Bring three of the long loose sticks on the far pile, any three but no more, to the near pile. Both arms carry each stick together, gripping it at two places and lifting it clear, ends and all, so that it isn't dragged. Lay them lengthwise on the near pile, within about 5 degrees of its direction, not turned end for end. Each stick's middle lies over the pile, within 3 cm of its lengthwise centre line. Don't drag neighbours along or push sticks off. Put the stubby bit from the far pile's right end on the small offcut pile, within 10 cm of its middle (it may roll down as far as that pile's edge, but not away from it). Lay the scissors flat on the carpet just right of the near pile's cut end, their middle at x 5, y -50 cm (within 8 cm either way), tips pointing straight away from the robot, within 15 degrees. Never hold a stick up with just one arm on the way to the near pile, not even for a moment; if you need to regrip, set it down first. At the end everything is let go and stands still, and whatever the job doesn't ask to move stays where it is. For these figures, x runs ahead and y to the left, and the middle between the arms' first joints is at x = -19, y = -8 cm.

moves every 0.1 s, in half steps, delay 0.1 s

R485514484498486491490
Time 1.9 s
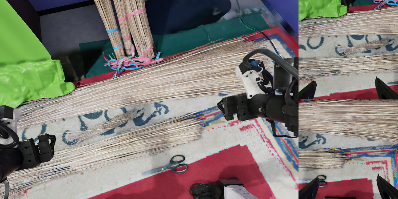C568 R567616292489590542596499528092 L426613263494588547597494522092

R469528466493472484490
R459538454493460478495
R461532448496456474500
R464530444496454472490
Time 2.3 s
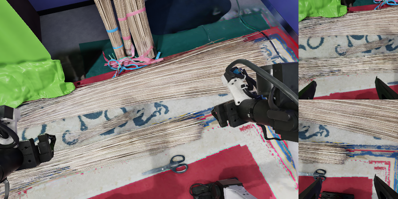C568 R562622287488593535591496541082 L426613263494588547597494522092

R465532447496454472490
R467534447496454474500
R467534447495454476500
R467534447495454476491
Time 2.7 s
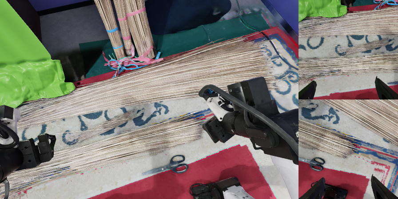C568 R554628279491596527577489563073 L426613263494588547597494522092

R467534449495452478491
R467536449494452480495
R466536451494452480500
R466536451494452482490
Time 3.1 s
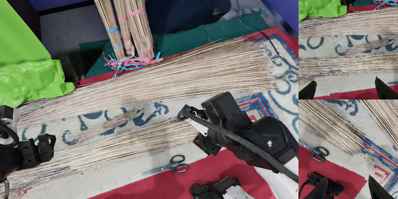C568 R547635272495598520556487582064 L426613263494588547597494522092

R466536451493452484490
R464536451493452486495
R462538452493452486500
R461538454493450488490
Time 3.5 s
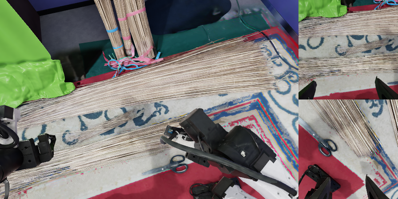C568 R540641263498599513532488594054 L426613263494588547597494522092

R459542456491450488490
R457542455490450489500
R455542455488450491500
R456544453487448493491
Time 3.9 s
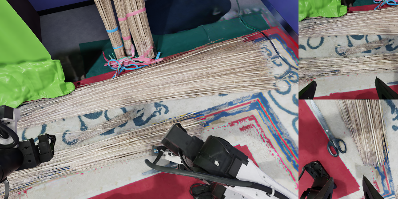C568 R533648257503600508505492600045 L426613263494588547597494522092

R454544448485448494491
R460550452484454496495
R466548459486460499500
R475544466488468499500
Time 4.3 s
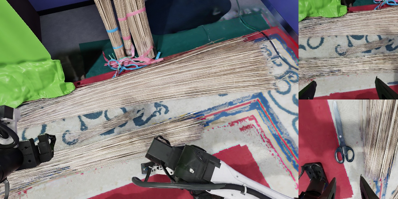C568 R526655251505600503481498598036 L426613263494588547597494522092

R484538474490476500500
R490534481492484500500
R495530485494488501500
R495526487496490501500
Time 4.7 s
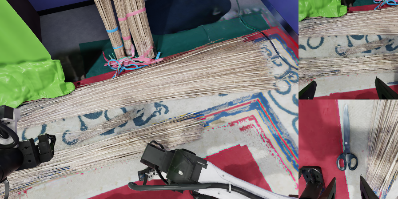C568 R524661249505600500472501596036 L426613263494588547597494522092

R494522488496492501500
R496516489496494501500
R496518491496494499500
R496518491496494501500
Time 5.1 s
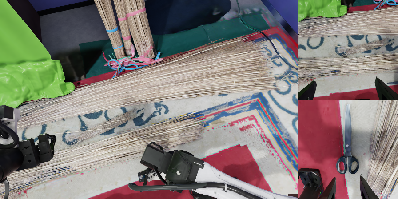C568 R523664248505600500470502595036 L426613263494588547597494522092

R496518491496494501500
R498512491496494501500
R498508491496496501500
R498506491496496501500
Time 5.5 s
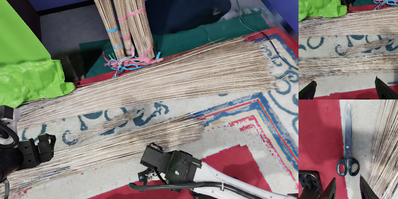C568 R523666248506600500470502595036 L426613263494588547597494522092

R497504493
R496504493
R496504493
R496504493
R496504493
R496504493
R497502493
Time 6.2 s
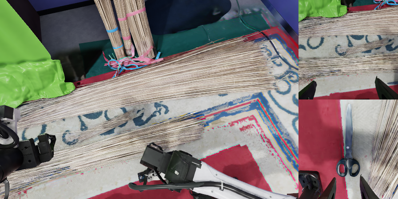C568 R523667248505600499469502595036 L426613263494588547597494522092

R499502496
hold
hold
hold
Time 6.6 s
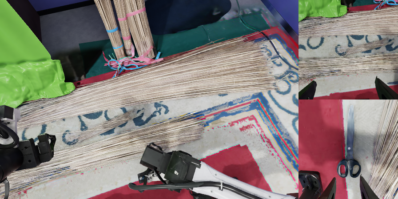C568 R523667247505600498468503595036 L426613263494588547597494522092

R501522502
R505542505500502500500
R511560507499504498500
R511566505499506496500
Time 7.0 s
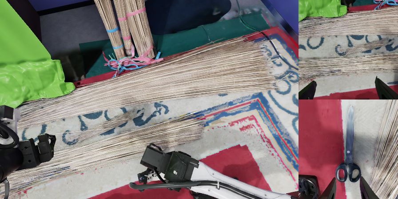C568 R522672248504600499468503595036 L426613263494588547597494522092

R511562507499506498500
R511558507499506498500
R509544506500506498500
R509534504
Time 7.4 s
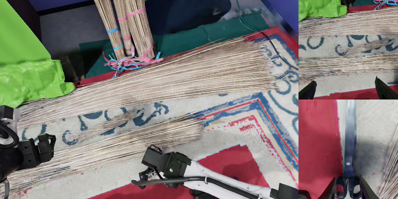C568 R523683248504600498468503595036 L426613263494588547597494522092

R507528504
R505528505
R505518505
R507512504
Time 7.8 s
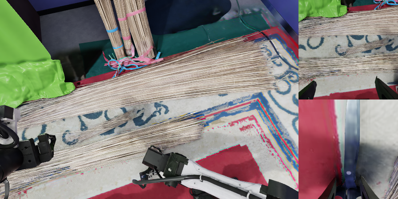C568 R523687248504600498468503595036 L426613263494588547597494522092

R507512506499504498464
R507512506499504498464
R513512499497504495480
R513512497497504495480
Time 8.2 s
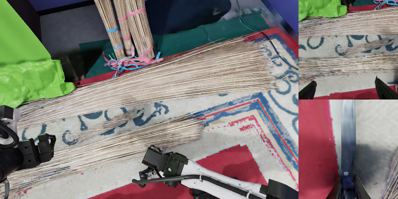C568 R522687249503600500468501595021 L426613263494588547597494522092

R513512499497504495480
R513512499497504495490
R513512499497504495490
R513492499497504495490
R513470499497504495490
R508442500497504497490
R492416508
R476406517506504512490
R473410518507504514490
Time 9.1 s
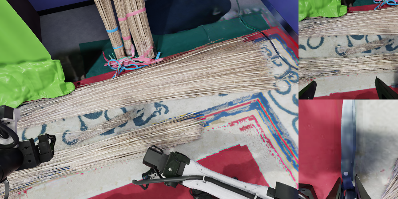C568 R526680246511599496469507595021 L426613263494588547597494522092

R480438516506504512490
R485460513506504512490
R487474511504504509490
R489476510504504509490
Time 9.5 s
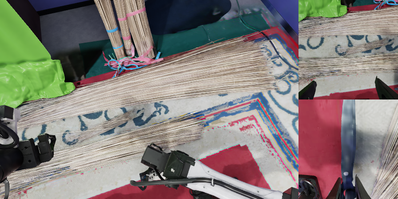C568 R525674247508600497469506595021 L426613263494588547597494522092

R489476510504504507490
R489476512504504507490
R489476512504504507490
R489476512504504509490
R489476512504504509490
R489476512504504507490
R489476512504504507490
R489476512504504507490
R489476512504504509490
R507474530504516509490
R528476549504528507490
R543478561505534505490
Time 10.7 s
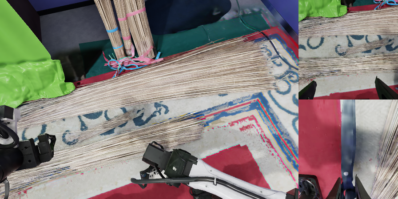C568 R526673249507600497473505596021 L426613263494588547597494522092

R552482561503534503490
R555486562503534503490
R558488561504532501490
R558488559504532501490
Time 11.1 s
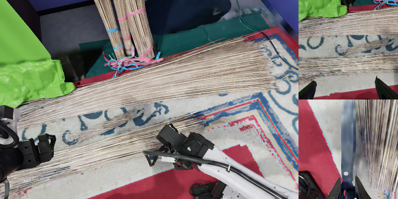C568 R534671259505600496494504600021 L426613263494588547597494522092

R558488559502532500490
R558486559504532501490
R558484561504532501490
R557484563504534501490
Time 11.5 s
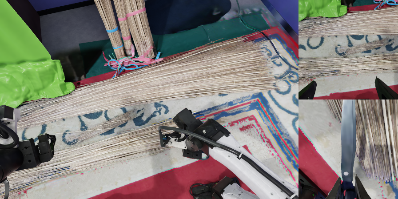C568 R543671266504600495513505599021 L426613263494588547597494522092

R560486561502534500490
R563488558502536499490
R564490554502536499490
R566490550502538499490
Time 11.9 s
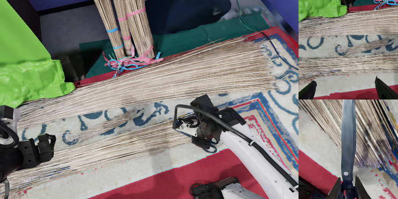C568 R555669276502600495536504593021 L426613263494588547597494522092

R571490549500540498490
R573490548500542498490
R576492544500542498490
R578492536502544499490
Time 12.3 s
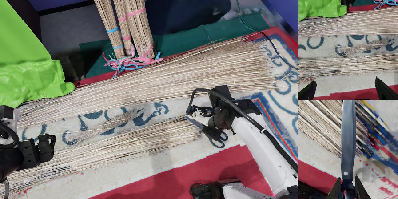C568 R566669282501600495555504583021 L426613263494588547597494522092

R581492531502546499490
R582492527502548499490
R582494525500550498490
R584496519500550498490
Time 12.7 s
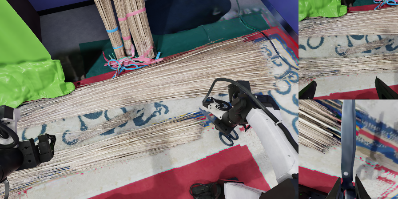C568 R579668286500600495573504568021 L426613263494588547597494522092

R587496516500552498490
R588496512500552498490
R588496512500552498490
R586504512500550498490
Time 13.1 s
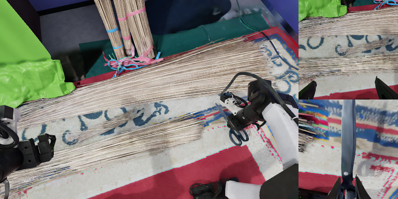C568 R592669287498600494588504547021 L426613263494588547597494522092

R584512511500550498490
R572532508500542498490
R559546510503536497490
R538536505500524498490
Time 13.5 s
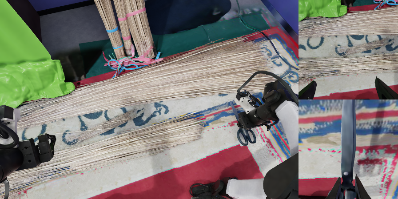C568 R603672288497600495597504526021 L426613263494588547597494522092

R518542492496518501490
R509548488494512501490
R505550487494510501490
R506546485494510501490
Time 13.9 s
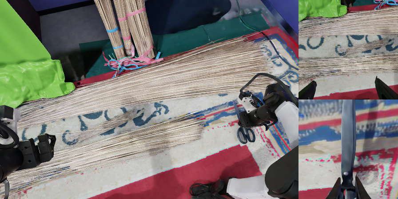C568 R606678289498600497598503520021 L426613263494588547597494522092

R505530487496508501490
R505526487496508501490
R505526489496508501490
R505528489496508501490
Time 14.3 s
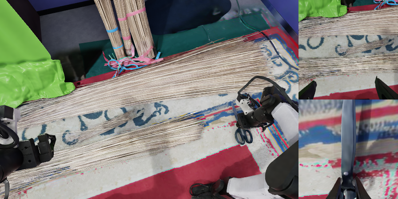C568 R606681289498600497598503520021 L426613263494588547597494522092

R505526487494508501490
R505526487496506501490
R505526489496506501490
R503526486496506501490
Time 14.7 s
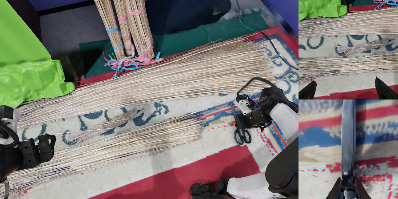C568 R606684289498600497598503519021 L426613263494588547597494522092

R503520486496508501490
R503514486496506501490
R505512489496506501490
R505512489496506501490
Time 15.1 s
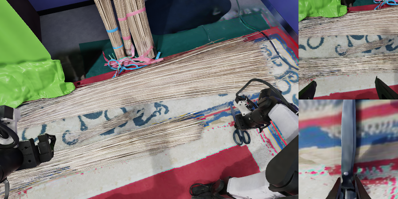C568 R606686289498600497598503519021 L426613263494588547597494522092

R505512489496506501490
R505510489496506501490
R505510489496506501490
R504508491496506499490
R502508492496506499490
R502508492496506499490
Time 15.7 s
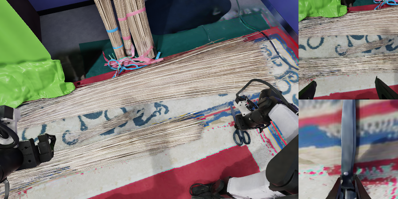C568 R607686288497600496598503519021 L426613263494588547597494522092

R502508492
R502508492
R502508492
R504506493
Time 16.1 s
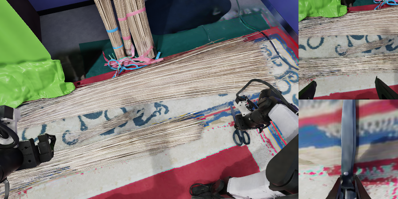C568 R606686288497600496598504517021 L426613263494588547597494522092

R503504495
R503504495
R501504494
R501504494
R501504494
R501504494
R501504494
R501504494
R501504494
R501504494
R501504494498500500520
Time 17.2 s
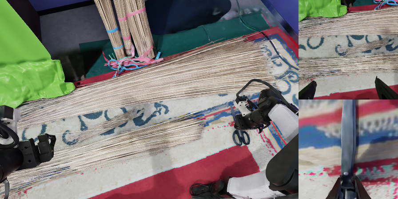C568 R606686288497600496599504516021 L426613263494588547597494522092

R501504494498500500520
R501504494498500500516
R500500500500500500500
hold
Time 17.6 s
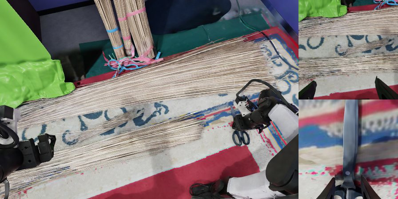C568 R606686288496600496599505516039 L426613263494588547597494522092

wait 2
R504470507512500494500
R507438514521500488500
R511406525533500483495
R517376543544500479495
R515388559540500485500
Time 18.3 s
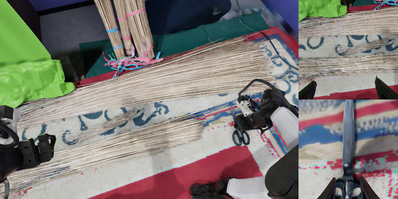C568 R606683288499600500599501516037 L426613263494588547597494522092

R513408575533500489500
R511430593528500494500
R509442605525498498500
R501456609520496503500
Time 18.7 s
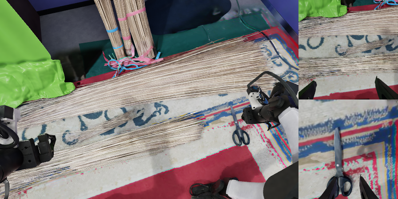C568 R610670297507598516599491513035 L426613263494588547597494522092

R497460610519496505500
R495456612521496505500
R493454611521496507500
R491454611521496507494
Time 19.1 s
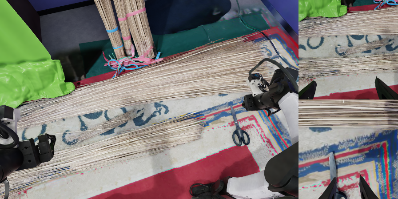C568 R613669311507597521599490512035 L426613263494588547597494522092

R487456608521496509494
R486456606521496509500
R485456607521496509500
R485456607521494509500
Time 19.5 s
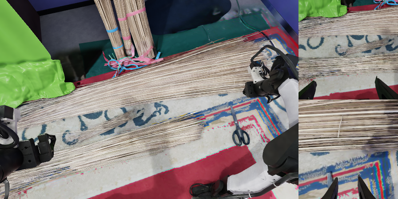C568 R615667325505596527599491511029 L426613263494588547597494522092

R483456607519494508500
R484460605519494508500
R482466603519494508500
R480470576515494508500
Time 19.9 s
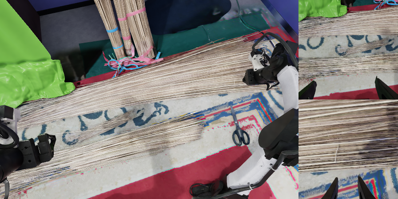C568 R616666338504595531599493510029 L426613263494588547597494522092

R477488556508494508500
R475496546506494508500
R475502546506494508500
R474502539504494507500
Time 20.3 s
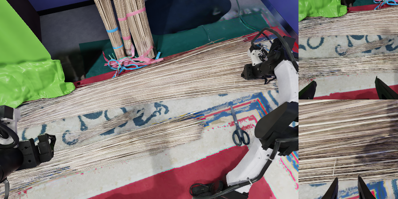C568 R617668346502595532599495509029 L426613263494588547597494522092

R474496533504494507500
R475490529507494506500
R476486525507492506500
R476484525507492506500
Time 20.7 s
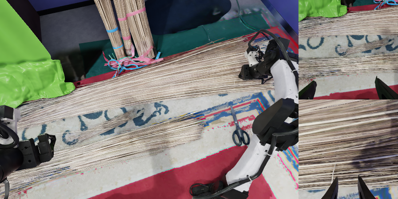C568 R617673347500596529600497509029 L426613263494588547597494522092

R476486525507492506500
R476490523507492506500
R476488523507492504500
R476482523507492504500
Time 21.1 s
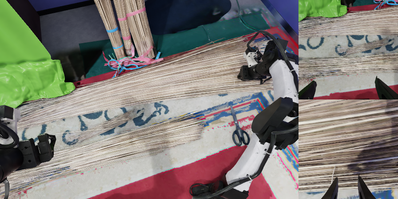C568 R617675347499596528600498509029 L426613263494588547597494522092

R476480523507494504500
R476480523507492504500
R476476523509494504500
R476474523510492502500
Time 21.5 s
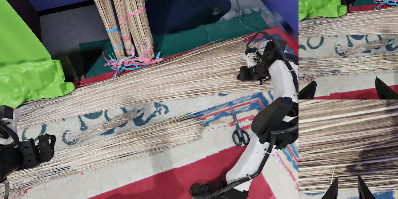C568 R617676347499596527600499509029 L426613263494588547597494522092

R476474523510492502500
R476472523510492502500
R476472523510492502500
R476472523510492502500
R476474523510492502500
R476472523510492502500
R480474522510494502500
R485474521510496502500
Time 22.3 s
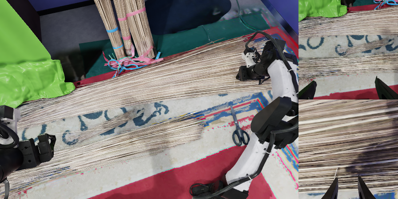C568 R615676348498596527599499510029 L426613263494588547597494522092

R487474520510496502500
R487474520510496502500
R487474520510496502500
R487474520508496502500
R487474520508496502500
R489474520508496502500
R488480516508496502500
R486482515506496501500
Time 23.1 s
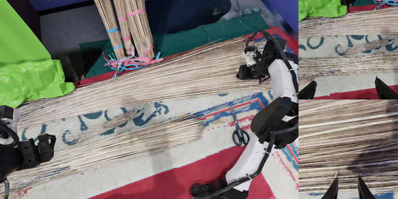C568 R615675348498596528599499510029 L426613263494588547597494522092

R487484513506496501500
R487484513506496501500
R487484513506496501500
R487484513506496501500
R487484513506496501500
R487484513506496501500
R491484512506496501500
R498486510
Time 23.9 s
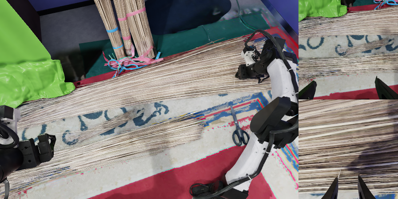C568 R614675349497596529599500511029 L426613263494588547597494522092

R500486508
R501488506
R503488507
R503488507
R503488507
R503488507
R501488506
R501488504
R501488504
R501488504
R501488504
R497498503501502504483
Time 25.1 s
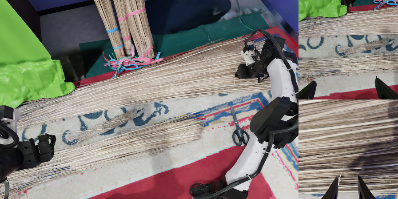C568 R614674350497596529599500512029 L426613263494588547597494522092

R494508501498504508483
R490518498496504509492
R487528495493506513500
R485536492491506514500
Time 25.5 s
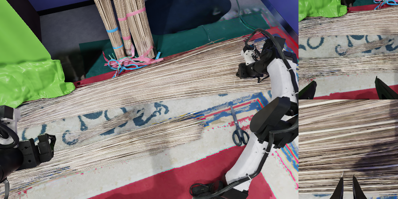C568 R613675350495595530599502511013 L426613263494588547597494522092

R486540491489506514500
R489534493491506510500
R493530496492504506500
R495526495495502505500
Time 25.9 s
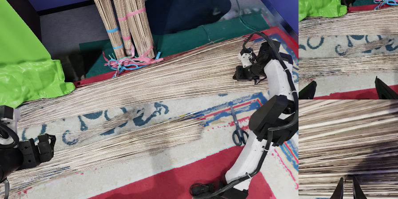C568 R611679349490596526599508508013 L426613263494588547597494522092

R497528495493502504500
R497526495493502504500
R497524495495502505500
R497526495495500503500
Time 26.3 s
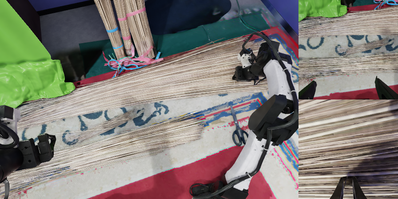C568 R611680349490596525599509508013 L426613263494588547597494522092

R497518497
R497510497498500501500
R497510497
R497510497
R497510497
R497510497
R497510497
R497510497
R497510497
R497510497
R497510497
R497510497
R497510497
R497510497
R497510497
R497508497498500501487
R499508498498500501487
R493508496
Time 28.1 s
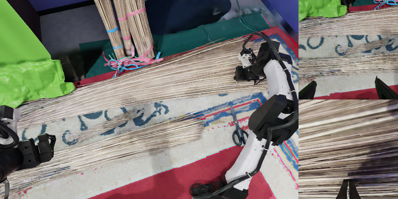C568 R612680349491596525599508507002 L426613263494588547597494522092

R491508496
R491508496
R491508496
R491508496
R491508496
R491508496
R493508496
R493508496
R493508496
R491508496
R493508496
R493508496
R493508496
R493508496
R493508496
R492502490
R492498482
R491472484503498503499
R493446488508498500499
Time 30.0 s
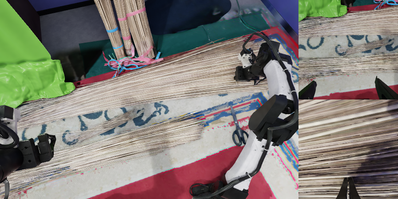C568 R612680349491596526599507507001 L426613263494588547597494522092

R497414493515500497499
R502380499523500491499
R492356498528498484499
R482338496534496479499
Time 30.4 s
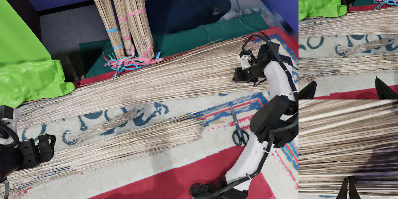C568 R609679346488596525599511508001 L426613263494588547597494522092

R489356502531496481499
R479388493525494481499
R469420485519494482499
R451438474514490483499
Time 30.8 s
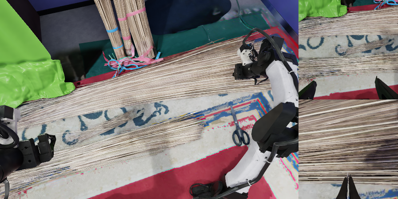C568 R602668345489594533599507513001 L426613263494588547597494522092

R446432477515490481499
R450426478517490479499
R455424479519492480499
R456428477519492480499
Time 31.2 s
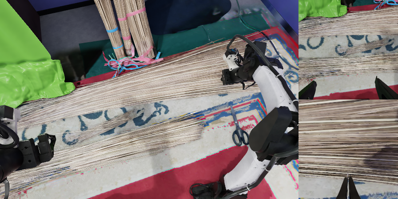C568 R588669340487594531597505523001 L426613263494588547597494522092

R455432479519492480499
R453436481519494480499
R455436481519494482499
R455438481519494482499
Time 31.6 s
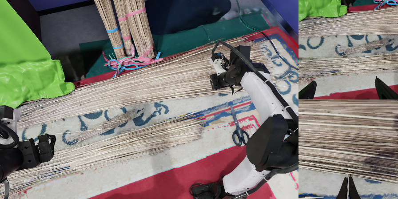C568 R577669336487594531595502532001 L426613263494588547597494522092

R457436484519494482499
R454438485520494484499
R454438487520496484499
R456440488520496484499
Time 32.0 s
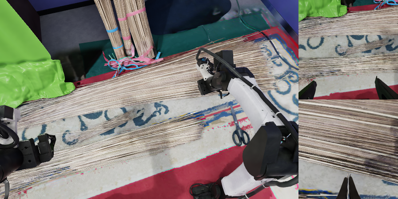C568 R562670330487595529591500542001 L426613263494588547597494522092

R455440490522496485499
R455440490522496487499
R453440489522496487499
R452440493523496489499
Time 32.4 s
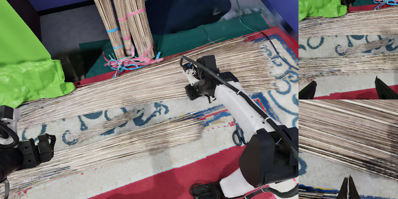C568 R549671325487595528587497550001 L426613263494588547597494522092

R452440493523496489499
R452440493523496489499
R450442495525496489499
R449442497525496491499
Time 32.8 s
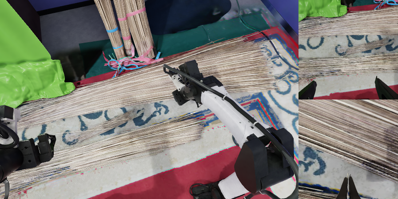C568 R536671321488595527582494557001 L426613263494588547597494522092

R449440497525496491499
R451442499525496491499
R449444500524496493499
R446444504524496493499
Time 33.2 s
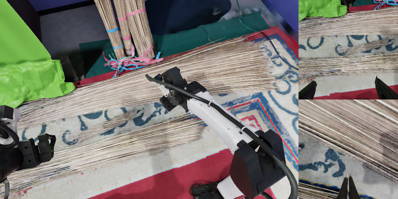C568 R524672315488595528576491565001 L426613263494588547597494522092

R443446507524496493499
R438448510522496495499
R438452512522496495499
R438454510522498495499
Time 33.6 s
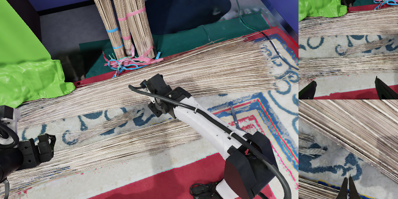C568 R513671311488595529570488570001 L426613263494588547597494522092

R436454510522496495499
R434452511522496495499
R433452513521496497499
R433452513523496497499
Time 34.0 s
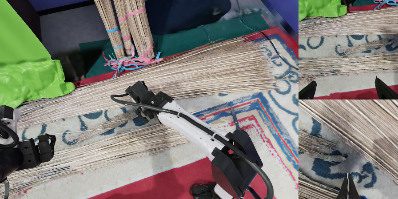C568 R499673306488595528563485576001 L426613263494588547597494522092

R431452513523496499499
R429452512523496499499
R429450512521494499499
R429450512521494499499
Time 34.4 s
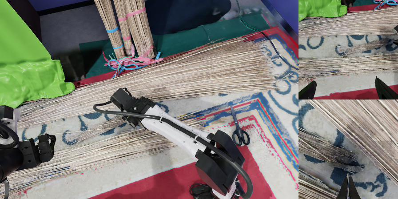C568 R486674301488595528556483581001 L426613263494588547597494522092

R427450512523494499499
R425452511522494501499
R425452511522494501499
R425452513522494501499
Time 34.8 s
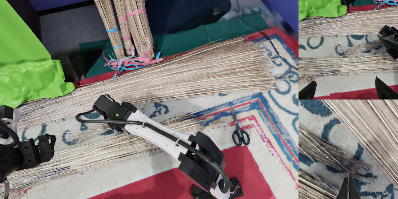C568 R475675298488595528549481585001 L426613263494588547597494522092

R423450513522494501499
R429464512520494501499
R437476514519496498499
R462474522519500498499
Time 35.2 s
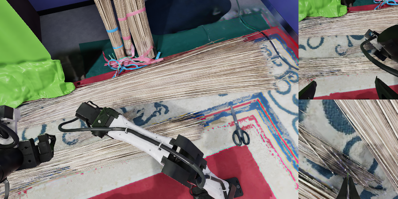C568 R461677293489595528540479589001 L426613263494588547597494522092

R479480530517502498499
R492480535516504500499
R493480537516504500499
R494480536516504500499
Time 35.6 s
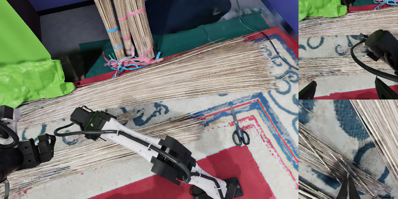C568 R457683291493596527537478590001 L426613263494588547597494522092

R494468536518504502499
R496464534516504502499
R499472533516504502499
R499476533515504499499
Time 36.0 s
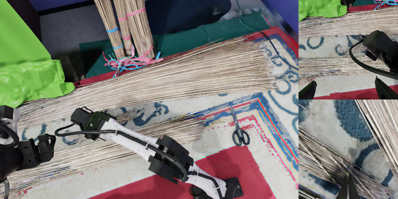C568 R457685292494596527537477590001 L426613263494588547597494522092

R499480531515504499499
R499484531515504499499
R501490529513504499499
R503492530513504497499
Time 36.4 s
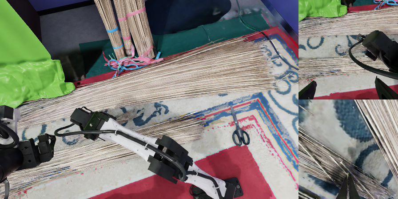C568 R457685292495596527537477590001 L426613263494588547597494522092

R503492530513504499499
R503492530513504499499
R503492530511504498499
R503492530511504498499
R503492530511504498499
R504492528511504498499
R504492528511504498499
R504492528511504498499
R504492528511504498499
R504492528511504498499
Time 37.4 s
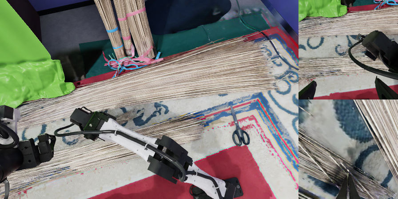C568 R457685292494596528537476590001 L426613263494588547597494522092

R504492526511504498499
R505492522509502498499
R504494517507502497499
R505494515506502499499
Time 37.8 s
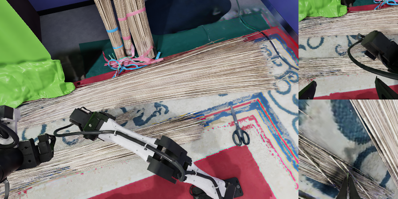C568 R456685293495595530537474589001 L426613263494588547597494522092

R505494513
R505494513
R506494512
R506494512
R506494512
R506494512
R506494512
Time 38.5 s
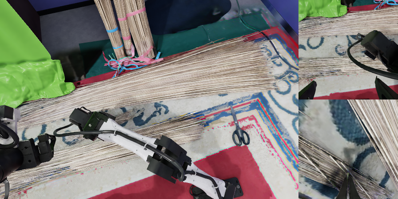C568 R456685293495595530537474589001 L426613263494588547597494522092

R506494512
R506494510
R506494508
R505494505
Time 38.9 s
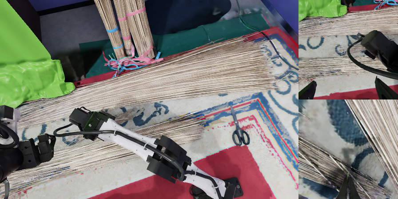C568 R456685294495595532537472589001 L426613263494588547597494522092

R505494505
R505494505
R505494505
R505494505
R505494505
R505494505
R505494505
R505494505
R505496505
R503494505
R505494505500500500514 L500518516502486492493
R503494505500500500514 L499538533502472484493
R501466504503500507510 L499556541502460476490
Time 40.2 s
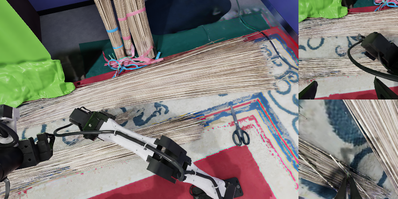C568 R456685294496594532537471588004 L426613263494587548597494523088

R494438499503500513500 L503564542498454473493
R495438497501498513500 L502548527497462479500
R496408501504498517500 L500546525497462479493
R497380503507498522500 L498546528499462479493
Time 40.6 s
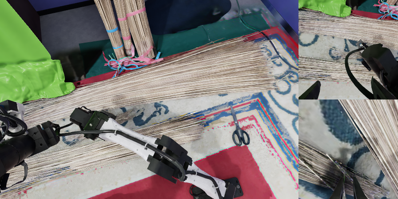C568 R457685295496594534538470588014 L426621271495587549589482542077

R495370505509498525500 L500546527498466481500
R514374511509494525500 L501556531497462479493
R537392517508490518500 L500558537499456477493
R559418520506488510500 L501566541498452475489
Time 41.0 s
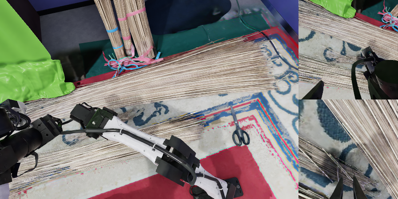C568 R460676297492593537540469586014 L426626277495586550578472556067

R565430521504486507500 L499570539496448472492
R566438517504484507500 L499570541496446472490
R564440515503482507500 L499570541498446473493
R562438514503482507500 L499570541498446473490
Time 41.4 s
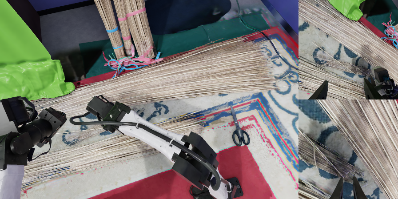C568 R472673302493592538538467587014 L425634285495587550562464570055

R560438516504482507500 L501572539496446472493
R560442516504482507500 L501570539496446472490
R560444516505480505500 L501572539498446473493
R559444518505480505500 L499572539498444473490
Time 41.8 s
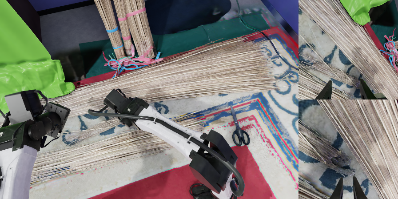C568 R487672306495593538532466588014 L424644295494587550534455583040

R559446518505480505500 L500572537498444473493
R559446518505480505500 L500574537498446473490
R559448518507480506500 L500574537498446473493
R558450517507480506500 L501580533494448474488
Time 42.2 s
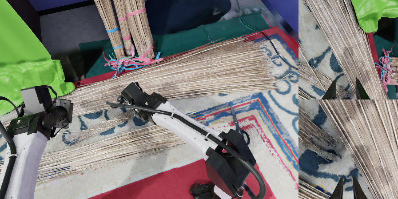C568 R501671311497593537527465590014 L423654303493586550505450587027

R559450518507480506500 L503586531491448475491
R558450517507478506500 L503588523488458481500
R557452519507478506500 L502586519487466485500
R557452519507478506500 L500566510488478491500
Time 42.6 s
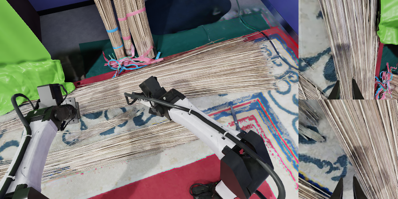C568 R515671315498593537522464591014 L423668307493590543479456588017

R555454519507478506500 L499550506491486496500
R555454519507478504500 L499530506494492501500
R555454519507478504500 L499524506496496501500
R555454521509478504500 L499516506
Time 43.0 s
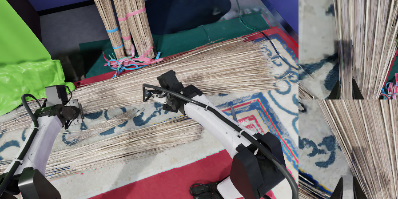C568 R528670319500593537517464592014 L423676307495592538472462588017

R556454523509478504500 L500510508
R554456523509476504500 L500504508
R554456523509476504500 L498504508
R555456521509476504500 L498504508
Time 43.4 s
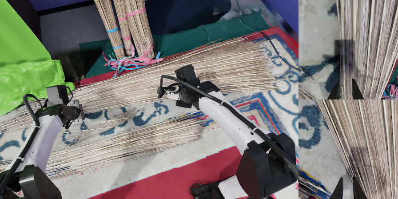C568 R540670323501593536513464592014 L423677307495593537471463589017

R554456523510476502500 L500504508
R554454525512476503500 L498504508
R551454526512476503500 L498504508
R553454529512476503500 L500504508
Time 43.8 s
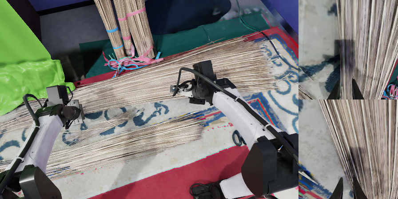C568 R554670327502594535507465593014 L423677307495593537471463589017

R552454533512476503500 L500504508
R551452538514478501500 L498504508
R552454541512478501500 L498504508
R552464541510476500500 L500504508
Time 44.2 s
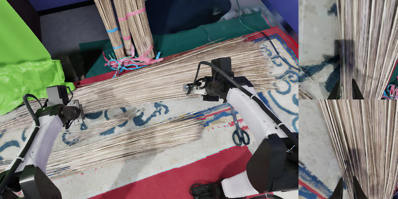C568 R568668330503593537501463593014 L423677307495593537471463588017

R555468539508476500500 L500504508
R555468539508476500500 L500504508
R554466541510476500500 L498504508
R556464542511478498500 L500504508
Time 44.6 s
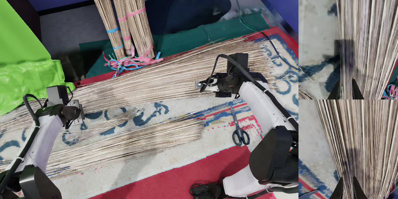C568 R582668335503593537495463593014 L423677307495593537471463589017

R556466542511478498500 L498502508
R554472541508478500500 L498500508
R551478538506478499500 L498500508
R530478532508480502500 L498500508
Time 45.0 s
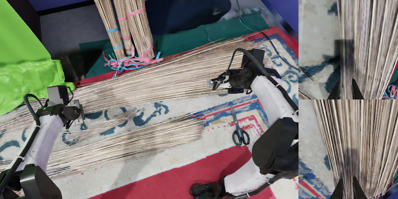C568 R594668339504593536489464593014 L423678307495593536471464589017

R512490527505482503500 L498500508
R499496522503484505500 L499500506
R497502522503488507500 L499498504
R498500518503490507500
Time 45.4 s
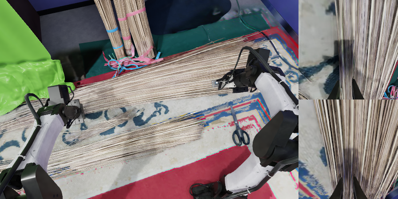C568 R599672341504594534484467593014 L423678308494593536471463589017

R495494519504492507500
R491486521504492507500
R487484520504492507500
R487482520506494508500
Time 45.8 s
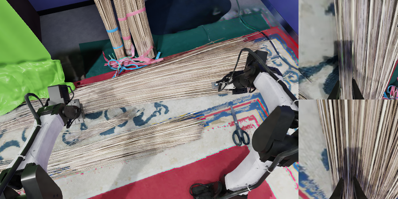C568 R601677341503595530484471594014 L423678308493593537471463588017

R488482518506494508500
R488484518506494508500
R488484518506494508500
R488480518506494508500
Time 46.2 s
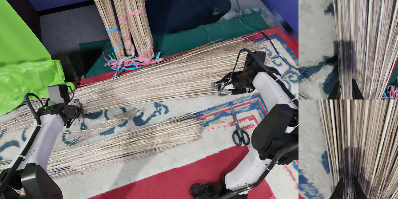C568 R600679341502596529483472595014 L423678308493593537471463588017

R488476518509494506500
R487472520509494506500
R488470518509494506500
R488470518509494506500
R488470518509494506500
R488470518509494506500
R487470520509494506500
R487470520509496506500
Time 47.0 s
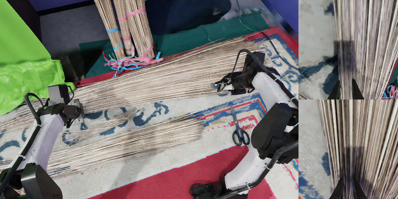C568 R600680341501596528483473595014 L423678308493593537471463588017

R490474516509496506500
R491478512507496506500
R491480512507496504500
R491480512507496504500
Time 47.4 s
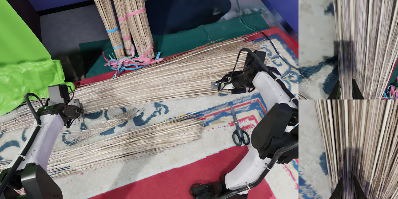C568 R600679342500596529483471594014 L423678308493593537471463588017

R491480510505496503500
R491480510505496503500
R491480510505496503500
R491480510505498503500
R491480510505498503500
R493480511505498503500
R493482511505498503500
R493482511505498503500
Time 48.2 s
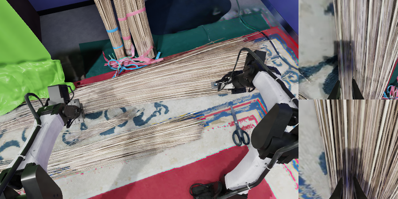C568 R600679342500596530483471594014 L423678308493593537471463588017

R494484509505498503500
R494484509505498503500
R494484509505498503500
R494484507
R494484507
R494484507
R494484507
R494484507
R494484507
R496484507
R497486505
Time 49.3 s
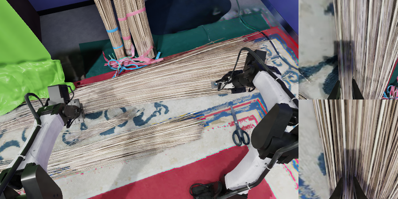C568 R599678342499595530483470594014 L423678308493593537471463588017

R499488504
R499490504
R500490502
R500490502
R500490502
R500490502
R500490502
R500490502
R500502502500498500500 L500512500498498500500
R498514500496496499500 L500524500496498499500
R499524498494496499500 L500532500494498499500
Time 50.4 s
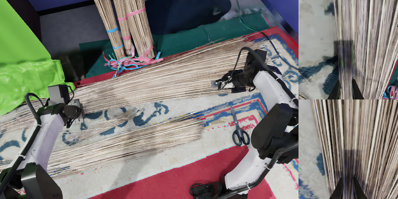C568 R599678343498595531482469593014 L423678308493593536471464589017

R499536496492496500500 L500532500494498499500
R497542493489496502500 L500528500494498499500
R498540491489498502500 L500524500
R497534493492498500500 L500522500496498499500
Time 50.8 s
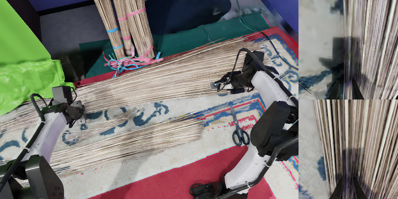C568 R599681342497596528481472594014 L423684308494595532470468590017

R497530495494498501500 L501524496
R497534493494498501500 L501526496494500499500
R498534491491498502500 L501526496
R498534491491500502500 L501526496
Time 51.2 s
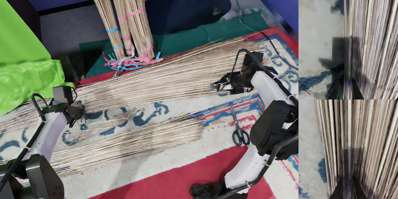C568 R599682342497596527481473594014 L423684308494595531470468590017

R497522495496500501500 L500514500498500500500
R499508498498500500500 L500502502502500500500
R499510496
R499510498
R499510498
R499510498
R499510498
R499510498
R499510498
R499510498
R499510496
R499510496
R499510498
R499510498
R499510496
R499510496498500500485 L500504500500500500483
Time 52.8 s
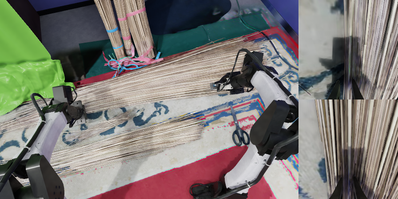C568 R599682342497596527481473594014 L423684308494595531470468590017

R499510496498500500485 L500504500500500500483
R497510493 L502506490496500499495
R499510494 L502506490497498497495
R497510493 L502506490
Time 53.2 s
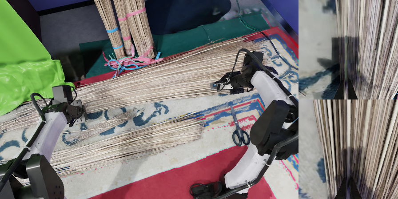C568 R599682342497596527481473594004 L423684309493594534471466589005

R497510493 L502506490
R499510494 L502506490
R499510494 L502506490
R497510493 L502506490
R499510494 L502506490
R497510493 L502506492
R499510494 L502506492
R499510494 L502506492
R499510494 L502506492
R499510494 L502506492
R497510493 L502506492
R499510494 L502506492
R497510493 L502506492
R497510493 L502506492
R499484498502498499496 L500480498504498499496
R500460502509498496496 L500454502510498500496
R501430504516498493496 L500426508518498502496
R502400509522500493496 L498396516526500504496
R501364506531500491496 L493360521537500509496
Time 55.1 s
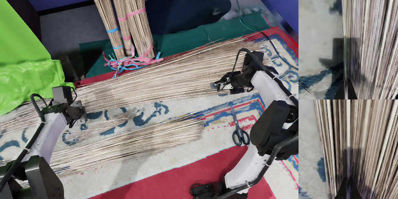C568 R599680343497596529480471594004 L423682308493594534470466589005

R497346503536500488496 L487340522543500510496
R479368485529500490496 L471362501535500510496
R460404468520500492496 L455392483525500508496
R447450453508498494497 L439432461513500507496
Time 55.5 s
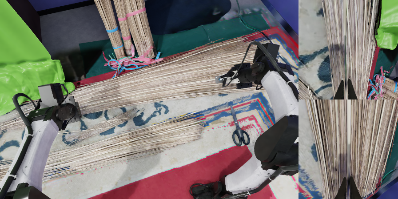C568 R597661343498590544481457588004 L422664308491588547471452583004

R436476448501498496497 L429454453506500508496
R435482446 L427462450506500508496
R435480446500498498496 L427462450506500508496
R435478446 L427460450506500508496
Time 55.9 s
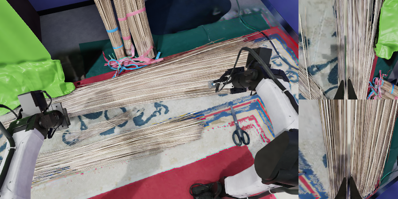C568 R588660336498590543480458588004 L412663299490589545470454584004

R435478446502498500496 L427460450506500510496
R433480445502498500496 L428464448504500509496
R431482445501498502497 L426466448504500509496
R429482444501498502496 L424468446504500511496
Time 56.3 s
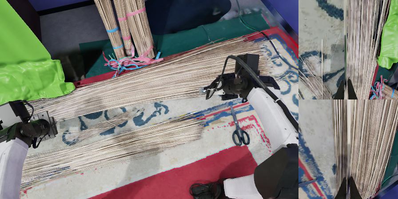C568 R577660329497591541479459589004 L402662290490590543469456584004

R429482444501498504497 L426468446502500511496
R429484444501498506497 L424468446502500511496
R429484443501498506497 L424468447501500513496
R428484440500498508497 L421466449503502513496
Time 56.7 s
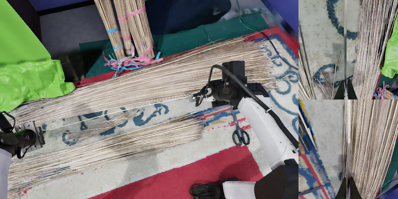C568 R567660322497592540477461589004 L392663280490591540467459585004

R426484440500498510497 L421464449503502515496
R426486440500498510497 L419464450503502515496
R424488437497500512497 L418462454501504515496
R422488437497500514497 L416464456500504516496
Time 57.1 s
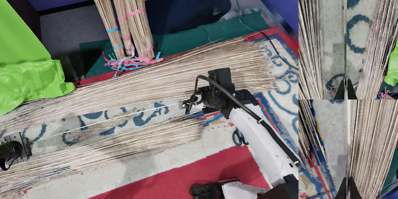C568 R556660315495592539475461589004 L383663270489592537465462585004

R422488437497500514497 L415470458500504516496
R423490435497500514497 L416474454499504514496
R423490433497500514497 L414474453497504514496
R421488432496500516497 L414472453499506514496
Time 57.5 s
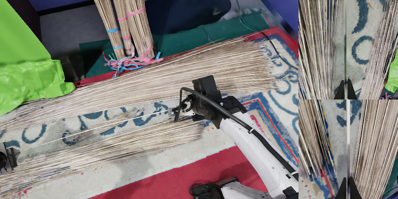C568 R545660308494593537475463589004 L372662261488593534464464586004

R423488435496500516497 L416474454498506516496
R423488435496500516497 L417474452496504516496
R423490433494500515497 L417476450496506516496
R423490433494500517497 L417476450495506513496
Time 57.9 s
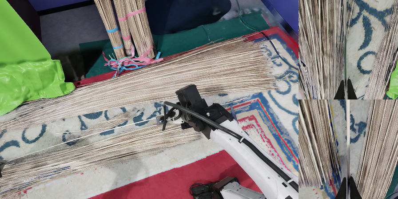C568 R536661301493593536474464589004 L363663253487594532463465586004

R421490432494500517497 L418476448495506513496
R423490433494500517497 L418478448494506515496
R423490433494500517497 L418480444495506513497
R427504434491502514497 L422492445493506511497
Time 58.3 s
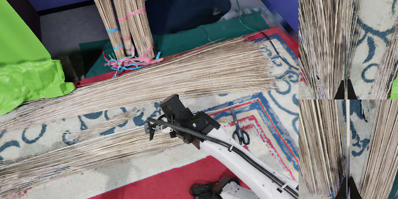C568 R525661293491593534474464590004 L352663244486595529463468587004

R430516437487502511497 L426502448492506508497
R451514454488502507497 L446502467494506507497
R466526468485502503497 L462512479495506503497
R477528476485504501497 L470514487496506501497
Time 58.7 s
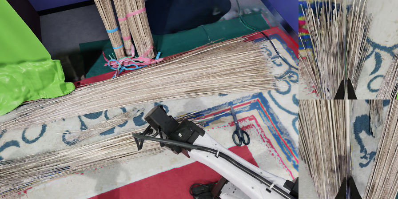C568 R515665285489595530473468591004 L343667235487596525462472588004

R478534479486502497497 L474518488498506500497
R483524484490502498497 L477510493
R488520489493502496497 L484504498504506501497
R492516492495502497497 L484496507506506501497
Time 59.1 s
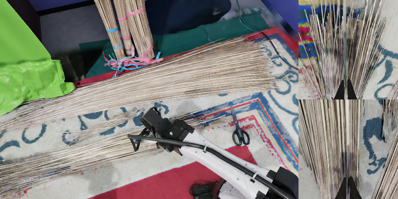C568 R513671283492597523473475593004 L341673232490597520462478590004

R494514492 L486496509506506501497
R496512493497502497497 L488496509508506502497
R496510493 L488492509508506502497
R496512493497500497497 L489492510508506502497
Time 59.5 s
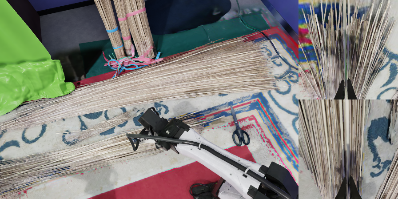C568 R513673282494598521473478594003 L341676232492598519461479590004

R497514493497500495497 L489496510508504500497
R497512493 L489494510508504500497
R495506495 L489490512508504502497
R495500495 L489482512509504504497
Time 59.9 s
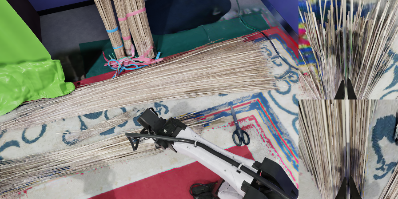C568 R513676282497598519473481594003 L341678232494598518461481590003

R495498495 L489478512509504504497
R495498495 L489478512509504504497
R495498495 L489478512509504504497
R495498495 L487478511509504504497
R495498495 L487478511509504504497
R497498495 L489482512509504504497
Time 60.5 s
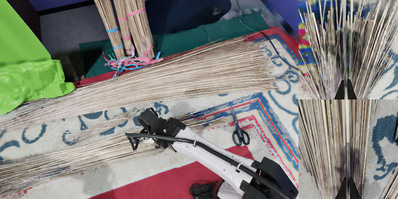C568 R513676282497598519473481594003 L341678232494598518461481590003

R497498495 L491486510509504504497
R497498495 L491486510509504504497
R499498496 L491486510508504502497
R499498496 L493486511508504502497
R499498498 L491486512507504504497
L493486511507504504497
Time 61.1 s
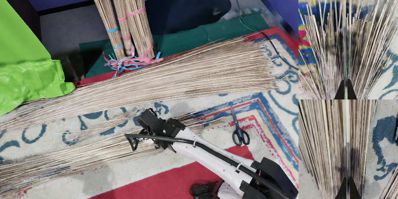C568 R513676282497598519473481594003 L340678232494598519461481590003

L493488511507504504497
L493486511507504504497
L493488511507504504497
L493488511507504504497
L493488511507504504497
R501506496497500497497 L493492513508504502497
R501514494495500495497 L492498515510506500497
R501522494494500492497 L492504517511506498497
R504526493492500492497 L494510517511506496497
R503518495496500493498 L496506516511506496497
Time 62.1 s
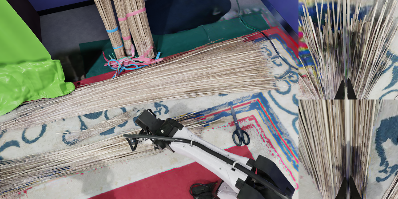C568 R513678281498598518473482595003 L340678232494598519462480590003

R503508497 L496498516511504498497
R502504499499498498514 L494490515510504500514
R502502500499498498513 L496490516510504500513
R500502502498498500509 L493490511508504502509
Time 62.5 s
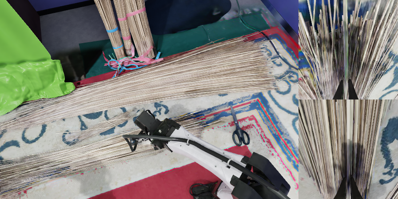C568 R513680280501599516473485595010 L341680233497597522462478590011

R501498504 L489492504503506505500
R501496506 L486494499499506506500
R501496506 L486494497498506508500
R496464507508500510500 L482462496498506516500
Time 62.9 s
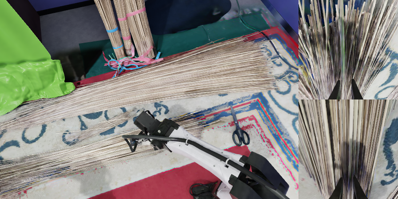C568 R513680280502599515473486595015 L341680235499597525461476589015

R493432511516500520500 L482430496501506523500
R492394515524500530500 L482394498503506531500
R494370517529500535500 L482360500505506540500
R518394531524500528500 L500370516506506538500
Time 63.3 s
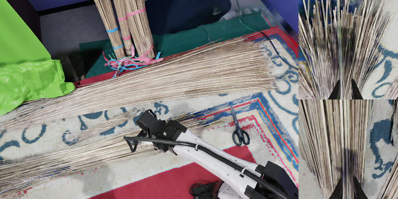C568 R512671281493597523474476594015 L340673235493596527462473588015

R537424544518500519500 L523402532503506530500
R554458558512502509500 L543448545502506517500
R562476562509500504500 L556476558500508508500
R564484562508500502500 L558486559501508506500
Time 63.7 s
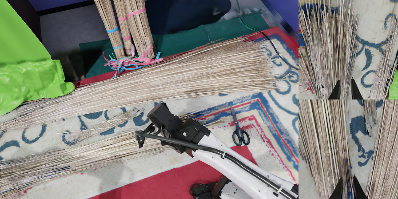C568 R517661287486594531478467592015 L345660240483594531465465587015

R564486560506498501500 L555482556500506508500
R564488560506496501500 L555478556500504510500
R564488562506496501500 L553476555502504511500
R561490563508496502500 L553478555502504511500
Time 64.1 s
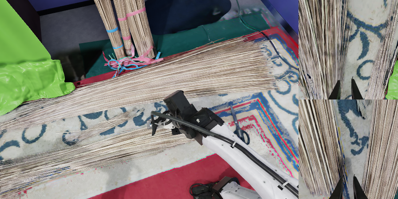C568 R528661296488594532480466592015 L355662250486593533466464587015

R561490565506496501500 L553482553502504511500
R560490567506496499505 L554484551500504508500
R560488569508496500505 L554484551500502510500
R560488569508496500500 L550482551500502510500
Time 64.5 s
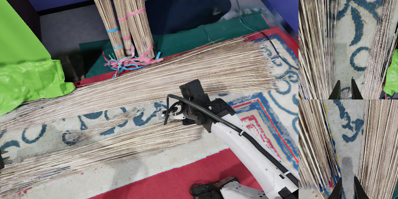C568 R539662305491594533481465592018 L366662261488593536467462586015

R562488570508498500500 L552482551500502510500
R561488572508498500500 L550482551501502513505
R562488570508498500500 L550484551501500513505
R564488570508498500500 L548486548501500513500
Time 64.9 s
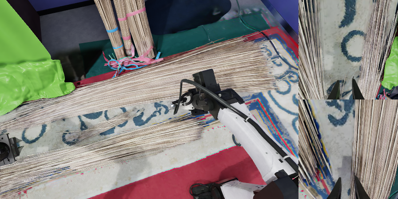C568 R547662313493594534481465592019 L375662270490592537467462586018

R566488571508498500500 L548486548502500511500
R568488571510498500500 L548486548502500511500
R568490569510498500500 L548484550502500511500
R569490567508498500500 L547484552503502513500
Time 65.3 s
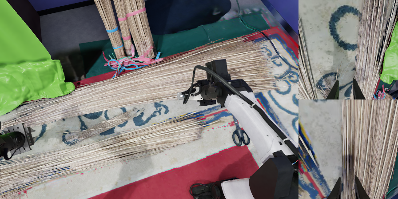C568 R557663323495593536482464591019 L385663279491592539467461586020

R568490569509498498500 L546486552503500513500
R568488569509500498500 L546488550503500513500
R571490566507500497500 L546492550502500511500
R571496564 L546494552502500511500
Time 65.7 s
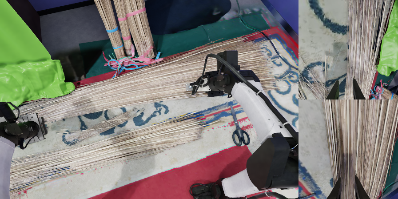C568 R568663335497592539482462591019 L396662290492591541468459585020

R572506560502500499500 L545496556502500511500
R561530545496500499500 L541496561504500511500
R550550532492500500500 L538492566506500512500
R533550516489500502500 L538486568507500512500
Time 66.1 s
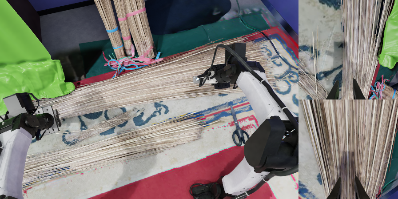C568 R576665343499592539482462591019 L406664297494591541468459586020

R523538507491500504500 L537484570507502512500
R519520506 L540492569506502512500
R519510508499500504500 L536498566506502512500
R519504508 L519498550503500513500
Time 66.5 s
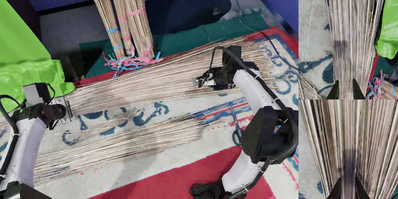C568 R578674344499595531482469593019 L417665307496590542468459585020

R519502506 L506508536501500513500
R519498506 L496514528499500512500
R519496506 L497518524497502512500
R519494506 L497516524497504512500
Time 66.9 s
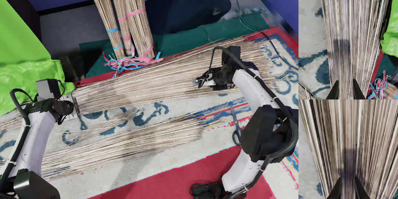C568 R578675344499595530481470594019 L420669311497591541467461586020

R519494506 L495508523499504514500
R519494506 L492504519501504515500
R519494506 L488502516501504515500
R519494506 L487500513501506515500
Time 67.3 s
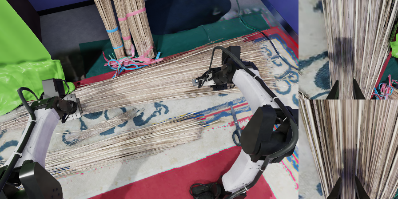C568 R578675344499595530482470594019 L422674312497593537466464587020

R517496506 L487502513501506513500
R507498504 L489504514499506512500
L489502514501506513500
L488498516501506513500
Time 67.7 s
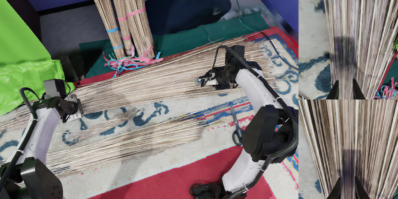C568 R581675345498595531483469593019 L422676312498594535466466588020

L488492516503506513500
L488488516503506513500
L488488516505506513500
L488486516505506513500
L488488516503506513500
L489488514503506513500
L489488514503506513500
L489488514503506513500
L489488514503506513500
L489488514503506513500
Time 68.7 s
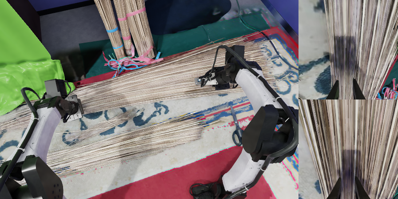C568 R580675345498595531483469593019 L421677312498594535466467588020

L489490512503506513500
L494494509502506511500
L495496505503504507500
L497496505
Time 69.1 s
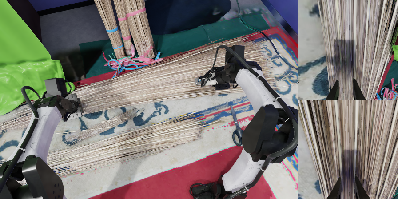C568 R580675345498595531483469593019 L421676313494593535468465588020

L497496503
hold
hold
hold
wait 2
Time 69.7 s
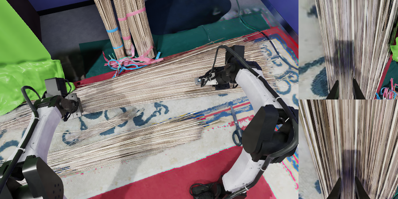C568 R580675345498595531483469593019 L420676314493593536468464588020

hold
hold
hold
R501510496498500500500 L501512496496500499500
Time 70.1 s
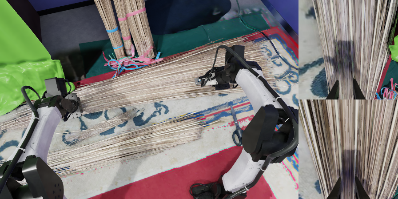C568 R580675345498595531483469593019 L420676314493593536470463588020

R501520494494500501500 L501524494492498498500
R500528490492500500500 L502534492491498496500
R501532488490498500500 L504542491489498495500
R501530488490498500500 L504542491489498495500
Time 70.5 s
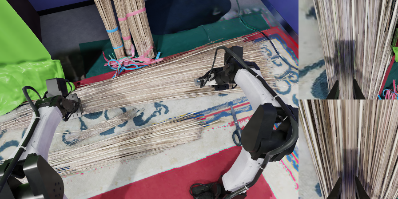C568 R580677345497596529482471594019 L420678313493594534470465589020

R501528488492500500500 L504538491491498496500
R500526490492500500500 L504536491491498496500
R501524488492500500500 L504536491491498496500
R499528487492500500500 L504530491491498496500
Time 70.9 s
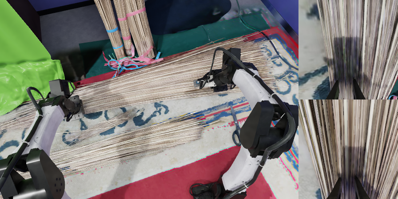C568 R580681344497596527482473595019 L420682313494595531469469590020

R499536487489500502500 L504528493493498496500
R499536485489500502500 L503518495495498497500
R499536485489500502500 L503510497497498497500
R499536485490500500500 L503504497499498498500
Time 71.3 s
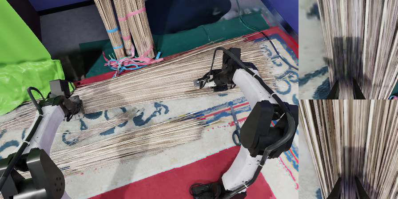C568 R580681344497596526482474595019 L420682313494595531469469590020

R499536485490500500500 L500504498
R499530485492500500500 L503504497
R501524488494500501500 L502504499
R501518488 L503504497
R500512490496500499500 L503504497
R500512490 L502504499
R500512490 L502504499
R500512490 L502504499
R500512490 L502504499
R500512490 L502504499
R500512490 L502504499
R500512490 L502504499
R500512490 L502504499
R500512490 L502504499
R500512490
R500512490 L502504499
R500512490
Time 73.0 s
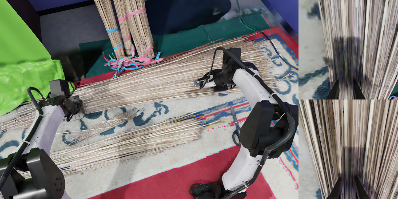C568 R580681344497596526482474595019 L420682313494595531469469590020

R500512490
R500512490
R500512490496500499480 L500502498498500500480
R500512490496500499480 L500502498498500500480
R502514484492502498495 L500502498500500500495
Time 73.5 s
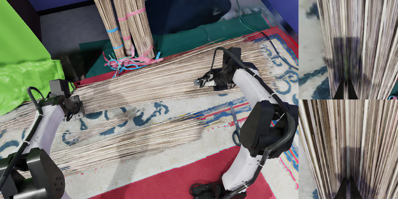C568 R580680346496596528482471594005 L420682313494595531468469590005

R502514484492502498500 L500502500500500500495
R502514484492502498500 L500504498500500500495
R502514484492502498496 L501504496
R502514484492502498496 L501504496
R502514484492502498496 L501504496
R502514484492502500496 L501504496
R500512484494502501496 L501504496
R499512485494500501496 L501504496
R500514484494500501496 L501504496
R499512485494500501496 L501504496
R499512485494500501496 L501504496
R501512486494500501496 L501504496
R501512486494500501496 L501504496
R499512485494500501496 L501504496
R501512486494500501496 L501504496
R500486490500500500496 L500478500504498501495
R501460494506500499496 L499452504512498503495
R500430498515500497496 L498422508519500505495
R500398508523500497496 L497392514525498506495
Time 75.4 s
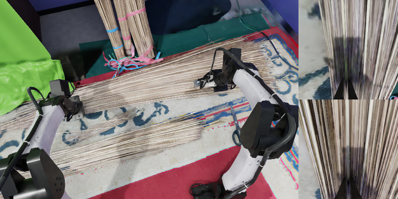C568 R580680344497596527482473594005 L420682312494595531469469590005

R495356519538500496496 L491354521536498506495
R490326524546498496496 L487334520541498508495
R491356522540498497496 L489366514534496506495
R474388506531496497496 L473398492523496505495
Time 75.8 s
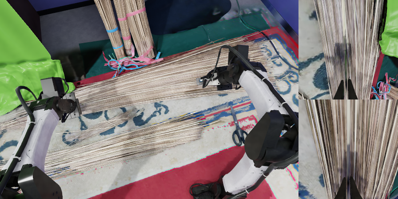C568 R581668343497593536483465592005 L420668313491591541471458586005

R458414488523496499496 L456426469516496504495
R438430475518494500496 L439444451510494502495
R426432473516494500496 L429446443509494504495
R427438471516494500496 L429452443507494504495
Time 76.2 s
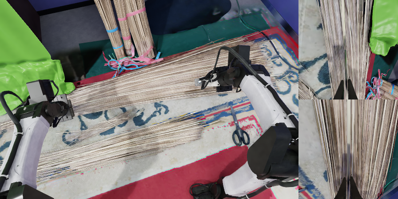C568 R575663338497592538483462591005 L415662308490589544472455585005

R427444469514494501496 L432458441505494503495
R428446467514494503496 L432462441505494503495
R428444467516494504496 L432462439505494503495
R426446464515494506496 L430462437503494505495
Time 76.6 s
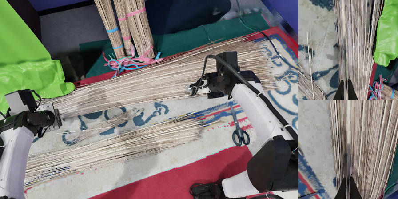C568 R565663330497593536482464592005 L405661298490590542470457585005

R426446464515494506496 L430464437503494505495
R424446466515494508496 L430466437503494505495
R424448466513492507496 L431470435503492505495
R424448466512492509496 L431470433501492506495
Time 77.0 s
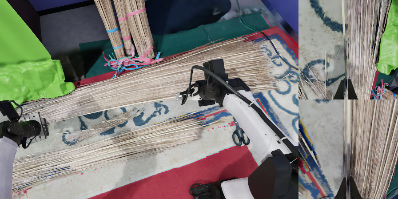C568 R555663322497594534481466592005 L395661288489591540469459586005

R422448464514494509496 L429472432501494506495
R421450461514494511496 L429472432501494506495
R419448461514494511496 L428472432500494508495
R420448463511494513496 L429472432500494508495
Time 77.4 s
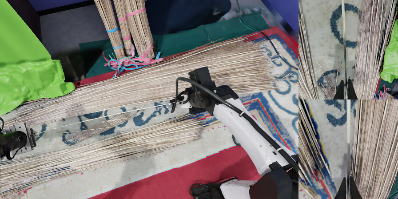C568 R545663314496595532479468592005 L386661278489592537468462587005

R418450463511494515496 L428470432498494510495
R417452460510494517496 L425470433498494510495
R415452460510496517496 L422470437499496512495
R413450459512496519496 L419470442499496512495
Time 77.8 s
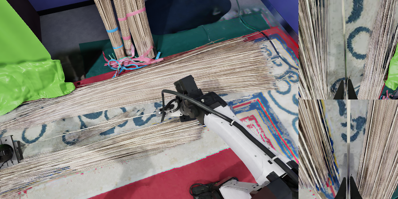C568 R535664306496595529477470593005 L377662266489594534465465587005

R411452457510496519496 L419474442497496512495
R412452455508498520496 L419476440495498511495
R412452455508496520496 L418476438495498511495
R410452455507496522496 L418474438497498512495
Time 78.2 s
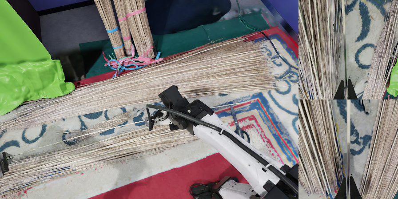C568 R525664298496596528476472593005 L367662256488594531464467587005

R408454456507496524496 L416476435495496513495
R408454454505496524496 L417476434495496513495
R406456454503496523496 L415478431493496513495
R404458453502496525496 L414478429493496513496
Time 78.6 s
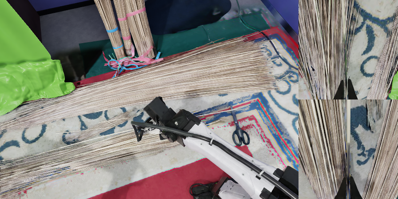C568 R516665289495596527475472593004 L358662247487595529464468588005

R399456458502496525496 L412478426492496515496
R400464460501496521496 L414490427491496510496
R401472465500496518496 L418498428490496508496
R423468478502498519496 L436496448492496508496
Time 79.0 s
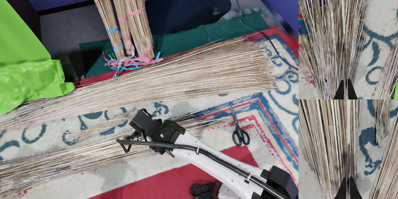C568 R506667280493597525475475593004 L348663238487596527463471588005

R441482488499498514496 L454508459493496504496
R451490497500498510496 L464514469493496503496
R451498497498498508496 L466520470492496500496
R457494500498498508496 L471512473494496501496
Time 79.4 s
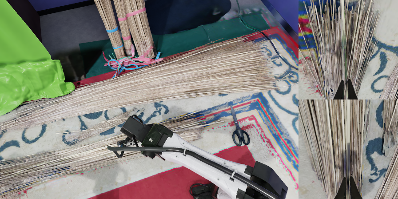C568 R501671277495598521474479594004 L344669233490597523462475589005

R462490506500498508496 L473502482498498501496
R463488508502500509496 L476494486
R465488508504500509496 L478492489501498502496
R467490509504500507496 L482492490
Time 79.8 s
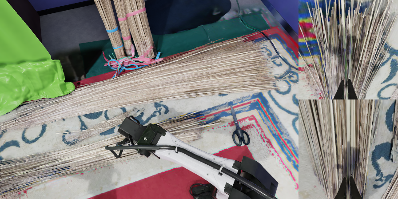C568 R500674276497599517473483595004 L343674231493598519461480590005

R469488509504498507496 L481490494503498503496
R469490511504498507496 L483490492504498501496
R471490512505498505496 L483492494
R471488512505498505496 L483490494
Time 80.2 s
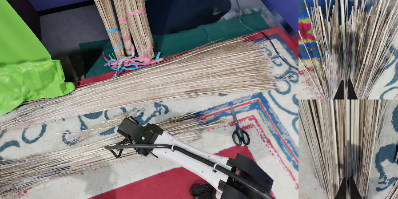C568 R500677275499599515473485595004 L343677231495598518461482590005

R471484512506498508496 L483484494505496503496
R471478512506498510496 L485482494505496503496
R471476512508498510496 L485480494505496503496
R471476512508498510496 L482480496505498503496
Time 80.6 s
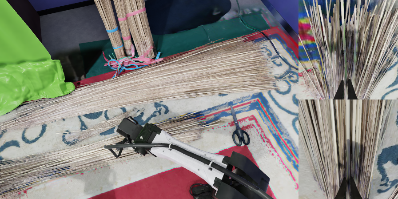C568 R500678275501599514473486595004 L343678231496598517461482590005

R471474512508498510496 L482480496505498505496
R471474512508498510496 L481478495505496505496
R471474512508498510496 L482478496505496505496
R471474512508498510496 L482478496505498505496
R471474512508498510496 L482478496505496505496
R471474512508498510496 L482478496505496505496
R475478509506498510496 L482478496505498505496
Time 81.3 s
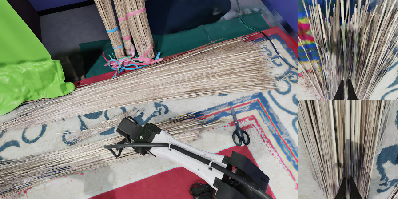C568 R500678276501599515473486595004 L343678231496598518461482590005

R478482505504498509496 L485480494503498505496
R479484503502498509496 L485480494
R479484503502498509496 L485480494
R479484503502498509496 L485480494503498505496
R479484501502498509496 L485480494503498505496
R479484501502498509496 L485480494503498505496
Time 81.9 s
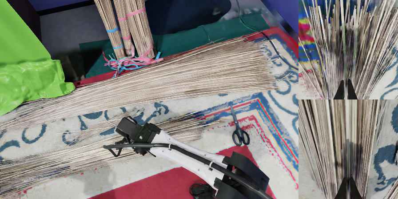C568 R499677277501599517473484595004 L342678231496598519461481590004

R481486502502498509496 L485480494
R481486502503498507496 L487482495
R484488500501498506496 L487484495
R484488500501498506496 L489484495
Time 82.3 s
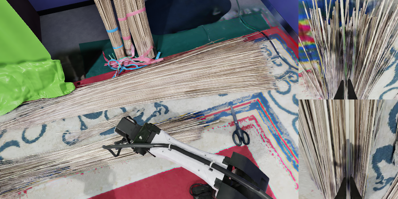C568 R499677277500598518473483595004 L342677231496598519461481590004

R486490499501498506496 L489484495
R486490499501498506496 L489484495
R486490499499498506496 L489486495
R486490499499498506496 L489486495
R486490499499498506496 L489486495
R486492497498498508496 L491486496
R486492497498498508496 L491486496
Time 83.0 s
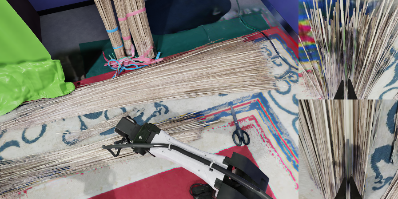C568 R499676277500598518473483595004 L342677231496598519460480590004

R486492497499498506496 L491486496
R486492497499498506496 L489486495
R486492497499498506496 L491486496
R486492497499498506496 L489486495
R486494497499498506496 L491488496
R488494497499498506496 L491488496
R488494497499500506496 L491488496
R489494495499498506496 L493488496
R489494495499500506496 L491488496
R490494498499500506496 L491488496
R490494498499500506496 L491488496
R491494496499500506496 L490488498
R489502495497500505496 L491496496
R489510493495500503496 L491504494500498500496
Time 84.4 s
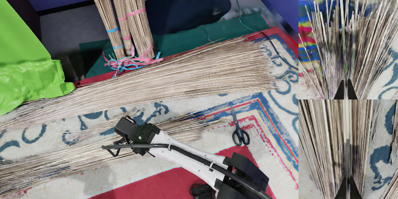C568 R498676277500598519473482595004 L341677231495598520460480590004

R490518491491498502496 L494512492
R488524491489500502496 L493516494499498496496
R492518492491500502496 L495514497
R494512492493500503496 L496506499
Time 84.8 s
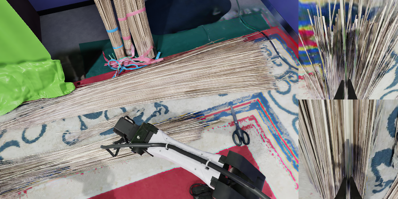C568 R497678277500599517473483595004 L340678230496598518460481590004

R498506491493500503514 L498500500502500500514
R498506491493500503513 L498498500502500500513
R497506493495500503510 L498498500502500500509
R499504496
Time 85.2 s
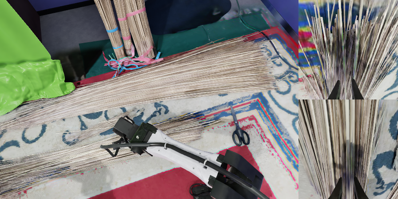C568 R496678277499599516472485595016 L340679230496598518460482590016

R501504496
R501504496
R498474500502502509500 L497466497503500507500
R496442501506502518500 L494434499505500515500
R495404503514502528500 L489396502506500526500
R496372507518502537500 L489362504508500537500
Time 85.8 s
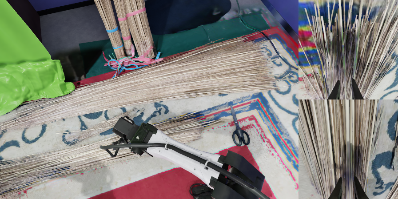C568 R496676277497598517473482595016 L340677230495598519460480589016

R519388517517502533500 L512372517509500533500
R544422524512502521500 L536404529507500524500
R568468534506502508500 L560454543506502510500
R585496540 L571486556506504501500
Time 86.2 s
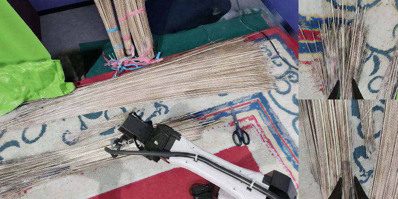C568 R497659279480594527477469592016 L342659231480595523463471588016

R589508539501502496500 L577496557
R588506537503500497500 L576492554
R584504536 L574484554505500503500
R584504536502498499500 L572484554505500503500
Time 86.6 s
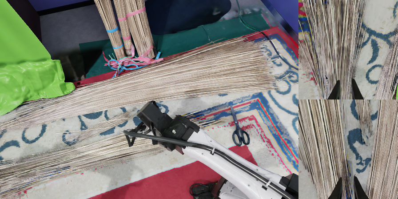C568 R509659287483594528479468593016 L354660240483595525465470589016

R585504534503498497500 L573488550506500501500
R585506532 L575492550
R585506532503498497500 L575494550506498501500
R583506532 L573492550506498501500
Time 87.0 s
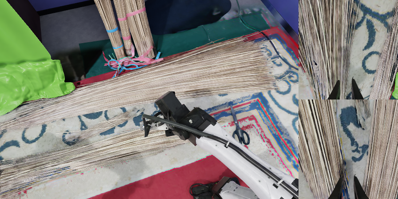C568 R522660294486594530480468593016 L365660249484595528467468589016

R581506531503498497500 L574492546
R582506529 L572494545504498501500
R582506529505496497500 L572496545
R582508529 L570496543503498503500
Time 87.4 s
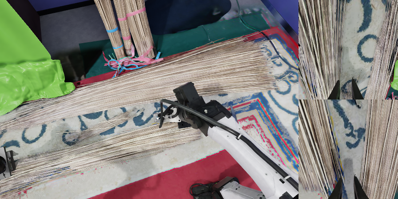C568 R534660301489594532481467592016 L377660258487594531468466588016

R582508527503496497500 L571498541
R580508527502498499500 L569496541503496503500
R578510526502498499505 L569496541503496503500
R578514528500498498505 L567498540503496503500
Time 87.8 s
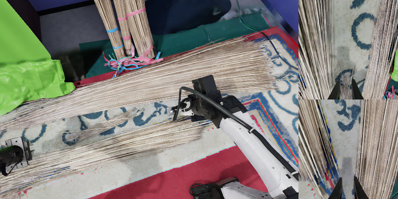C568 R545660307491594534482465592016 L388661266488594533469465589016

R577516530499498496500 L567498540503496503505
R576516534 L567500540503496503505
R574506542503498497500 L567498538503496503500
R574500544507498497500 L567498538503496503500
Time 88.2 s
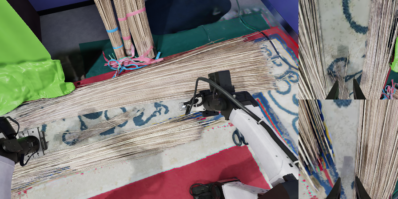C568 R559663313494594534482466592021 L401661275490593535471464588021

R574502542506498499500 L565498538503494503500
R577504540504498499500 L565498540503494503500
R576504542504498499500 L565502540503494503500
R574504542505498497500 L562504541503496503500
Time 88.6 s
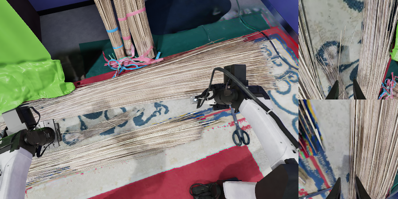C568 R571663320496593536483464592021 L412661283492592537472462588021

R577502540 L562506543504496501500
R577504540504498499500 L561508545
R579504539504500499500 L561504549503496503500
R577506538505500497500 L559496555507496504500
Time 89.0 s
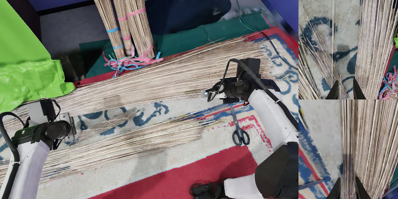C568 R583664327498593538483463591021 L424663290494592538473462588021

R577504538 L557492556509496504500
R579504539505500497500 L559492557507496504500
R580512537 L559494557507496504500
R577522532500502500500 L560494559507496504500
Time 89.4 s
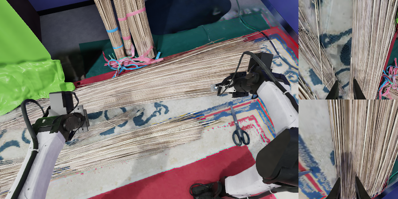C568 R595665335501592540483461591021 L435664298495592539474461588021

R561544520493500503500 L561494557508496502500
R547562511488500506500 L561494557510496502500
R527560498486500507500 L561494557510496502500
R516550491488500507500 L563494558509498504500
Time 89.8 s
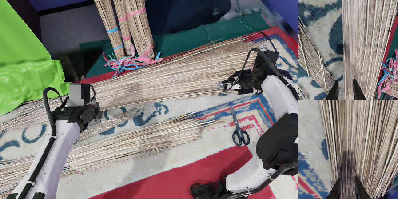C568 R603672340501593537483464592021 L447665306497591541474459588021

R512532491492502506500 L563500558507498504500
R512522493495502505500 L560506553505498503500
R512516493 L538506538503496503500
R512512491 L523518524501496504500
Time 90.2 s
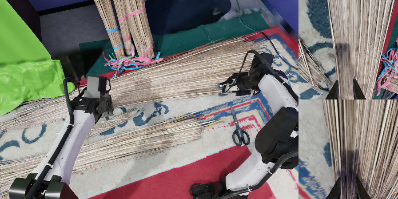C568 R604677339500595532483468593021 L457666315498590543475458587021

R512508491 L512524517499496506500
R512506491 L513528515496498507500
R512506491 L515526516496498507500
R512506491 L510518511499500506500
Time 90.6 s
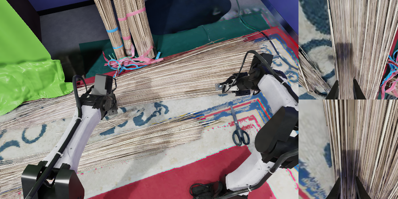C568 R604678339500595532484468593021 L460672317497592539474461588021

R510508492 L505514505499500506500
R503506495 L501512502499500506500
R499506496 L501512504499500506500
R499506496 L501512504499500506500
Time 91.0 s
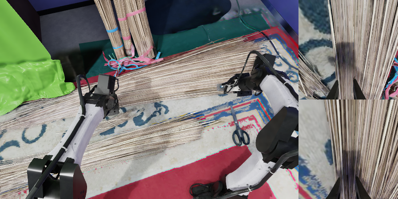C568 R605678339499595532485468594021 L460675317497593537474463589021

R499506496 L501512504499500506500
R499506496 L503510505499500506500
R499506496 L503504505
R499506496 L503500505503500507500
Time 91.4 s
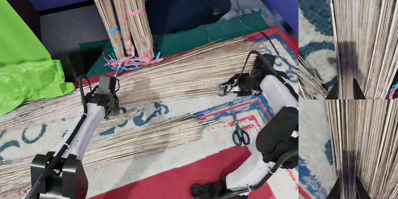C568 R605678339499595532485468594021 L460677317497593535474465590021

R499506496 L503496505503500505500
R499504496 L501496504503500505500
R501504496 L501496504
L503496505
R500504498 L503496505
L503496505
L503496505
L503496505503500505500
L501496504
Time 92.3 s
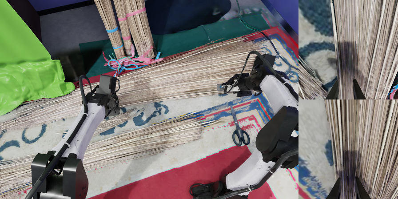C568 R605678339499595532485468594021 L460678317496594535475465590021

L501496504
L499496504
L499498504
L501498504
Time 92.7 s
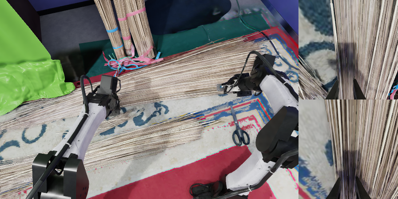C568 R605678339499595532485468594021 L460678317495593535475465590021

L501498504
R499512496498500501500 L500506500500498502500
R499524496496500501500 L500516498496496501500
R497534493491498502500 L499526498494496501500
R498538491491498502500 L499532496492494500500
R498534491493498503500 L499528494494496501500
R497526493493500503500 L499524496494496501500
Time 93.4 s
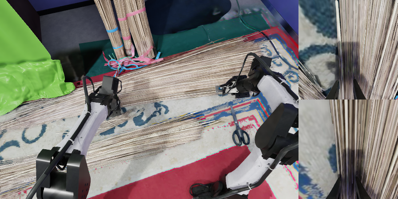C568 R605683338497596528485472595021 L460682316494594532473467591021

R497526493493500503500 L499522496
R498532491491500502500 L499524494494500501500
R497532493493500503500 L499524494493500503500
R497532493494500501500 L499530494493500503500
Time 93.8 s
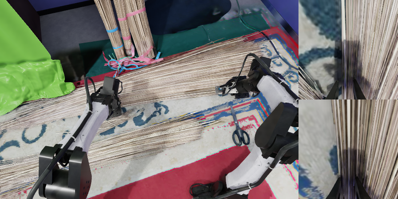C568 R605684338496596527485472595021 L460684316494595531472469591021

R497522493 L499528494493500503500
R499516496496500499500 L499528494494500501500
R500508498 L497528493494500501500
R499508498 L499528494494500501500
R499508498 L499524494
R500508500 L499518496496500501500
R500508500 L499512498
R500508500 L500506498498500500500
R500508500 L500506500
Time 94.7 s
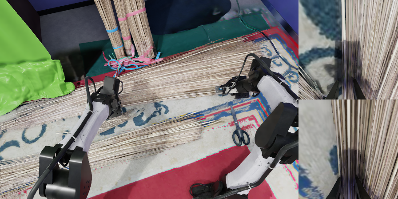C568 R605684338496596527485472595021 L460684316493595530472469591021

R500508500 L500506498
R500508500 L500506498
R500508500 L500506498
R500508498 L499506498
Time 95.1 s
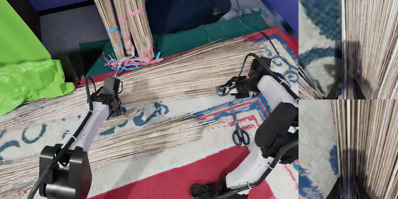C568 R605684338496596527485473595021 L460684316493595530472469591021

R500508498 L500506498
R499508498 L500506498
R499508498 L500506498
R499508496 L500506498
R499508496 L500506498
R499508498 L500506498
R499508496 L500506498
R499508496 L500506498
R499508498 L500506498
R499508498499500498479 L500506498500500500479
R499508498499500498479 L500504498500500500479
R499508494498500500495 L499506494496500499495
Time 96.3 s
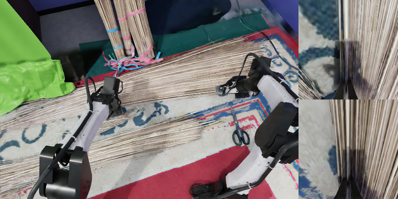C568 R605684338496596527485472595006 L460684317493595531472468591005

R499508494 L499506494
R499508494 L499506494
R499508494 L499506494
R499508494 L499506494
R499508494 L499506494
R499508494 L501506496
R499508494 L501506496
R499508494 L501504496
R497508493 L501506496
R497508493 L501504496
R497508493 L501504496
R497508493 L501504496
R497508493 L501504496
R497508493 L501504496
R497508493 L501504496
R497508493 L501504496
R499482498505498497498 L501480502505498497497
R500458502510498494498 L501454506511498496497
R501428506516498491498 L502426511519498496497
R504398509523498491498 L503396513526500496497
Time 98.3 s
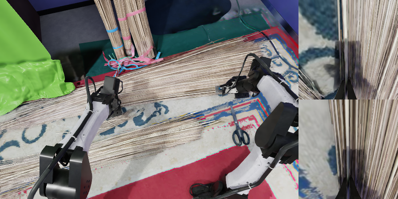C568 R605684338496596528486472595003 L460684317493595531473468591003

R503360513532498487498 L499360512534500494497
R499328514540498485498 L497328514543500493497
R502358511532500487498 L497354512536500494497
R487390495524498487498 L483382492528500494497
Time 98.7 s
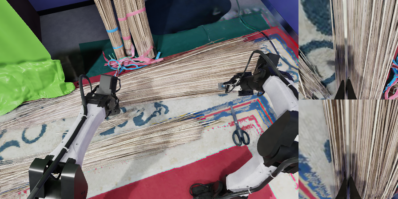C568 R604674339497593536486464592003 L460674317493592538473462588003

R472422479515498487498 L469406472522498495497
R454436467511498490498 L453422456517498496497
R444436467512496491498 L441424453517498498497
R442442466511496490498 L439434453515498497497
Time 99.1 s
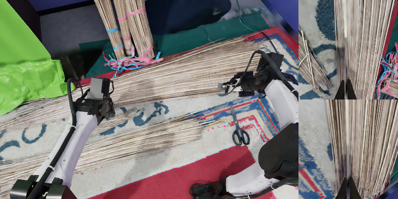C568 R599665335497591541485459590003 L454665311491590542472457586003

R441450464510496492498 L439444451513498499497
R441452464510496492498 L439448451513498499497
R439452461510496494498 L440450449512498501497
R439452463510496494498 L438452449512496501497
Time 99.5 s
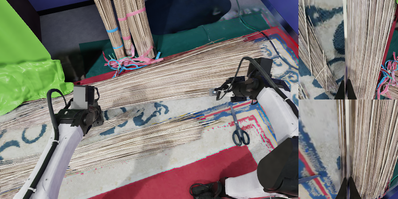C568 R588664328496592540483460590003 L445663302490591541471458586003

R437454463509496496498 L436456446512496503497
R435456462509496496498 L436458446509496504497
R435456460509496498498 L436460446509498504497
R434456458511496498498 L436464446509498504497
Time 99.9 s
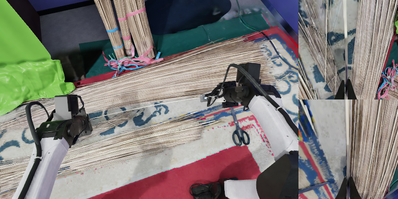C568 R578664322495592538482462590003 L435662293489591539469459586003

R434458458510496500498 L437468444509498506497
R432460458508496500498 L435470444506498508497
R432460458508496502498 L433470441506496508497
R430460457510496502498 L433474441506498510497
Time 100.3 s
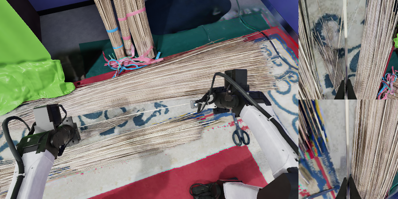C568 R568664315494593537480462591003 L425661284488592538468460586003

R430460455509496504498 L434474440506498510497
R430460455509496504498 L432476439504498511497
R430462455509496506498 L432478437503498513497
R428462455509496506498 L432480439503498513497
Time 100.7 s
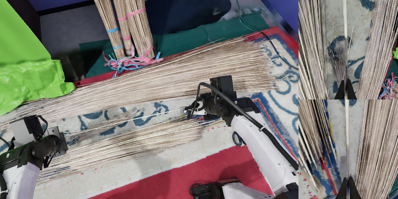C568 R557663309493593536478463591003 L415660274487592537466461586003

R428462455508496508498 L430480437501498515497
R426464454506496510498 L429480436500498516497
R427464452506496510498 L429480434500498516497
R425464452507496512498 L428482432500498518497
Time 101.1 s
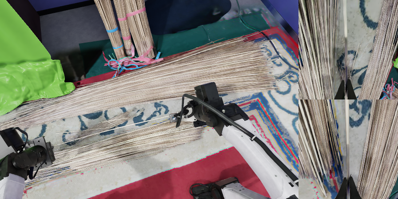C568 R547663302493593535477464590003 L405660265487592536464462585003

R423464449507496514498 L428480432499498520497
R423464449505496515498 L428482432497498520497
R423464449505496515498 L426482431495498521497
R425476450501498515498 L429496432492500517497
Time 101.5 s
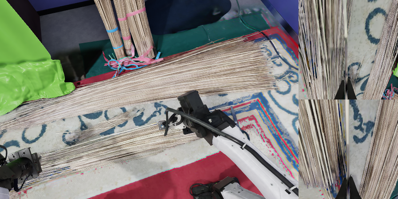C568 R536664296492594534475465590003 L395661256484592535463462585003

R429488451495498511498 L433506435489500512497
R449488464495500511498 L451506454491502510497
R463502475492500508498 L464514467488502507497
R473508483492500506498 L474518480489502504497
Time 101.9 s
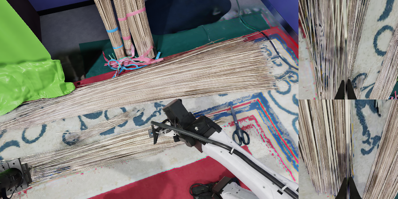C568 R529666289493595531473469591003 L388664248485594531461466586003

R475514486491500504498 L475524482490502500497
R478508489493500504498 L479514485494502501497
R481502494495500503498 L482506490497502503497
R484498496497502503498 L484500496499502504497
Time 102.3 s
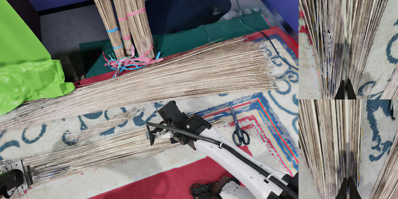C568 R527672287496597524472476593003 L387671245489597523460474588003

R486496499499502504498 L488498499501504502497
R487494501499502504498 L489496504503502503497
R489488504 L488490506505502503497
R489490504501500502498 L490492506505502503497
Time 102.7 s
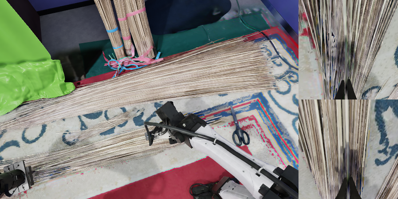C568 R526675286497598519472481594003 L386674244491598519459479589003

R489490504 L492492506506502501497
R490490506503500503498 L492492506506502501497
R490486506 L492486508508502502497
R490482506505500503498 L492482508509502504497
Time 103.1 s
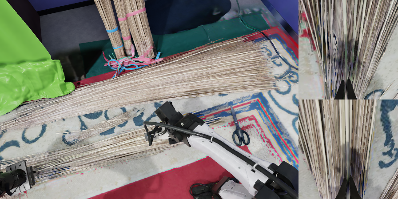C568 R527677286498599517471483594003 L386677244493598517459481589003

R490480508505500503498 L491478510509502504497
R490480508507500504498 L491478510509502504497
R490478508507500504498 L491478510509502504497
R490478508507500504498 L489476512511502507497
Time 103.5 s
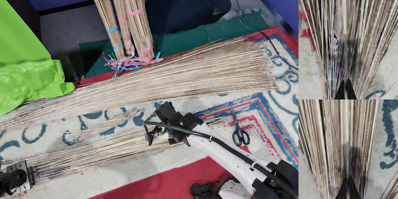C568 R527678286499599516471484594003 L386677244494598517459482590003

R490478508507500504498 L489476512511502507497
R490476508507500506498 L491476510509502504497
R490476508507500506498 L491476510509502504497
R490476508507500506498 L489476510511502507497
R490476508507500506498 L489476512511502507497
R490476508507500506498 L491476510509502504497
R490476508507500506498 L491476510509502506497
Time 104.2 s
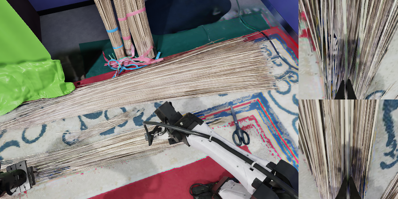C568 R527678286499599516471484595003 L386677244494598517459482590003

R490478508507500504498 L489476510511502507497
R490478508507500504498 L489476510509502506497
R490480508507500506498 L492476508509502506497
R490480508507500506498 L489476510509502506497
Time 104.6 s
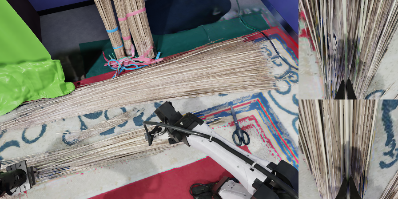C568 R527677286499599517471484594003 L386677244494598517459482589003

R490480506505500505498 L490476508509502506497
R488482506505500505498 L490476508509502506497
R488482506505500505498 L490476508509502506497
R486488507503502503498 L487482511509502504497
R484496509502502500498 L485488513510504500497
R484496509 L487488511510504500497
R486500507 L489486510508502502497
R491500504500502502514 L492482508509504504514
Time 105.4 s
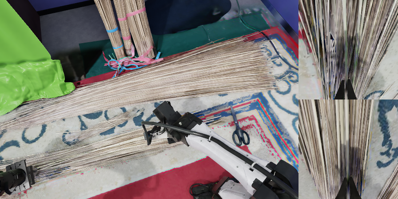C568 R526677286500598518471483594003 L385678244496598518459482589003

R491498504500502502511 L491480510509504504510
R491498504500502502507 L492480508509504506506
R491498504 L488480506506502508500
R491500502 L489480504504502507500
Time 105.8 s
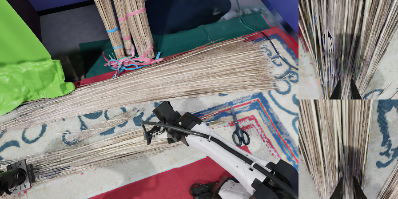C568 R526676287500598518471482594014 L386678245497598520459481589013

R491500502 L487480501504502507500
R493500503 L487480501504504507500
R493476504506502508500 L485454505510504517500
R492452506513502515500 L480430508515504526500
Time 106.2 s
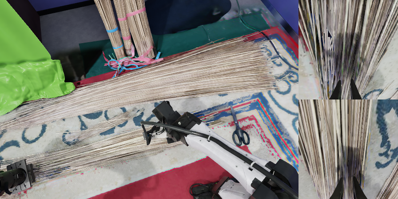C568 R525676287500598518471482594014 L386678245498598520458481589013

R490420508521502523505 L478398507521504536506
R490394508528502529505 L480376506525504543506
R495392503530502530518 L485372501525504543518
R500400498529502527515 L493378496524504540515
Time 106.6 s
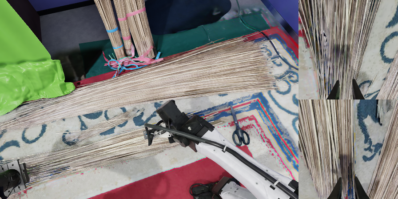C568 R524667288491596528473471592018 L385669246487595527461470587018

R503406495525502526521 L499388494522504538521
R506412491523502524515 L499390494522504540515
R506420491521502523520 L502394492520504537519
R506422491522500521513 L504400491519502535513
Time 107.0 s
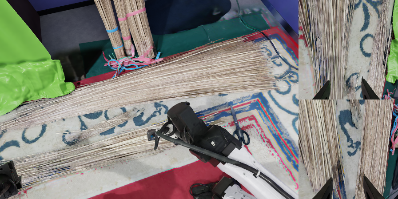C568 R524650288477587544479452585050 L385651246469587539468452582050

R504448493513500515506 L502428492512502527506
R501472496506500510500 L497450493508502520500
R498488500 L495466495503502513500
R498490500 L495470495503502513500
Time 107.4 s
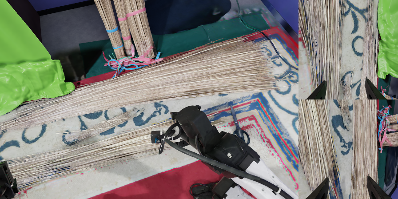C568 R525643287472582550482445581059 L386644245462582543472446579059

R498490500 L495470495503502513500
R498490500 L495470497503502513500
R498490500 L495470497503502513500
R498490500 L495470497503502513500
R498490500 L495470497503504513500
R498490500 L495470497503504513500
R498492500 L495470497503504513500
R498496500 L495470497503504513500
L495470497503504513500
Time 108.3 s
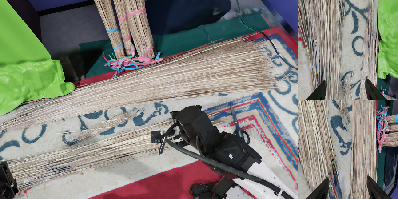C568 R525642287471581551483444581059 L386644245462582543472446579059

L495474497502504511500
L496484499500502508500
L498494500
hold
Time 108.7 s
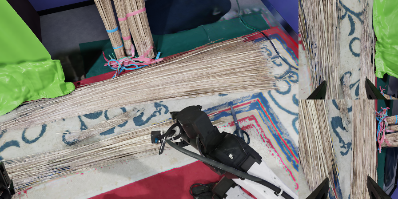C568 R525642286471581550482444581059 L386641245459580544475444579059

hold
hold
hold
hold
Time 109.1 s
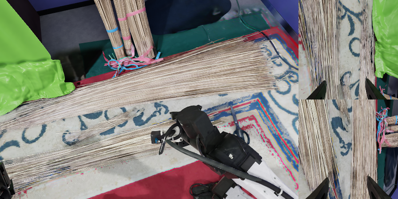C568 R525642286470581550482444581059 L386640245459580544476443579059

hold
hold
hold
hold
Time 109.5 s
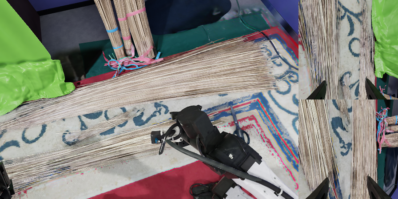C568 R525642286470581550482444581059 L386640245459579545476443579059

hold
hold
hold
hold
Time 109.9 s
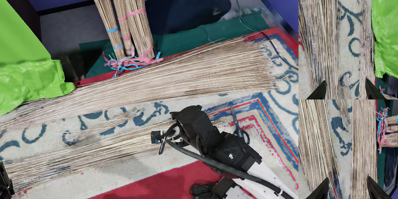C568 R525642286470581550483444581059 L386640245458579545476443579059

done
